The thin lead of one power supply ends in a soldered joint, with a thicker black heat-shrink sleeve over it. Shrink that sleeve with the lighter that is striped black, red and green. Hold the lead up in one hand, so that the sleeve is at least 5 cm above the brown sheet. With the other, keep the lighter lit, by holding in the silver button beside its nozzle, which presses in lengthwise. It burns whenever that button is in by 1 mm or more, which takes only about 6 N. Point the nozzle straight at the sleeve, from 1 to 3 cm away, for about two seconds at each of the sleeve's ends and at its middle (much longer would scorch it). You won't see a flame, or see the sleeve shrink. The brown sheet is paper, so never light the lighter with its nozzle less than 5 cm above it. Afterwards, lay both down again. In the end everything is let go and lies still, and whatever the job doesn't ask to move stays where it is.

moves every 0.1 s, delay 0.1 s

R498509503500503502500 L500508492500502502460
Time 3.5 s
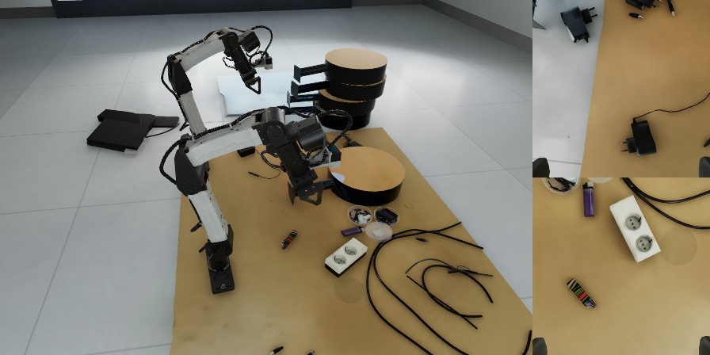C538 R531662438542590514526504403094 L486663613541590512525502403094

R497518507501507504500 L501517483500505504460
R495526511501511506500 L501526475500507506460
R494526512501514505500 L502526470501508505471
R495523509501516503500 L501522472502507502482
R495523508501518502500 L501520473503507501500
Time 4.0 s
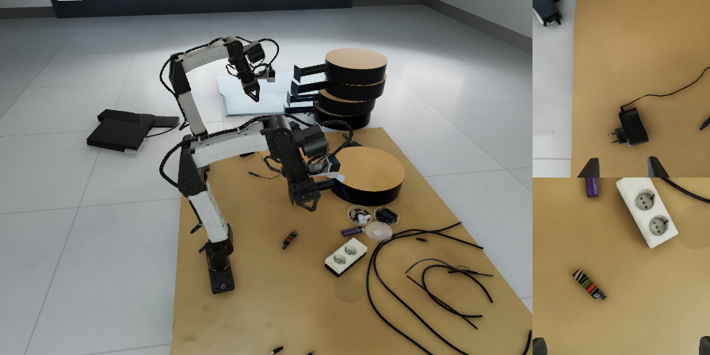C538 R528674443531594513518507402094 L486675603531595505513501401027

R496523508501519502500 L502521473503507501500
R497523508500518502500 L503521473503506502500
R497524508500518502500 L504522473502506502500
R497525508500519502500 L504523473502506503500
R497525508500519503500 L504524474502506503500
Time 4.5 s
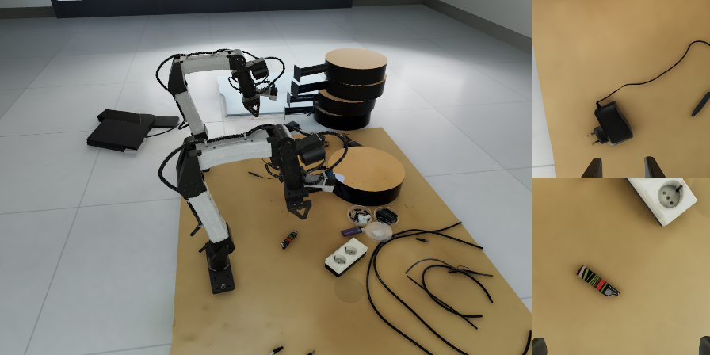C538 R525687448525597508500508400094 L486686591524597503499503400027

R498526509501519503500 L504526473502506504500
R498528509500519504500 L504529473502506505500
R498530509500518505500 L505531474501506505500
R497532510500518506500 L505532473501506506500
R497532510500518506500 L505532472501506506500
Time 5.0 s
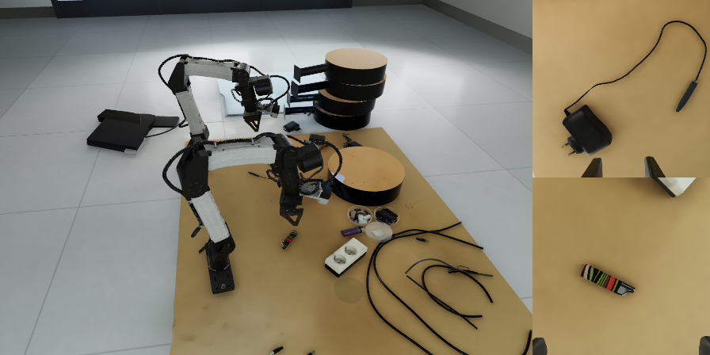C538 R522698453518598505481509402094 L487697580516599501486503401027

R497531509499518506500 L505531472501506506500
R496532510499518506500 L503532472501506506500
R496533510499518506500 L503532471501507506500
R495532510500517506500 L502532471501507506500
R495531510500517506500 L502531472501506506500
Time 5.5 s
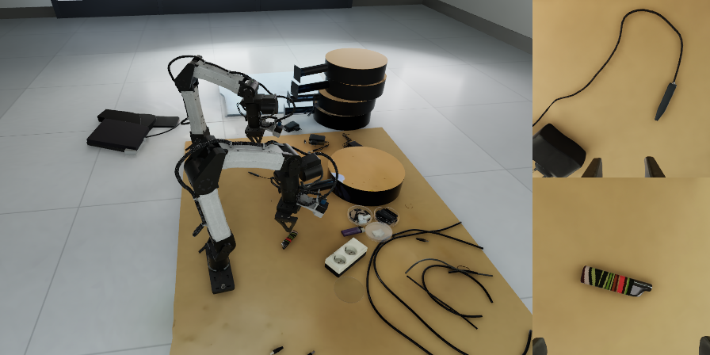C538 R519711458510599502463506407094 L488709568508600500474502404027

R495528510500515506500 L501528474501505506500
R494524510501513506500 L500525477500505505500
R494520509501511505500 L499521481500504505500
R493517507501510505500 L498517485500503504500
R493515506500508505500 L497515487500502504500
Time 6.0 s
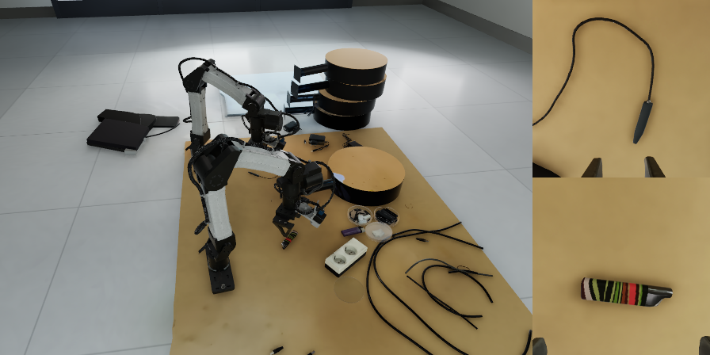C538 R519720461506600502451505413094 L490718560503600501466502406027

R493513505500507505500 L497513488500502504500
R492511504500506505500 L496512489500502505500
R492510503500505505500 L496511490500501505500
R491510503500505505500 L496509490499501504500
R491511503499504505500 L497507489499501503500
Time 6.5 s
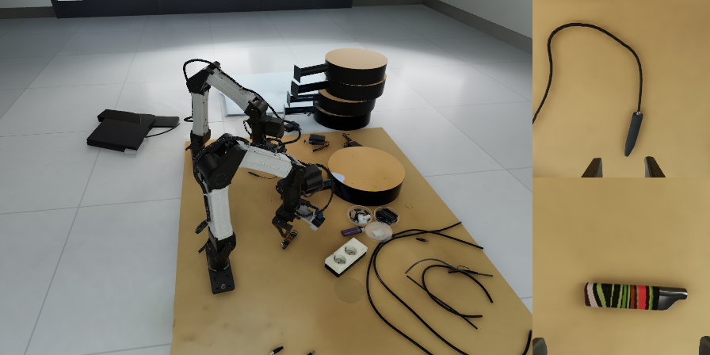C538 R519723463505600503445505416094 L490722557500600502463502407027

R490510502499504505500 L497506489499501503500
R491508501499503505500 L497505491499501503500
R491506499499503505500 L497504493499500503500
R492504499499502504500 L497502494499500503500
R492504498499501504500 L497501495499500503500
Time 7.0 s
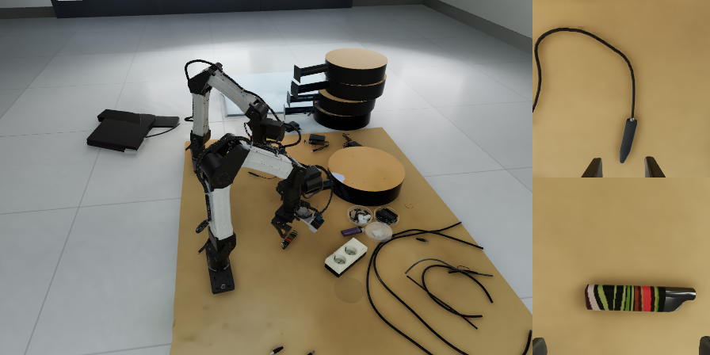C538 R519725464504600503443505418094 L490723556499600502462502407027

R492504498499501504500 L497501495499500503500
R491504498499501504500 L497501495
R492503498498501504500 L498500495
R493502498498501504500 L499499496
R495501498499500503500 L500498498
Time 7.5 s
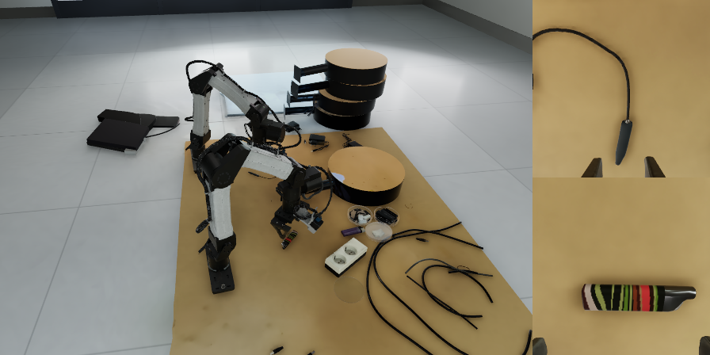C538 R518726464502600503443504418094 L490724555498600502462501408027

R496499498
R497499498 L498500501
R498499499 L497500501
L497500501
L497500501
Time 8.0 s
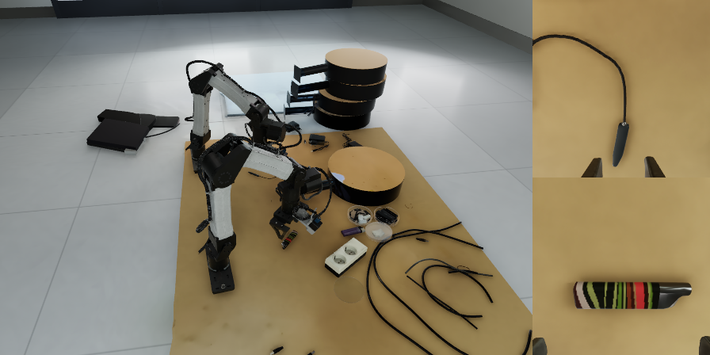C538 R516726463500600502442502418094 L490723554499600501462500407027

L497500501
L497500501
L498500501
L499500501
hold
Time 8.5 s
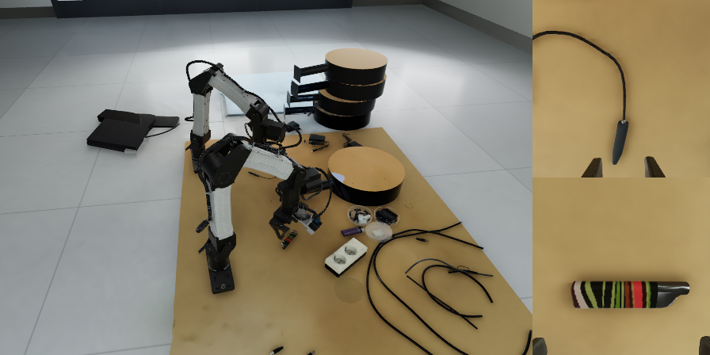C538 R516726463499600502442502418094 L490723554497600501462500407027

hold
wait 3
R500503499 L504507499
R498507498 L507513497
R497511498 L509519495
R497515498 L513520493499501497500
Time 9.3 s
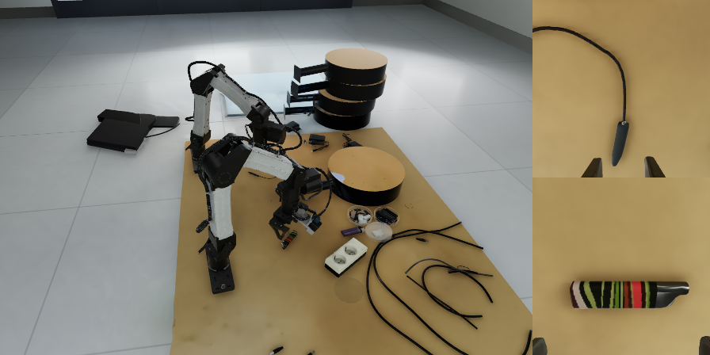C538 R515727463498600502442500418094 L489726554493600503462500407027

R500515499 L515519493498501495500
R502514500 L513518493498501495500
R503513501 L510516495498501496500
R503513501 L506515497498501497500
R504514501 L504515498499501497500
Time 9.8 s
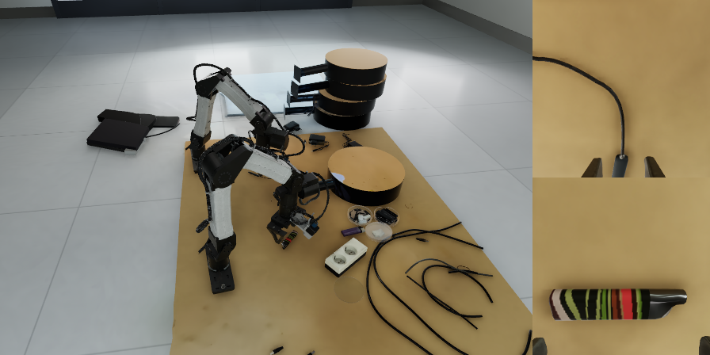C538 R514731462499600502442501418094 L493731553496600502462500408027

R503513501 L502513499
R503513501 L501512499
R502512501 L501511500
R502511500 L500510500
R502511500 L500510500
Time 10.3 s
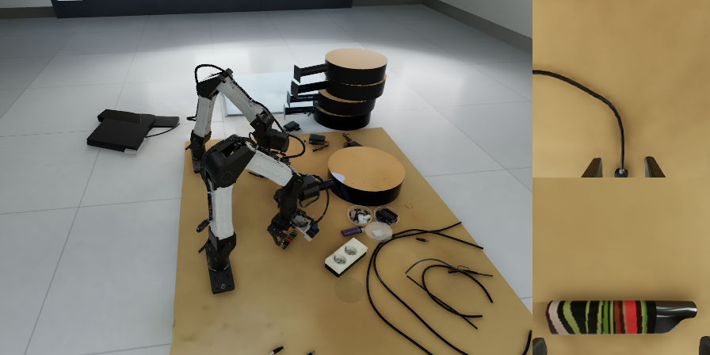C538 R514733462499600502442501418094 L493733552497600502462500408027

R502510500 L500510500
R501509500 L500510500
R501508500 L499509500
R501508500 L499509500
R501507500 L499508500
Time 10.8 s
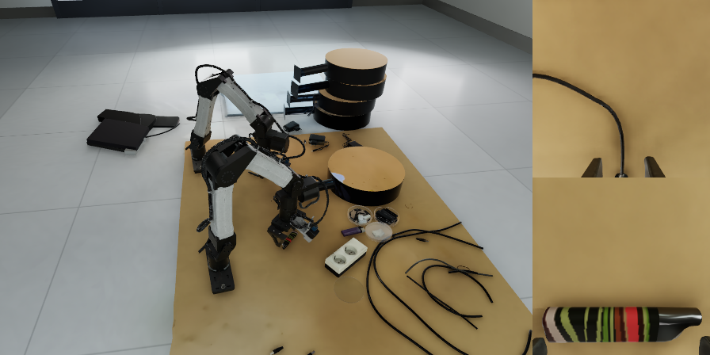C538 R515734462499600502442502418094 L493734552497600501462500408027

R501507500 L499508500
R501505500 L500506501
R501503501 L501504500
L502502500
hold
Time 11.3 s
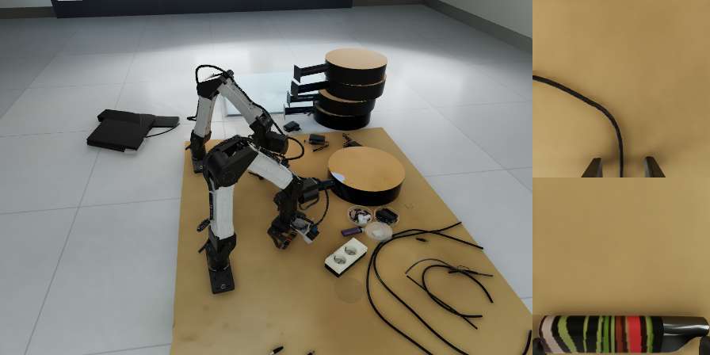C538 R515736462500600503443502418094 L493736552497600501462500408027

hold
hold
hold
R500500499499500500484 L499500501500500501473
R500500499499500500484 L499500501500500501473
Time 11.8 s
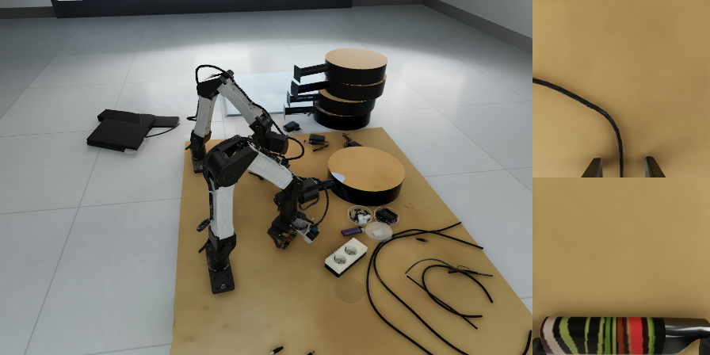C538 R515736463500600503443502418091 L493736552497600501462500408018

R500500499499500500492 L499500502500500501492
hold
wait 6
R499492499500497500500 L500495500
R499484500501492500500 L500490500
R498476501502484499500 L500484500
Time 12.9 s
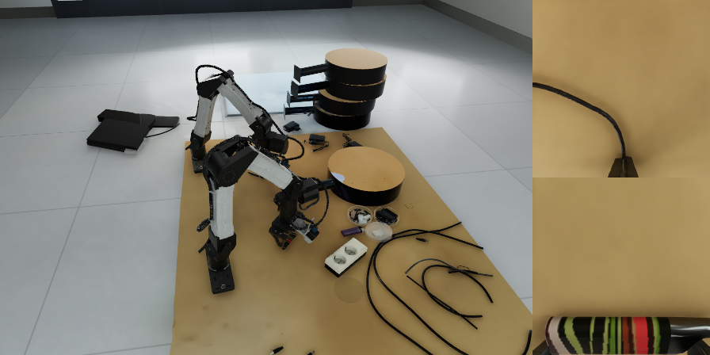C538 R515736463500600503444502417080 L493736552498600501461500408001

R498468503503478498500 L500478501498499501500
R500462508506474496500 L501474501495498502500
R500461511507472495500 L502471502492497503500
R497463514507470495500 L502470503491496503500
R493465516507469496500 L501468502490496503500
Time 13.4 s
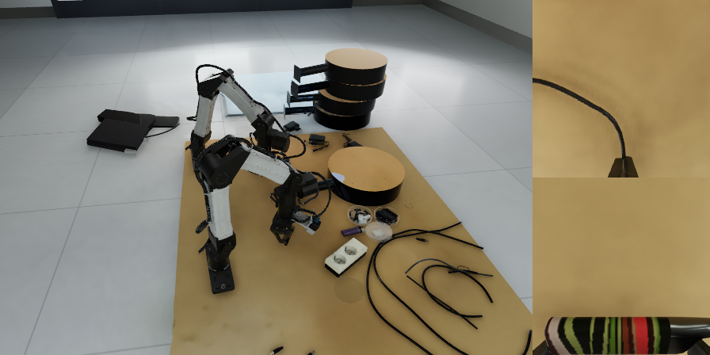C538 R514729462500600503466503406080 L493733553494600498463496407001

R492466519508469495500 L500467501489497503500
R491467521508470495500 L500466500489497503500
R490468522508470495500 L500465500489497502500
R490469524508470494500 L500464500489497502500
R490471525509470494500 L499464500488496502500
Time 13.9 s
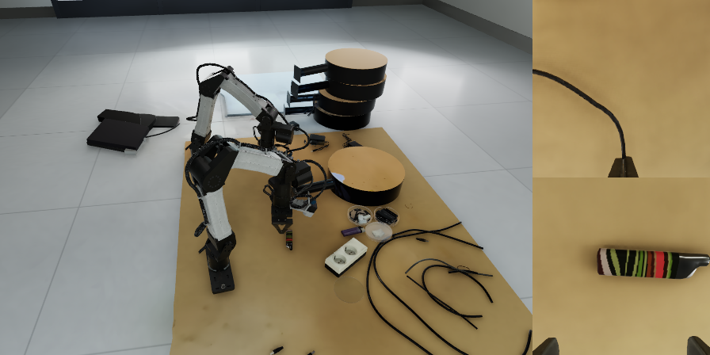C538 R511721467501600507502507400080 L494729554489599488468485407001

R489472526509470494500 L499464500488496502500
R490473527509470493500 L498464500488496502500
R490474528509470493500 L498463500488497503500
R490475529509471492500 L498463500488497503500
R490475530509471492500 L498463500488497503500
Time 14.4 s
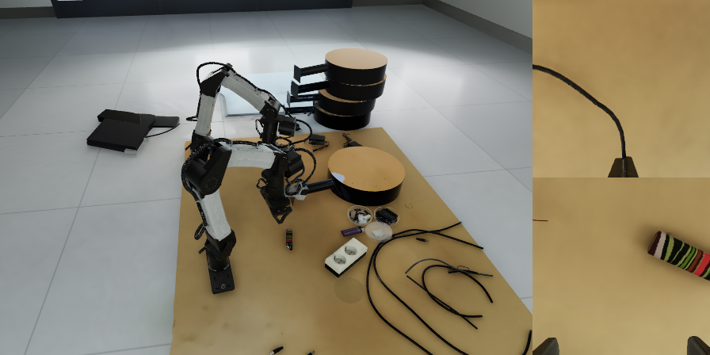C538 R506717474502599511538509408080 L495723556485596476474473407001

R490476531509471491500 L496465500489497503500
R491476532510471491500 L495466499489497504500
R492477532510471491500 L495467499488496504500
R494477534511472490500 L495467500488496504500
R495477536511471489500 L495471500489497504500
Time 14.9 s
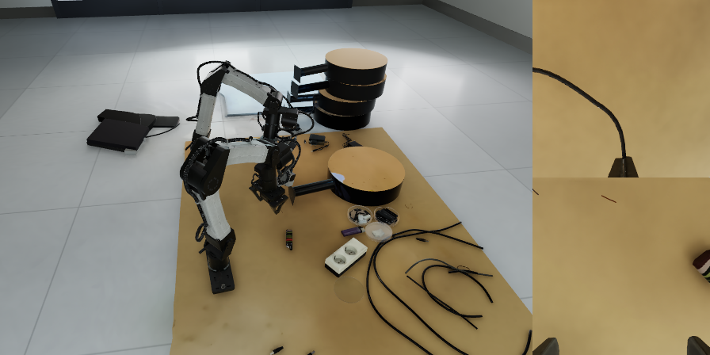C538 R500714482502599513571508430080 L497715557483592464479461410001

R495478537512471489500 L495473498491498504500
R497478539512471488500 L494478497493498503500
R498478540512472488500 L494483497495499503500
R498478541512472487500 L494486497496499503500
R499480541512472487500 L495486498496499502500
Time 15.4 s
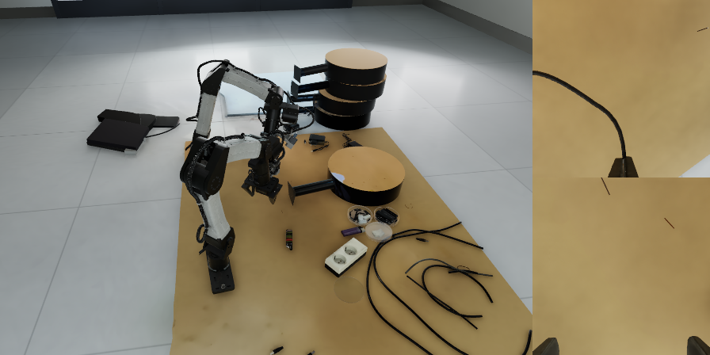C538 R496713490503598517590505456080 L496712557482590460481457412001

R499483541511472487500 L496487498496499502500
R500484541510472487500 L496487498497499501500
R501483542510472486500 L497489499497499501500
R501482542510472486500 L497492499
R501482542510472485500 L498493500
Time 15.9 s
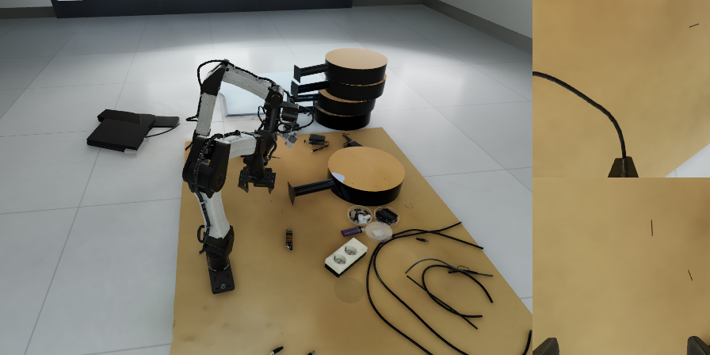C538 R492712500505597522599497490080 L496710557480588457483454413001

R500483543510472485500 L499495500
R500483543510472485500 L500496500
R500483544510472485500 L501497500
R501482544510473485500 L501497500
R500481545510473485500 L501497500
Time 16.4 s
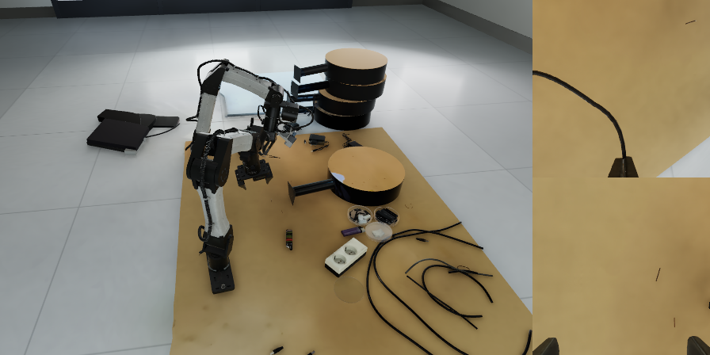C538 R489712510508596526596485524080 L495710557479588456484453413001

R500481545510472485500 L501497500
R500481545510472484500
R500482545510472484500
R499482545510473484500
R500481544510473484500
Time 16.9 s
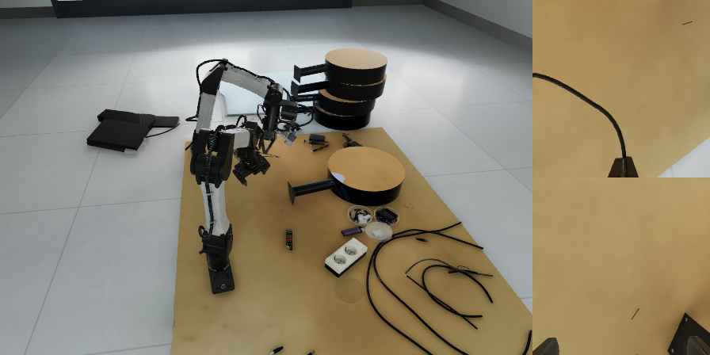C538 R487713521512594530577472557079 L495709557481588456483453413001

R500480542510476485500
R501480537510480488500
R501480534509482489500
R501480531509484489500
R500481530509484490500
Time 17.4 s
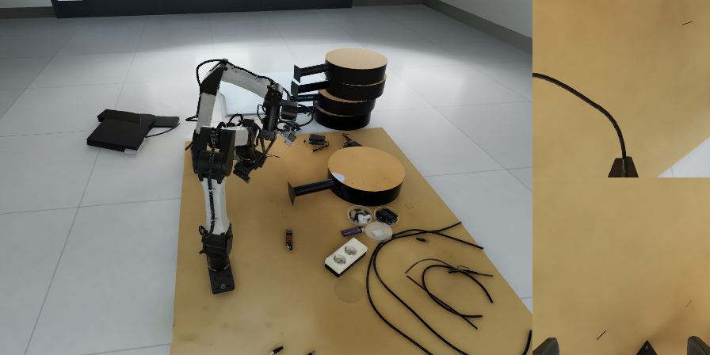C538 R486713527515593534559464573079 L495709557481588456483453413001

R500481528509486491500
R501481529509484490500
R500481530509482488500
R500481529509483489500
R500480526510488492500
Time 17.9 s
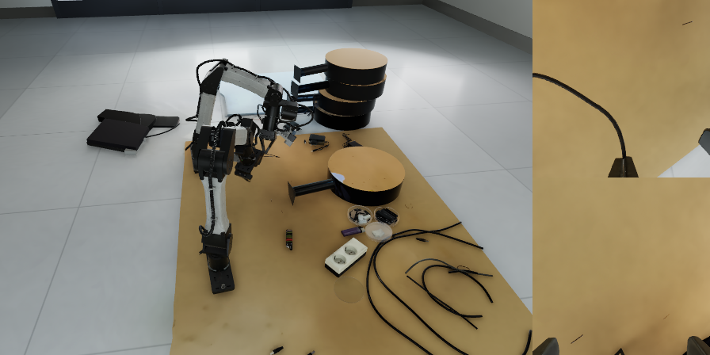C538 R485713531517592536541460582079 L495709557481588456483453413001

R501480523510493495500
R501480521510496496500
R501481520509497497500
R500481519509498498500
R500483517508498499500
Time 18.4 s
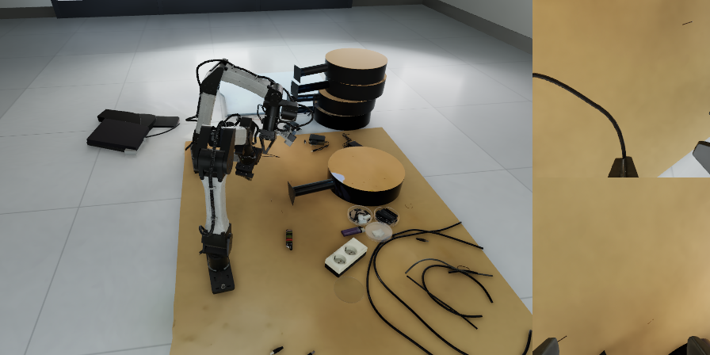C538 R485712533518590540532457584079 L495709557481588456483453413001

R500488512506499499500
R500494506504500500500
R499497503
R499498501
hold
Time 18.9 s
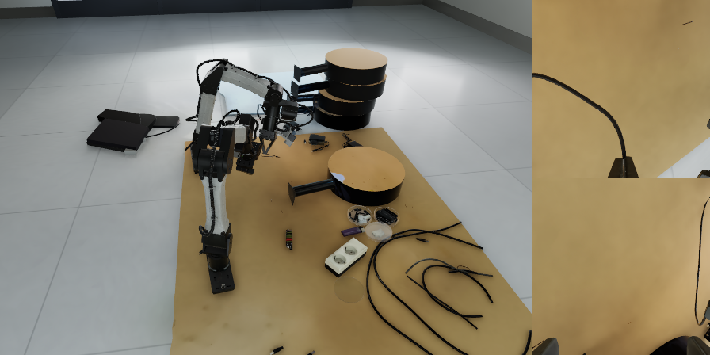C538 R486708537519587545531451582079 L495709557481588456483453413001

hold
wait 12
R501500492500505502515
R503500486500511503515
R505500477500518505508
R506504469499523507500
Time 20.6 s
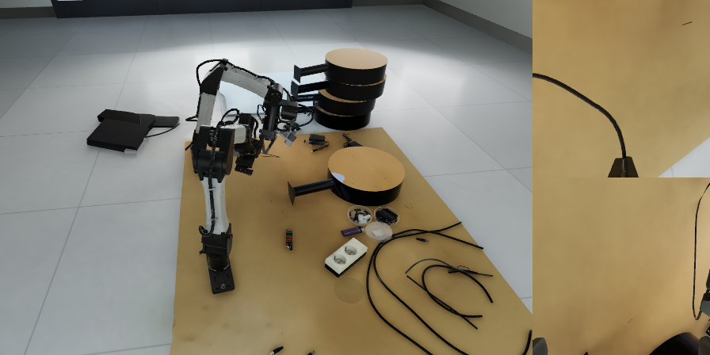C538 R486706537519586547536449578094 L495709557481588456483453413001

R509509464498526508500
R511511462497528508500
R512512461496529508500
R513511461496529508500
R514512460496530508500
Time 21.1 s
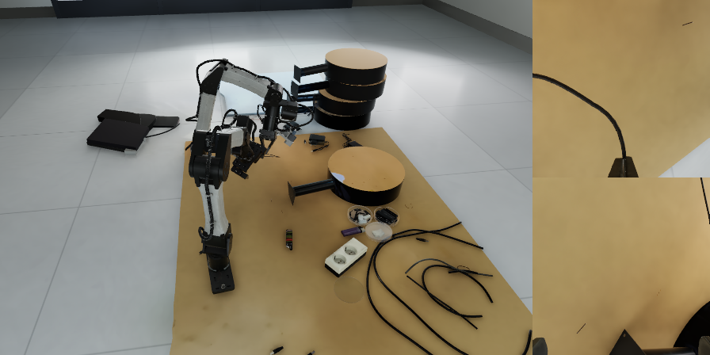C538 R487705527524587543564453561094 L495709556481588456483453413001

R516512459496531508500
R515512459496531508500
R515512458496531508500
R515513458496530508500
R515513458496530508500
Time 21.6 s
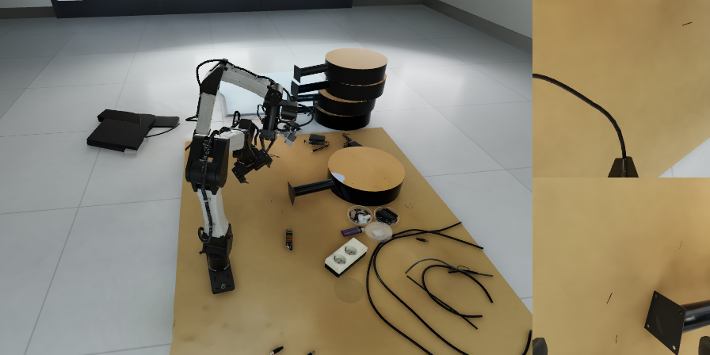C538 R492706516528589535585460534094 L495709557481588456483453413001

R514513458496530508500
R513513458496530509500
R513513458496530509500
R513514458495530509500
R512515458495529509500
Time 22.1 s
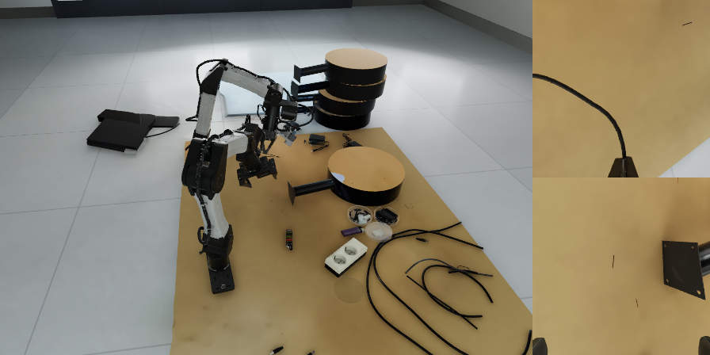C538 R498707505529592527595469501094 L495709557481588456483453413001

R510515458495528509500
R509515458495528510500
R508514459496528510500
R507515460496528511500
R505516460496528511500
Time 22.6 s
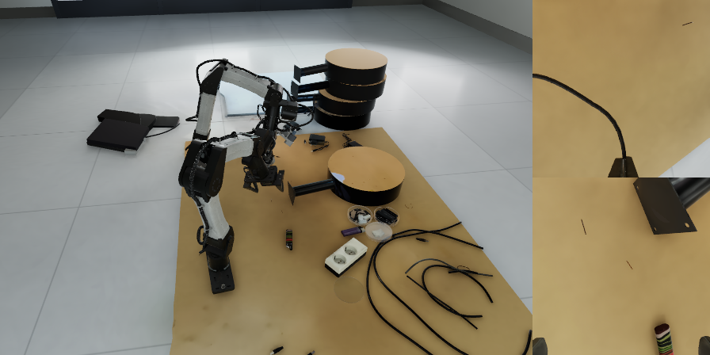C538 R503708495529594518593477470094 L495709557481588456483453413001

R504517461497527512500
R503517461497527512500
R502517462497527513500
R501517463497526513500
R500519464498526513500
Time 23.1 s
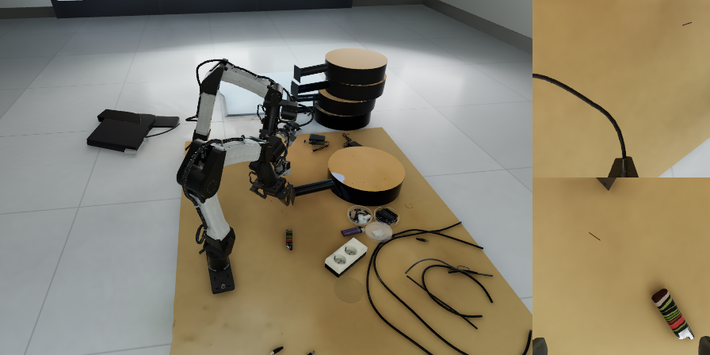C538 R509711483525596511578486440094 L495709557481588456483453413001

R500520464497526514500
R499521464497526514500
R498522466498526514500
R497525466497526515500
R496528467497526516500
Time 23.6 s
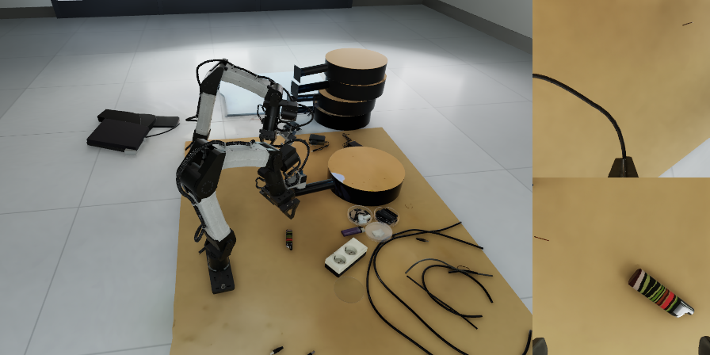C538 R514714472520598507551496414094 L495709557481588456483453413001

R495528469497525516500
R492527473497523516500
R490523478498518514500
R489522481498516513500
R489521483498515513500
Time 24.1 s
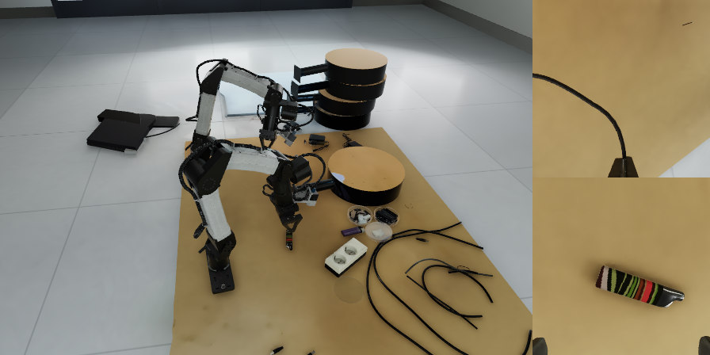C538 R517719465513599505528501404094 L495709557481588456483453413001

R489521484498515513500
R489520486498513512500
R489518486498513512500
R489518486498513512500
R489519486498513512500
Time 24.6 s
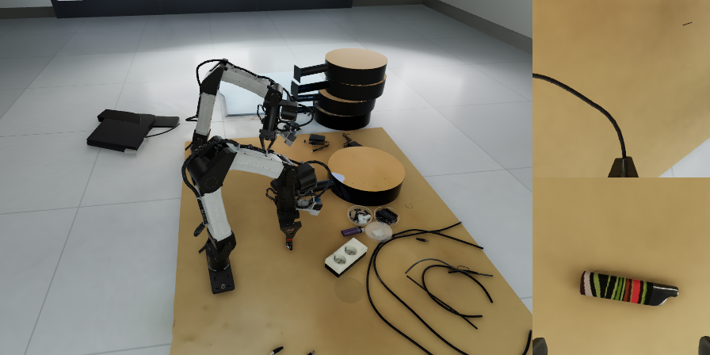C538 R517722462507600505510504401094 L495709557481588456483453413001

R488516489498509510500
R488514491498506509500
R488513492497503508500
R488513492497502508500
R488513492497502508500
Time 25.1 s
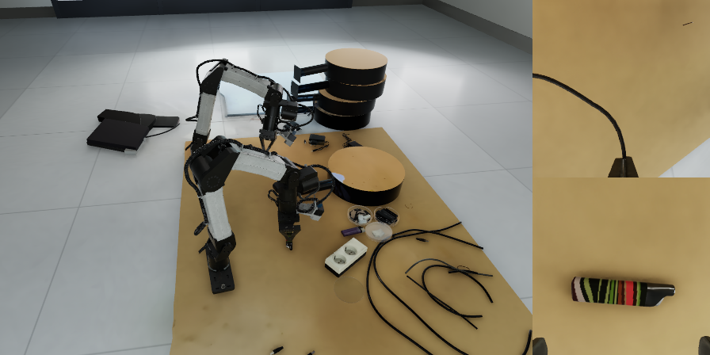C538 R517723461506600505502505400094 L495709557481588456483453413001

R488513492497501508500
R489511493497501507500
R491506495498500505500
R494502497499500503500
R495500497
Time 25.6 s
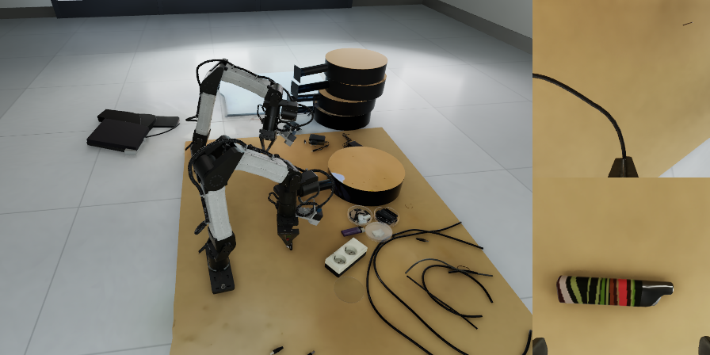C538 R515726459501600502501502400094 L495709557481588456483453413001

R496500497
R497500498
R498500499
hold
hold
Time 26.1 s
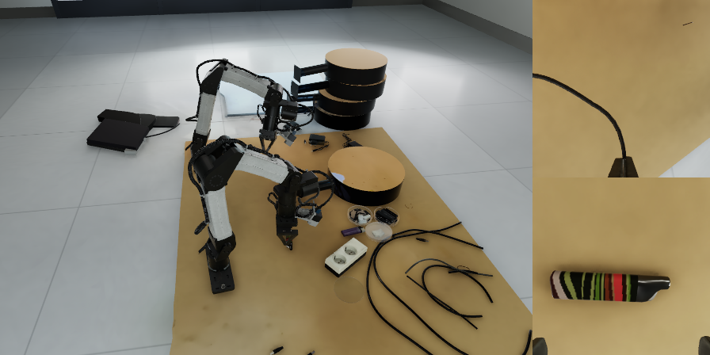C538 R514726458499600502501502400094 L495709557481588456483453413001

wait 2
R502504503500501500500
R503508506500503500500
R504512507500504500500
R506514509501505499500
R509514510502505497500
R510513510502504496500
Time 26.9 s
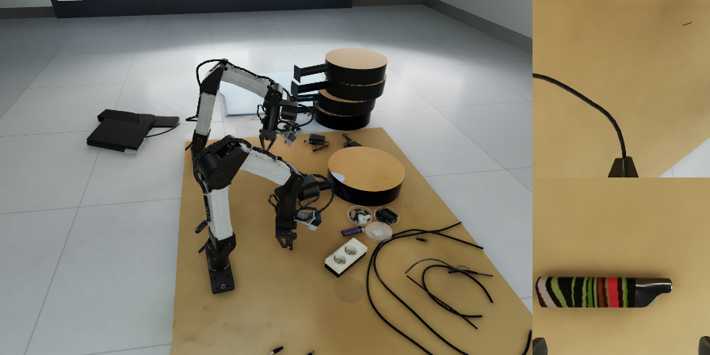C538 R513729458495600500497500400094 L495709557481588456483453413001

R509509510502502496500
R509508509502501496500
R508508509502501496500
R507507508502500496500
R507507508502500496500
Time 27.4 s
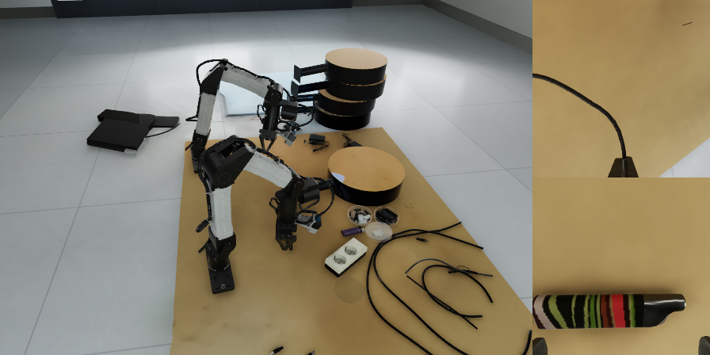C538 R514733459495600501494500400094 L495709557481588456483453413001

R508507508502500496500
R508507507502500497500
R507507507501500497500
R508507506501500496500
R508507506501500496500
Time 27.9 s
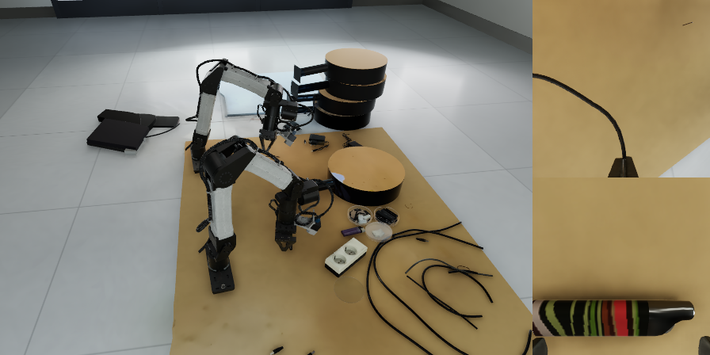C538 R514735459495600502494502400094 L495709557481588456483453413001

R508505505500500496500
R508503506501500496500
R508502506501500496500
R508502505500500496500
R507501505500500496500
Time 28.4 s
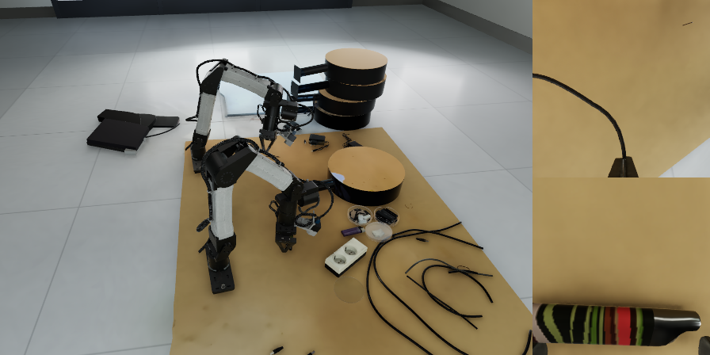C538 R514736459495600502494502400094 L495709557481588456483453413001

R507501505500500496500
R507501504500500497500
R505501501
R504500500
R503499500
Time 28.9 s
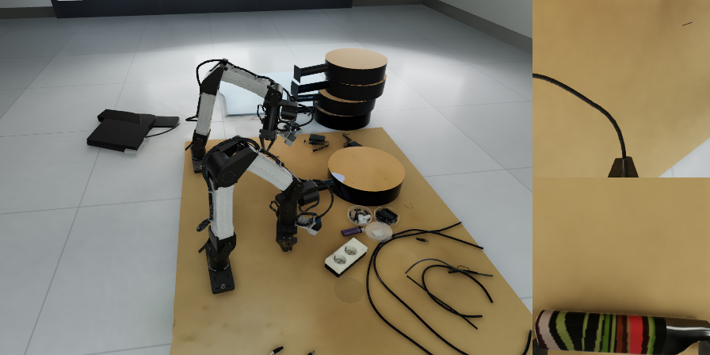C538 R515736461497600503494503400094 L495709557481588456483453413001

R502499499
R502499499
R501499500
hold
hold
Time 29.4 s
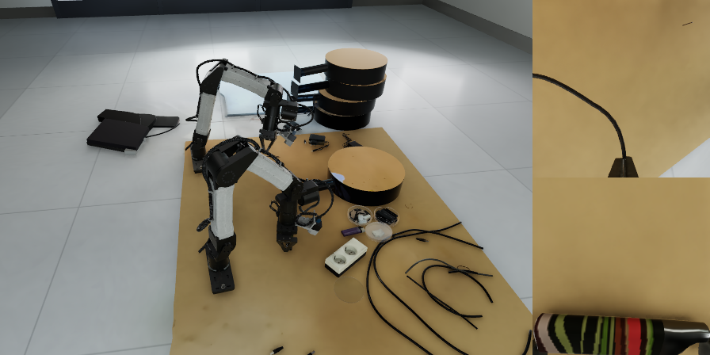C538 R515736461498600502494502400094 L495709557481588456483453413001

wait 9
R501499501500504499500
R502499501500508499500
R502499501500508499500
R502499500500506499500
R502499500501503500500
R502499500
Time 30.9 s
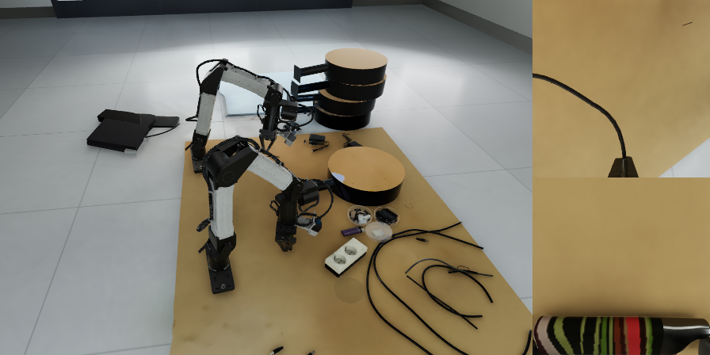C538 R515736461498600502489502401094 L495709557481588456483453413001

R502499500
R502499500
R501499501
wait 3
R500499501500500500485
R500500501500500500485
R500500501500500500492
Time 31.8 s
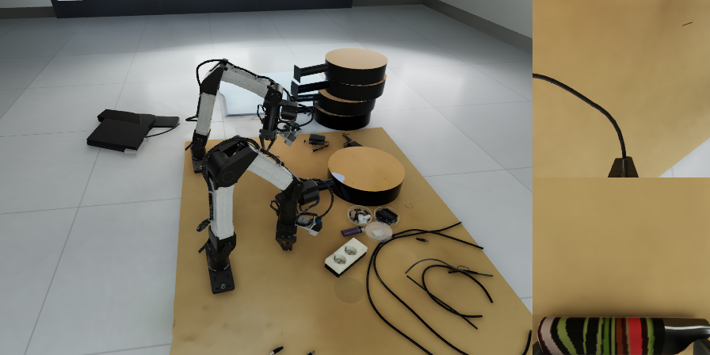C538 R516736461499600502488502401080 L495709557481588456483453413001

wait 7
R499497499
R499494499
R499488499
R499483499
R498485499
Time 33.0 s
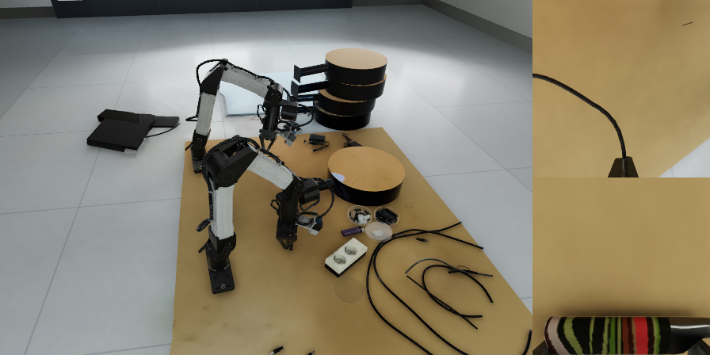C538 R516735461499600502488502401080 L495709557481588456483453413001

R497488498
R496491498
R497491498
R498491499
R499492499
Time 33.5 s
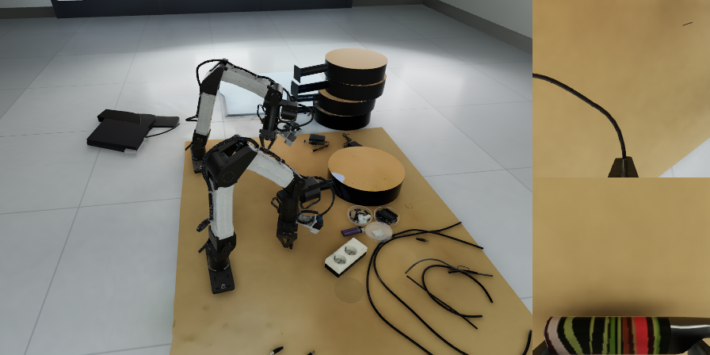C538 R516734461497600501488501401080 L495709557481588456483453413001

R499493500
R499496500
hold
hold
hold
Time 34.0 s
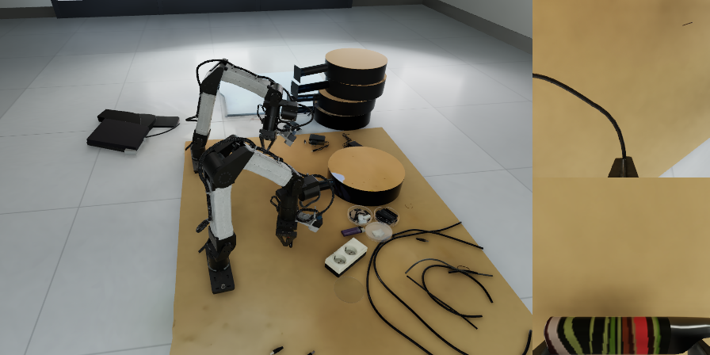C538 R515732461498600502488502401080 L495709557481588456483453413001

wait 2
R500493501500495498500
R500487502500489497500
R498479505499482495500
R496475509498476493500
R493476511496472493500
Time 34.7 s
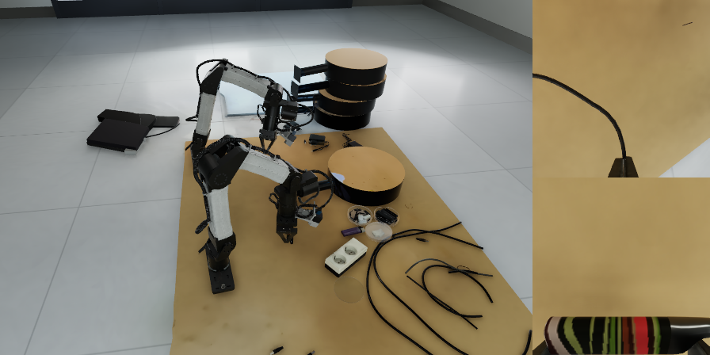C538 R515727463502600504496504400080 L495709557481588456483453413001

R491478511495471493500
R490481512494472493500
R490483514494472493500
R490485516495472492500
R491486517495472492500
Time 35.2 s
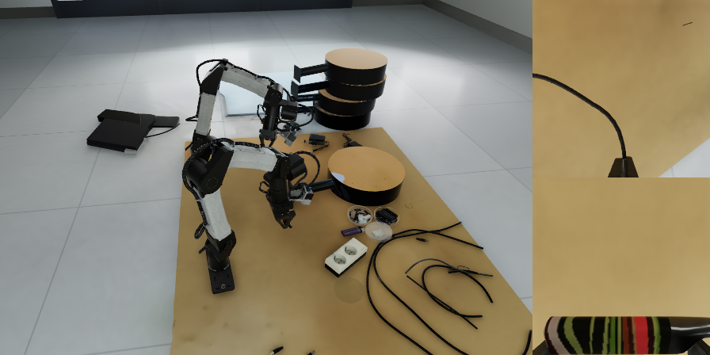C538 R511718471510599504533500406080 L495709557481588456483453413001

R491488519495472491500
R492488521496472491500
R493490522496472490500
R494491523496473490500
R495492525497473489500
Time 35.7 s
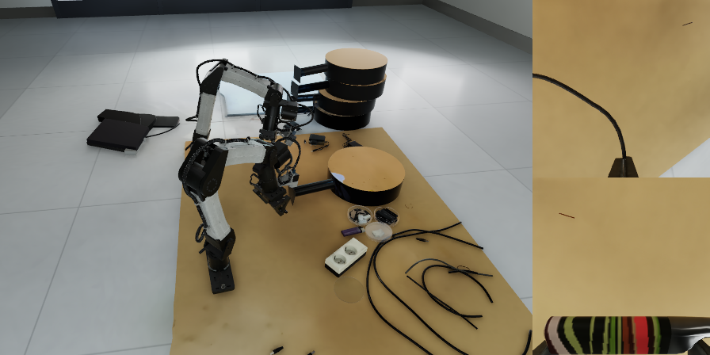C538 R505714479516599505561494421080 L495709557481588456483453413001

R496492527497473489500
R497493528498473489500
R498493530499472488500
R498495532499472488500
R499496535499472488500
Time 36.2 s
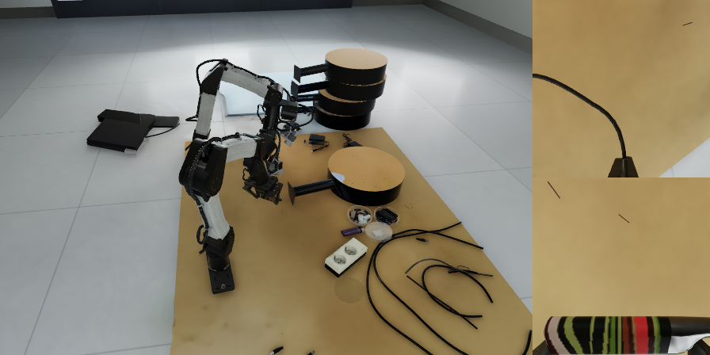C538 R499711488522597508585485449080 L495709557481588456483453413001

R500497538500472488500
R501499540500472488500
R501501540500472488500
R500501541500472488500
R500501542500472488500
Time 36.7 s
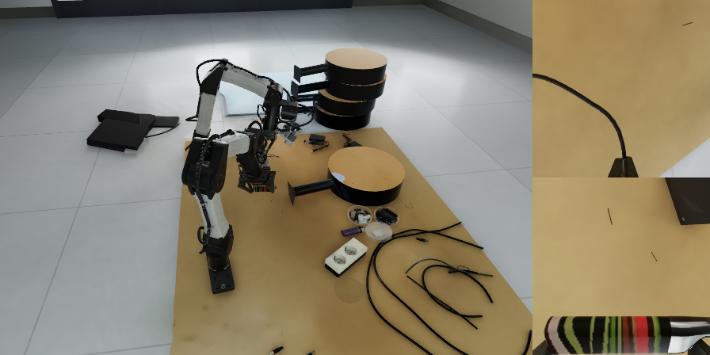C538 R495710499527595515595477480080 L495709557481588456483453413001

R500501543500471488500
R501502543501471488500
R501502544501471488500
R500502545501471488500
R499502546502471488500
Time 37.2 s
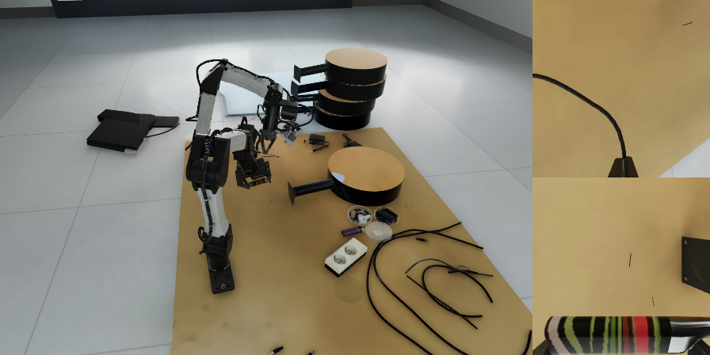C538 R492711510528593522594468514080 L495709557481588456483453413001

R499503546502471489500
R499503546502471489500
R499503547502470489500
R497504548502469490500
R496504547502469491500
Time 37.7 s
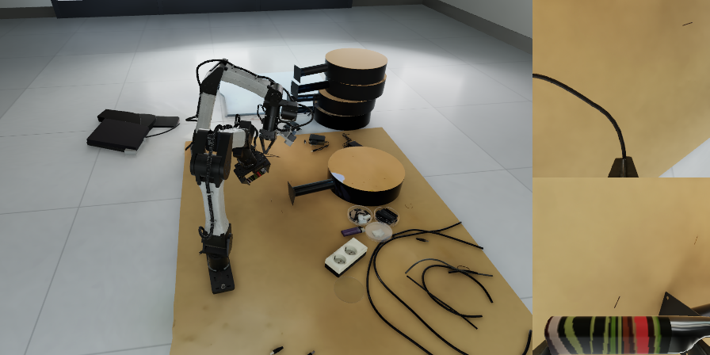C538 R491711522529591530580460544080 L495709557481588456483453413001

R495504545502470491500
R495504537503476494500
R495504534503477494500
R495505533503478495500
R496505532503479495500
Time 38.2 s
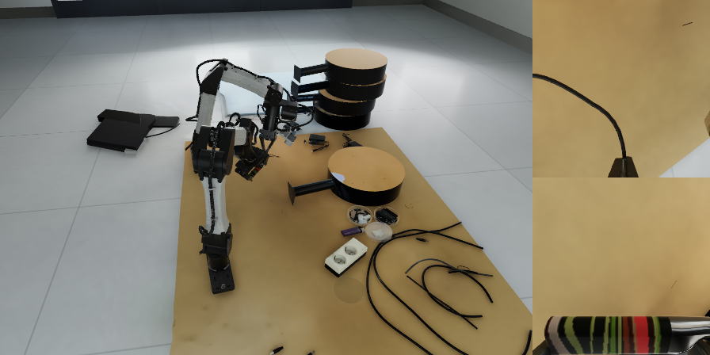C538 R490712530527590535564456563080 L495709557481588456483453413001

R496505530503479495500
R496505528503479495500
R497504527503479495500
R498504525504483496500
R498505525504482496500
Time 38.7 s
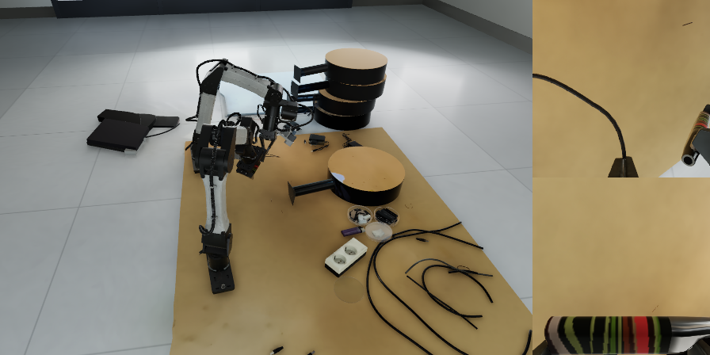C538 R489712535524589539547455576080 L495709557481588456483453413001

R498505525503481496500
R498505523503484497500
R499505520504489498500
R501504517504493499500
R502505516504495500500
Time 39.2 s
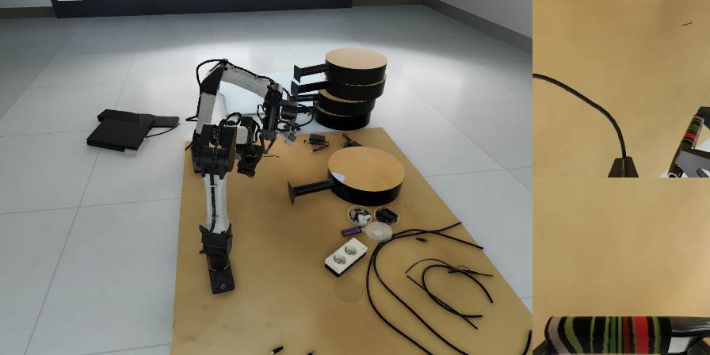C538 R487712538520589541533454582080 L495709557481588456483453413001

R502505516504496500500
R502505515504497500500
R502503514504498500500
R501500510504499500500
R501498507503499500500
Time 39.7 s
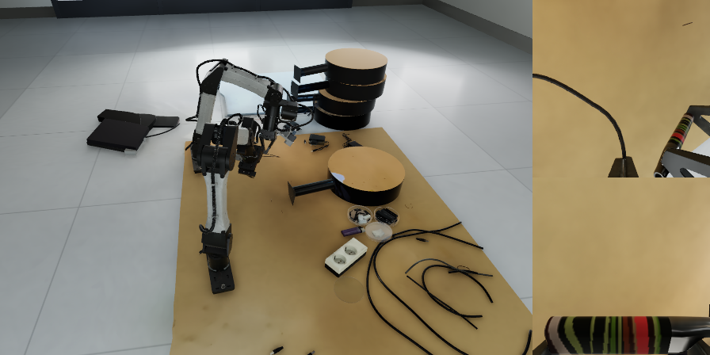C538 R487714540519588543530453583080 L495709557481588456483453413001

R501498504
hold
hold
hold
hold
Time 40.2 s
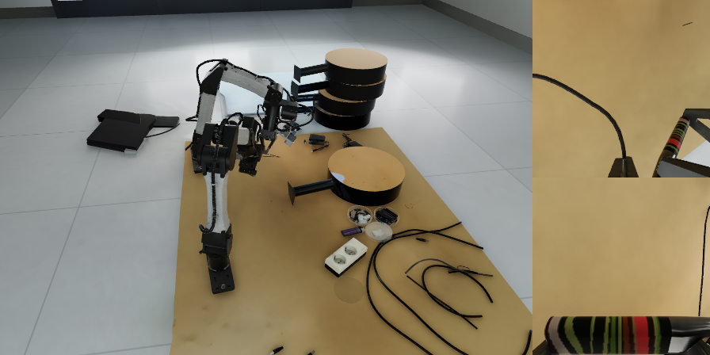C538 R487713542519587546530451582080 L495709557481588456483453413001

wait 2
R501507502500501500493
R503513505500501500493
R503512504500500500495
R502507502500500500495
R501501501501500500495
R500500500501500500505
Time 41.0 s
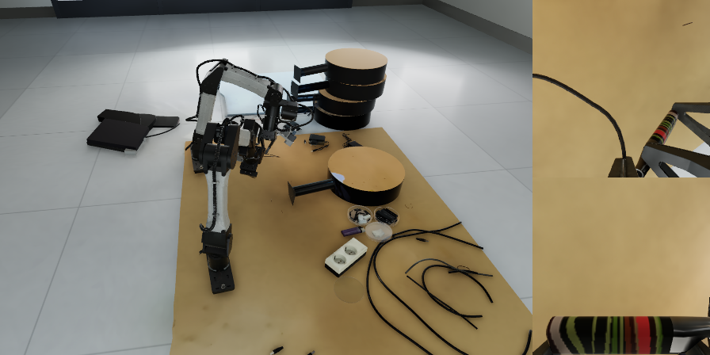C538 R488717543519587545530451582078 L495709557481588456483453413001

hold
hold
hold
R500501498
R500502498
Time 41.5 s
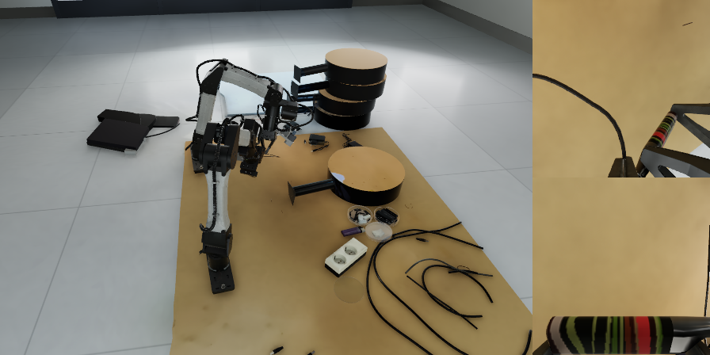C538 R488716544519587546530450581078 L495709557481588456483453413001

R499502497
R499502497
R499502497
R499502497
R499501498
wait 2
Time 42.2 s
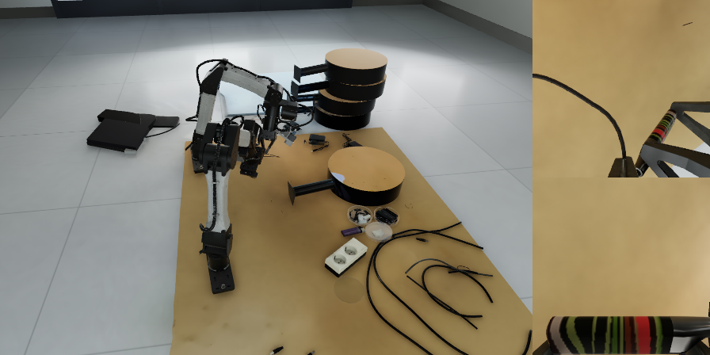C538 R488717543518587545530451582078 L495709557481588456483453413001

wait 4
R489498504
R479498508
R482497507
R488497505
R499498503500503499500
R503497502500504499500
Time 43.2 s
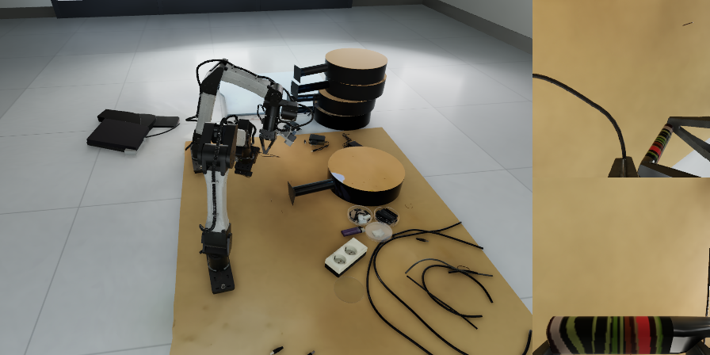C538 R482717544516587546528451583078 L495709557481588456483453413001

R503497502500504499500
R503498502500504499500
R503498502500503499500
R503498502
R502498502
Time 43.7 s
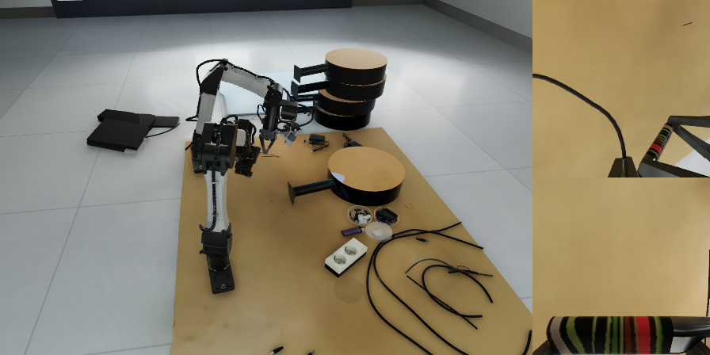C538 R483717544518587546530451582078 L495709557481588456483453413001

hold
hold
R499503498
R499503498
R499503499
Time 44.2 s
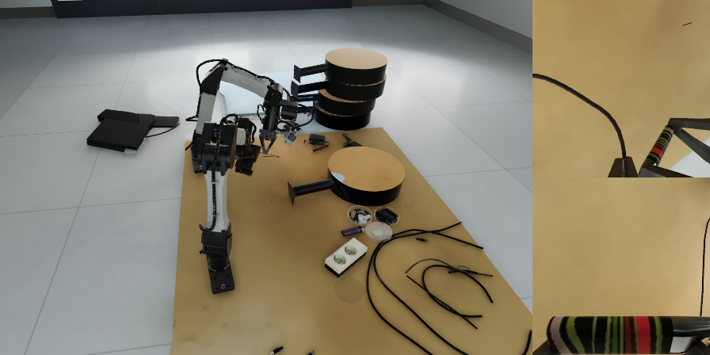C538 R484716545519587546531450581078 L495709557481588456483453413001

R499502500
R499502500
hold
hold
hold
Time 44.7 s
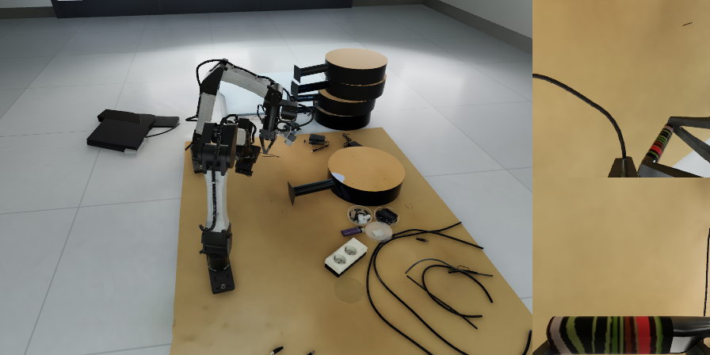C538 R484716545518587546531451581078 L495709557481588456483453413001

hold
R489500504
R478499508
R480499507
R489499504
hold
R504500499
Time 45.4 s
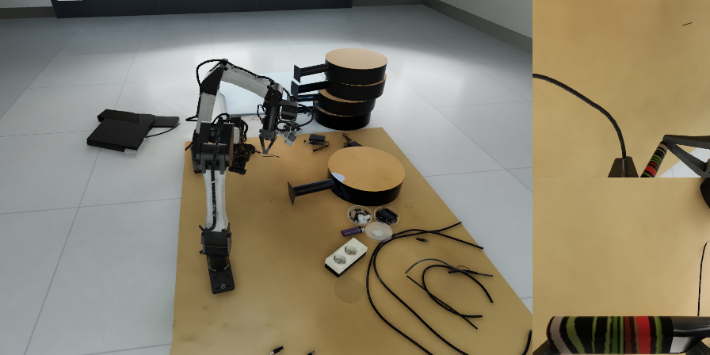C538 R476716547517587546528451582078 L495709557481588456483453413001

R504500499
R504500499
R503500499
R503500499
R502500500
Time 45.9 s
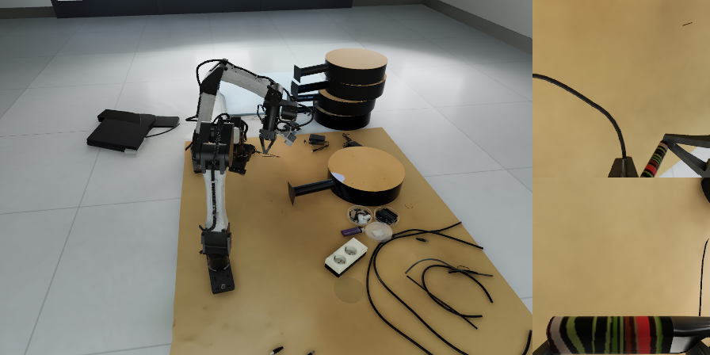C538 R477716547518587546529451582078 L495709557481588456483453413001

R502500500
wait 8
R495488495507500499500
R490475491515500498500
R486466488522501497500 L500506499503501499500
R485453490528501496500 L499511498506502497500
R483447499533500496500 L499521497511504494500
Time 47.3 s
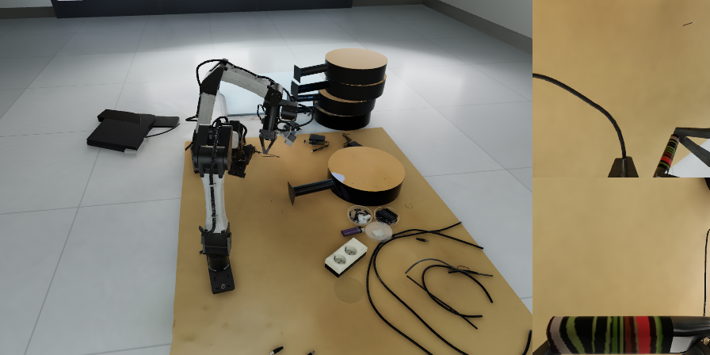C538 R476714541520583551530445578078 L495709557481588457483454413001

R485450501534500496500 L497528494515506492500
R487456500533501496500 L499530494518507490500
R489457500534501496500 L503528496519506487500
R489457501535501496500 L506526498519506485500
R491456502535501497500 L507525499519505484500
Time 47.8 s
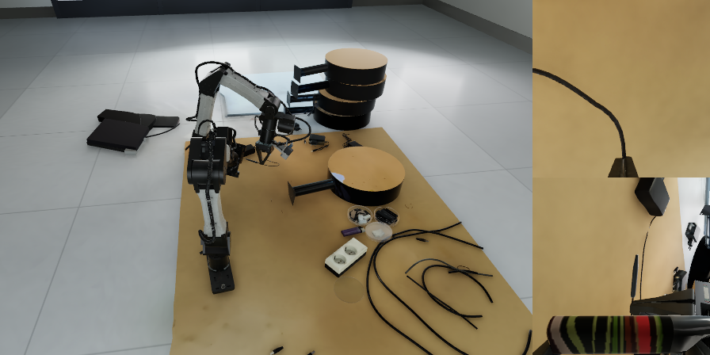C538 R471703538524561576526421555078 L491722553481596478471473408001

R493459504529500498500 L510516501514503486500
R494460504528500498500 L511514501512502487500
R494462503527500498500 L511512501511502487500
R493466499526500498500 L507514500512503489500
R494468499523500498500 L505511499510502491500
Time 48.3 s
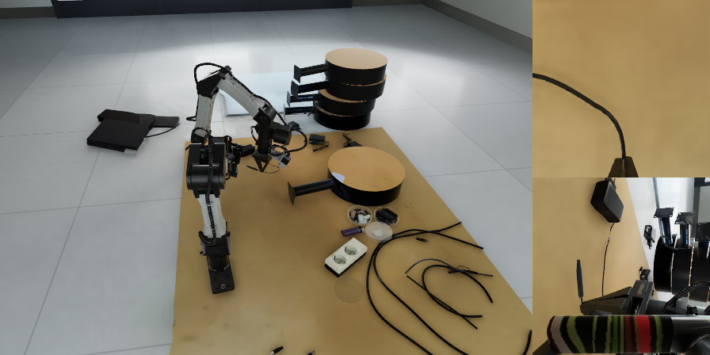C538 R470698539526543586525411537078 L492728552490599492463489408001

R494467499523500498500 L507509501507501492500
R495468499523499497500 L507511503505499494500
R494473497522499497500 L505512503504499495500
R494477497521499497500 L504513502503500496500
R494479497525499496500 L502513502503500497500
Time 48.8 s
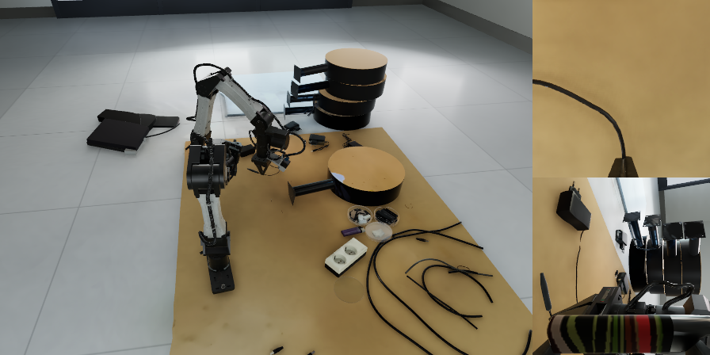C538 R470693539527527593524405520078 L493731552495600498462496408001

R494479497529499495500 L502513501503500498500
R495477496525500496500 L502512501503500498500
R495470494521499497500 L501511501503500499500
R495463493518499498500 L500510502
R496470493514499498500 L499510502
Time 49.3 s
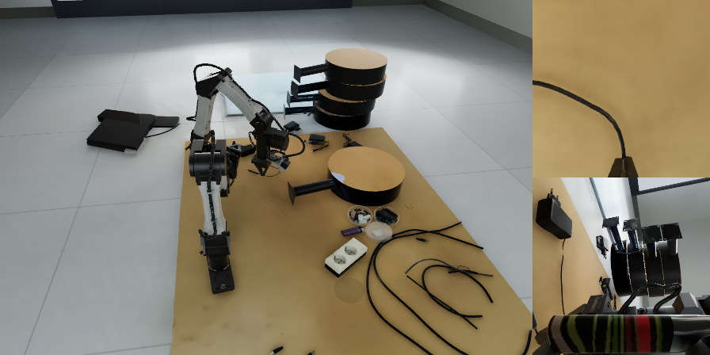C538 R469694540528511596522403505078 L493732552496600498461497408001

R496479492510499498500 L499509502
R496483492508499498500 L499509502
R496485493507499498500 L499508502
R497485495506500499500 L500505502
R499486497505500500500 L501502501
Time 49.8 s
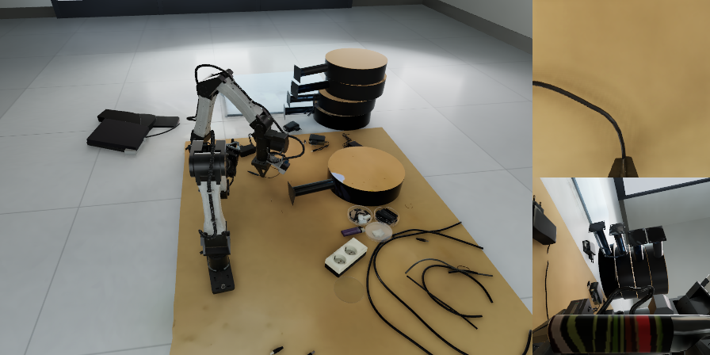C538 R468690538527504596520402498078 L493735552497600500461499408001

R500490498504500500500
R500496499
R500502500
R500504500
R500504500
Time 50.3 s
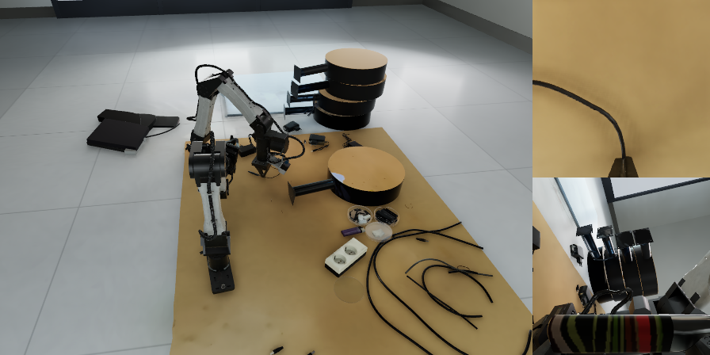C538 R468686538527499596520402493078 L493735552497600500462499408001

R500504500
R500504501
R500503501
R500503501
R500503501
R500503501
R500503501
R500503501
R500503501
R500503501
R500503501
R500503501499500500514 L499500500500500500526
R500502501 L499500500500500500526
R500502500499500500496 L500500500500500500516
R500501500499500500488
R500501500499500500493
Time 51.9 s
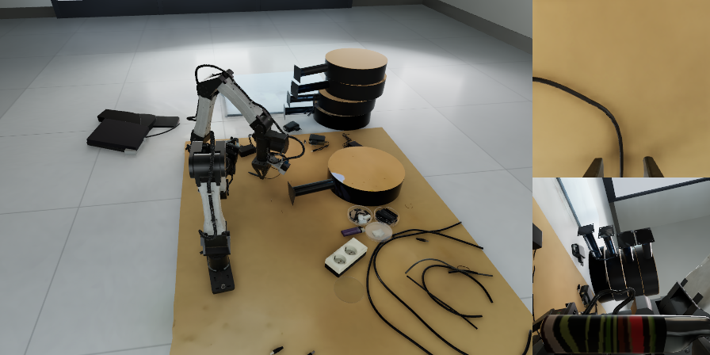C538 R468687538527500596520402494083 L493735552497600500461499408025

hold
hold
hold
R500498500
R500497500
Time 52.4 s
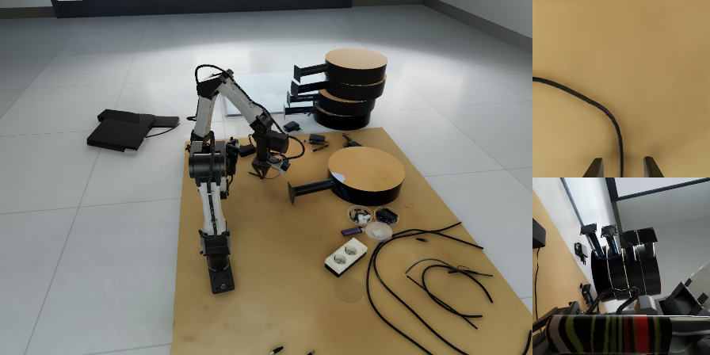C538 R468688538527501596520402496080 L493735552497600500461499408026

R500497500
R500497500
R500496500
R500496500
R500496500
R500496500
R500497500
R500497500
R500497500
R500497500
R500497500
R500498500
hold
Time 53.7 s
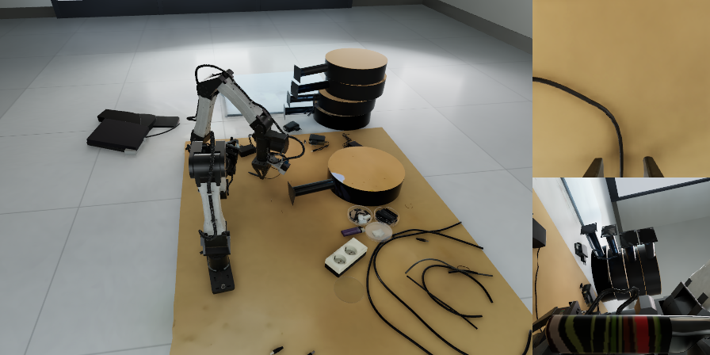C538 R468687538527501596520402495080 L493735552497600500461499408026

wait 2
R505502493497501502500 L500493500
R510506486493502505500 L500486500
R517513475487503508500 L499474501
R522526467480504511500 L499463502
R518537472478503509500 L502463501
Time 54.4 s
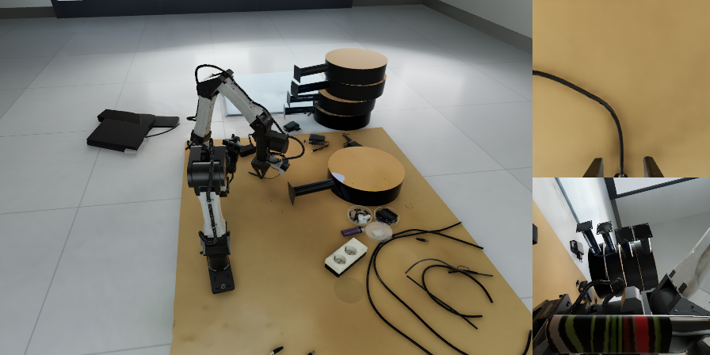C538 R472682532531503595524403496080 L492733553495600502462499408026

R516547472474502511500 L501458506
R515555469471501512500 L498456512
R513550472474501511500 L497460511
R513547469475501512500 L498458516
R513549467472500514500 L497458519
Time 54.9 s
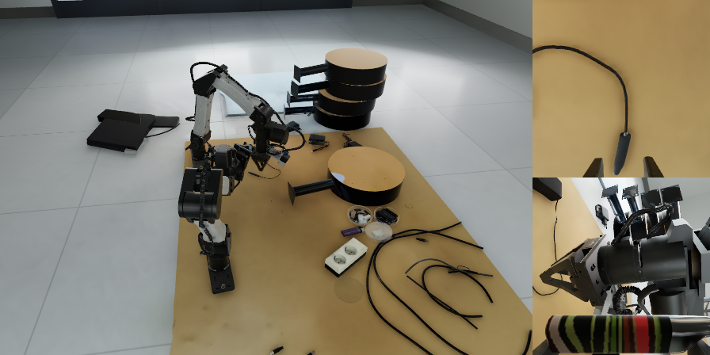C538 R481688522535525590534407513080 L492723554496600501462499407026

R510543471476500512500 L496462517
R510536470477500513500 L496460518499502498500
R510531470477499514500 L495458518499503498500
R509525475481500513500 L495462517499502498500
R508524472481500513500 L495465515499502498500
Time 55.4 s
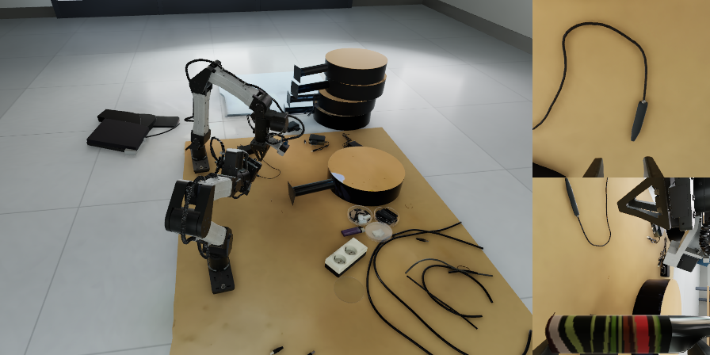C538 R490698510537551578547417532080 L492714560496600501463499407026

R507528468479499514500 L494468513499503498500
R506524472481498513500 L495472510499503498500
R507522470481498513500 L497476507499502498500
R505524469479497514500 L498479505499502497500
R503522473482497512500 L499481504499502497500
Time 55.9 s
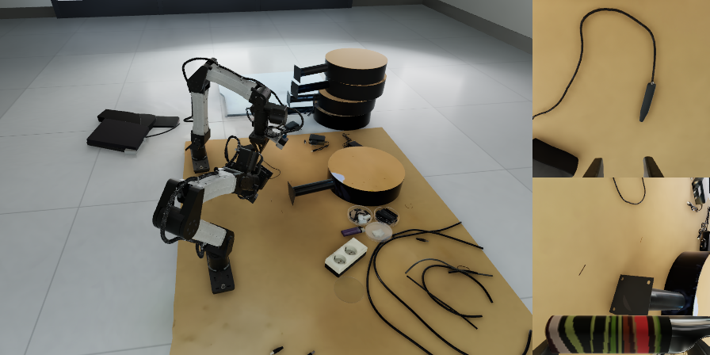C538 R497704499534569564558431543080 L490710563494600501462499407026

R503526471480497514500 L500482504499502497500
R504528467479497516500 L500482503499501497500
R504524471482498514500 L500484503499501497500
R503523470481498515500 L499490502
R502524467480497516500 L499497501
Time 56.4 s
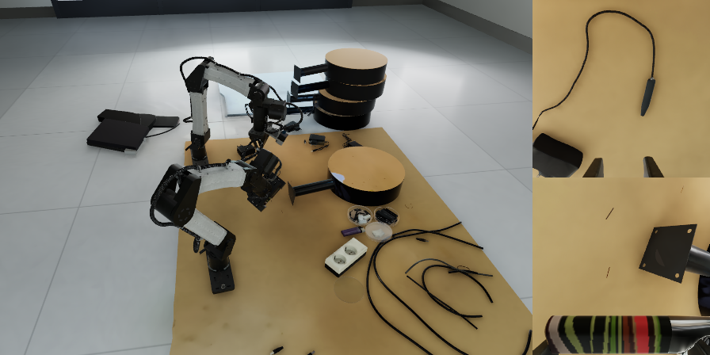C538 R504709489530582549567446551080 L490706564497600500461499408026

R501521472483497515500
R502523468482498516500
R501524466481498517500 L501501500
R500521471483498516500 L501502500
R501521468482499517500 L501502500
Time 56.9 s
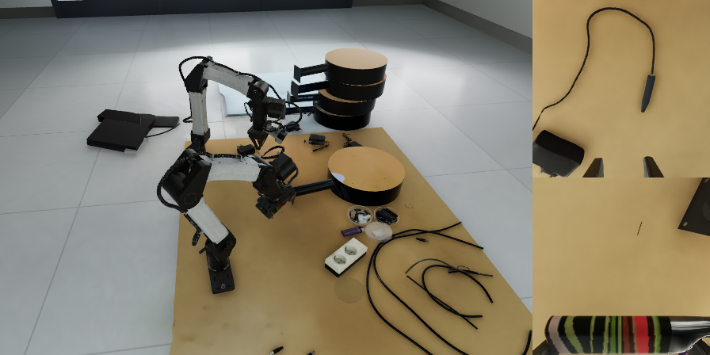C538 R512715479521593530574465557080 L490705564497600500461499408026

R502522463480500517500 L501501499
R501520466482500516500 L501501500
R500522462480500517500 L501501500
R498522462480500518500 L501501499
R498520465481501517500
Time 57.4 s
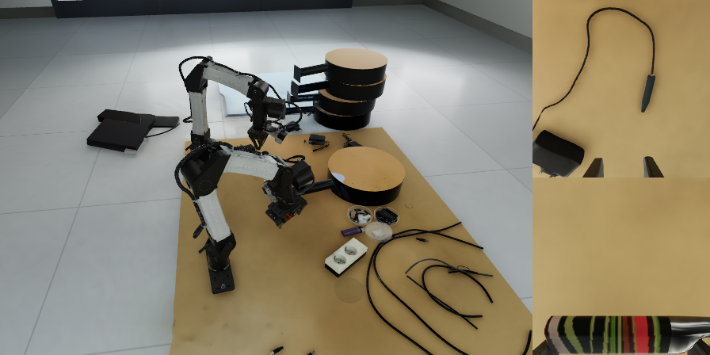C538 R520721469511599512580484559080 L490705564497600500461499408026

R492524471485500514500
R486525478489498513500
R484526482491498512500
R484527485493498511500
R483527488494499510500
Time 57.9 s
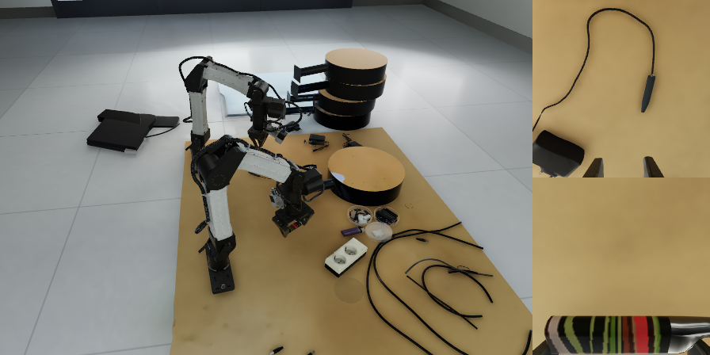C538 R523726464507600502581493559080 L490705564497600500461499408026

R482526488495499510500
R481525489495499511500
R481525489495499511500
R481525489495499511500
R480523488495499510500
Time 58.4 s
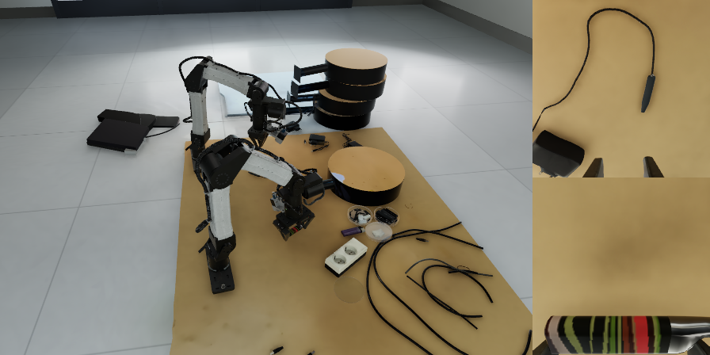C538 R523730464507600501581494559080 L490705564497600500461499408026

R480521488495499510500
R480520488496499510500
R480518489496499511500
R479517488495499511500
R478517488495499511500
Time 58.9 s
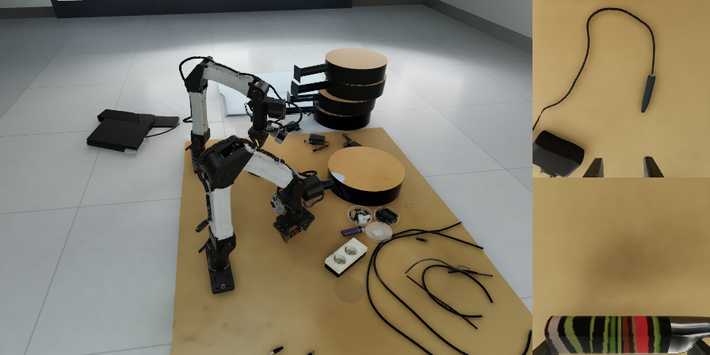C538 R523731464508600502581493559080 L490706564497600501461499408026

R479516489495499511500
R478516489495499511500
R481513490496499510500
R484508492497499508500
R489503494498500505500
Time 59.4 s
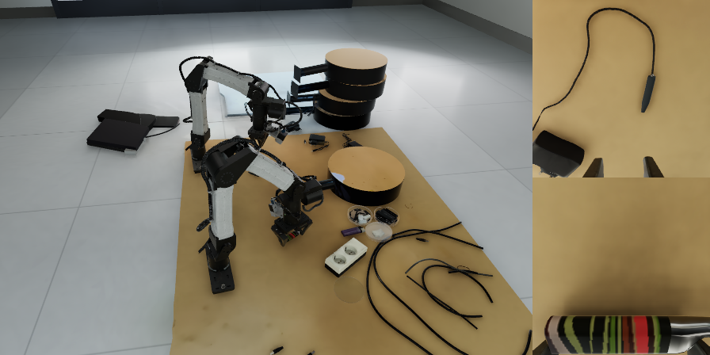C538 R520735462502600499581499559080 L490706564497600501461499408026

R492501496499500504500
R495500498
R497500499
hold
hold
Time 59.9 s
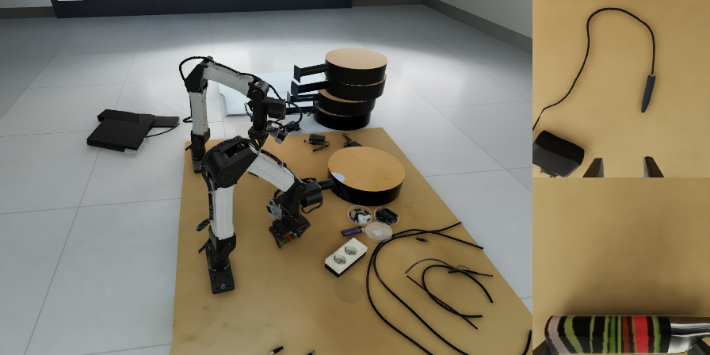C538 R518735460498600497580504559080 L490706564497600501461499408026

hold
hold
R501500501500500500515
R501500501500500499515
R501499501500500499508
hold
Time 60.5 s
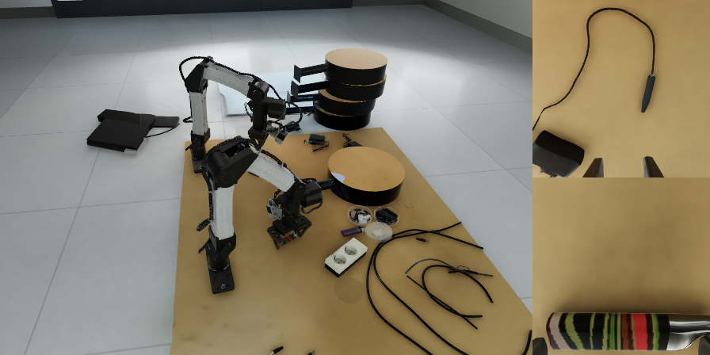C538 R518736460498600497580504559094 L490706564497600501461499408026

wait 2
R501486501
R501473501
R502450501
R506429502501500497500
R504430501
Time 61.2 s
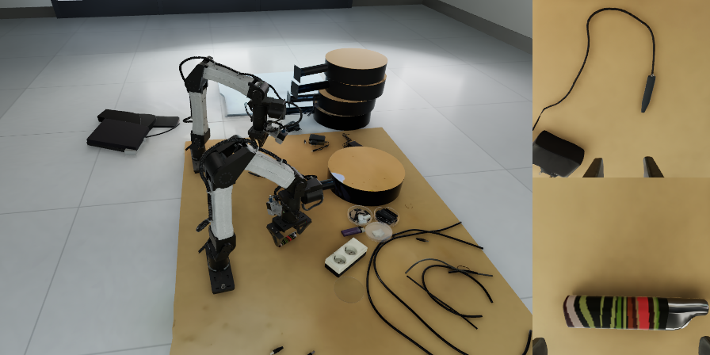C538 R518729460497600496580505559094 L490706564497600501461499408026

R497442498
R490467495499500503500
R490482495499500503500
R494489497
R498489500
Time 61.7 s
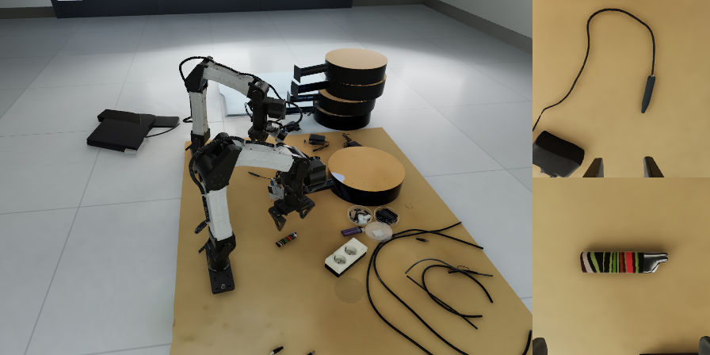C538 R518714460496600496580506559094 L490706564497600500461499408026

R501489501
R502489502501500497500
R503490502501500497500
R503493502
R502497500
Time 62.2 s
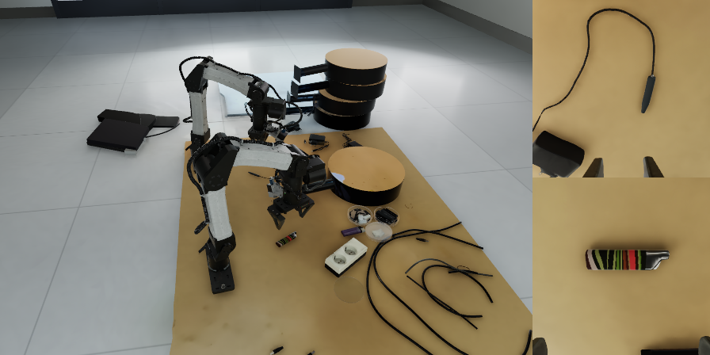C538 R518711460498600497580504559094 L490706564497600500461499408026

hold
hold
hold
hold
hold
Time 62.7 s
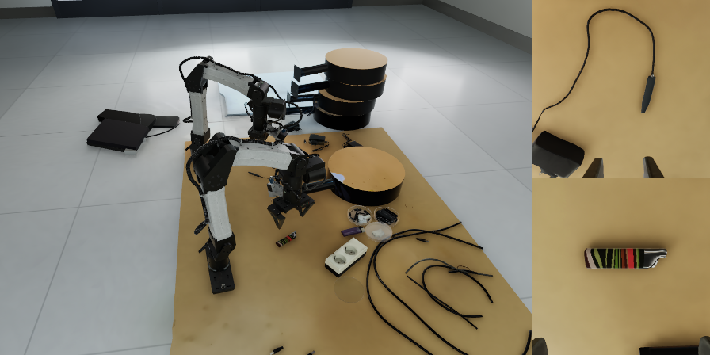C538 R518711460498600497580504559094 L490706564497600500461499408026

hold
hold
hold
hold
hold
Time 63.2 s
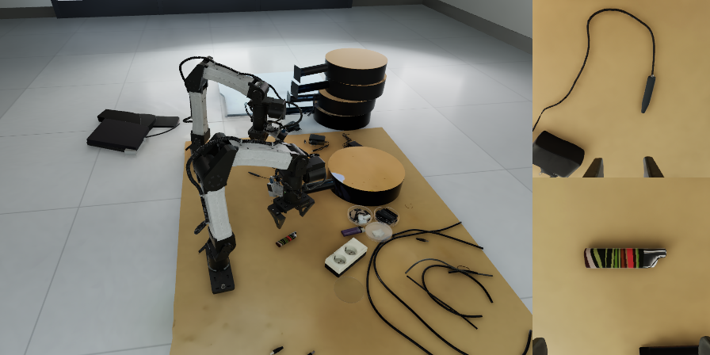C538 R518711460498600497580504559094 L490706564497600500461499408026

hold
hold
hold
hold
hold
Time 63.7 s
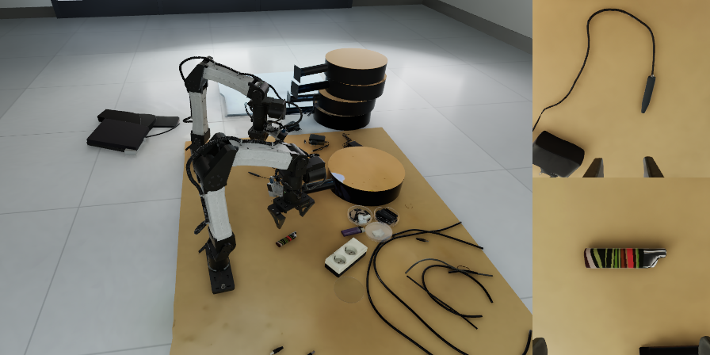C538 R518711460498600497580504559094 L490706564497600500461499408026

done
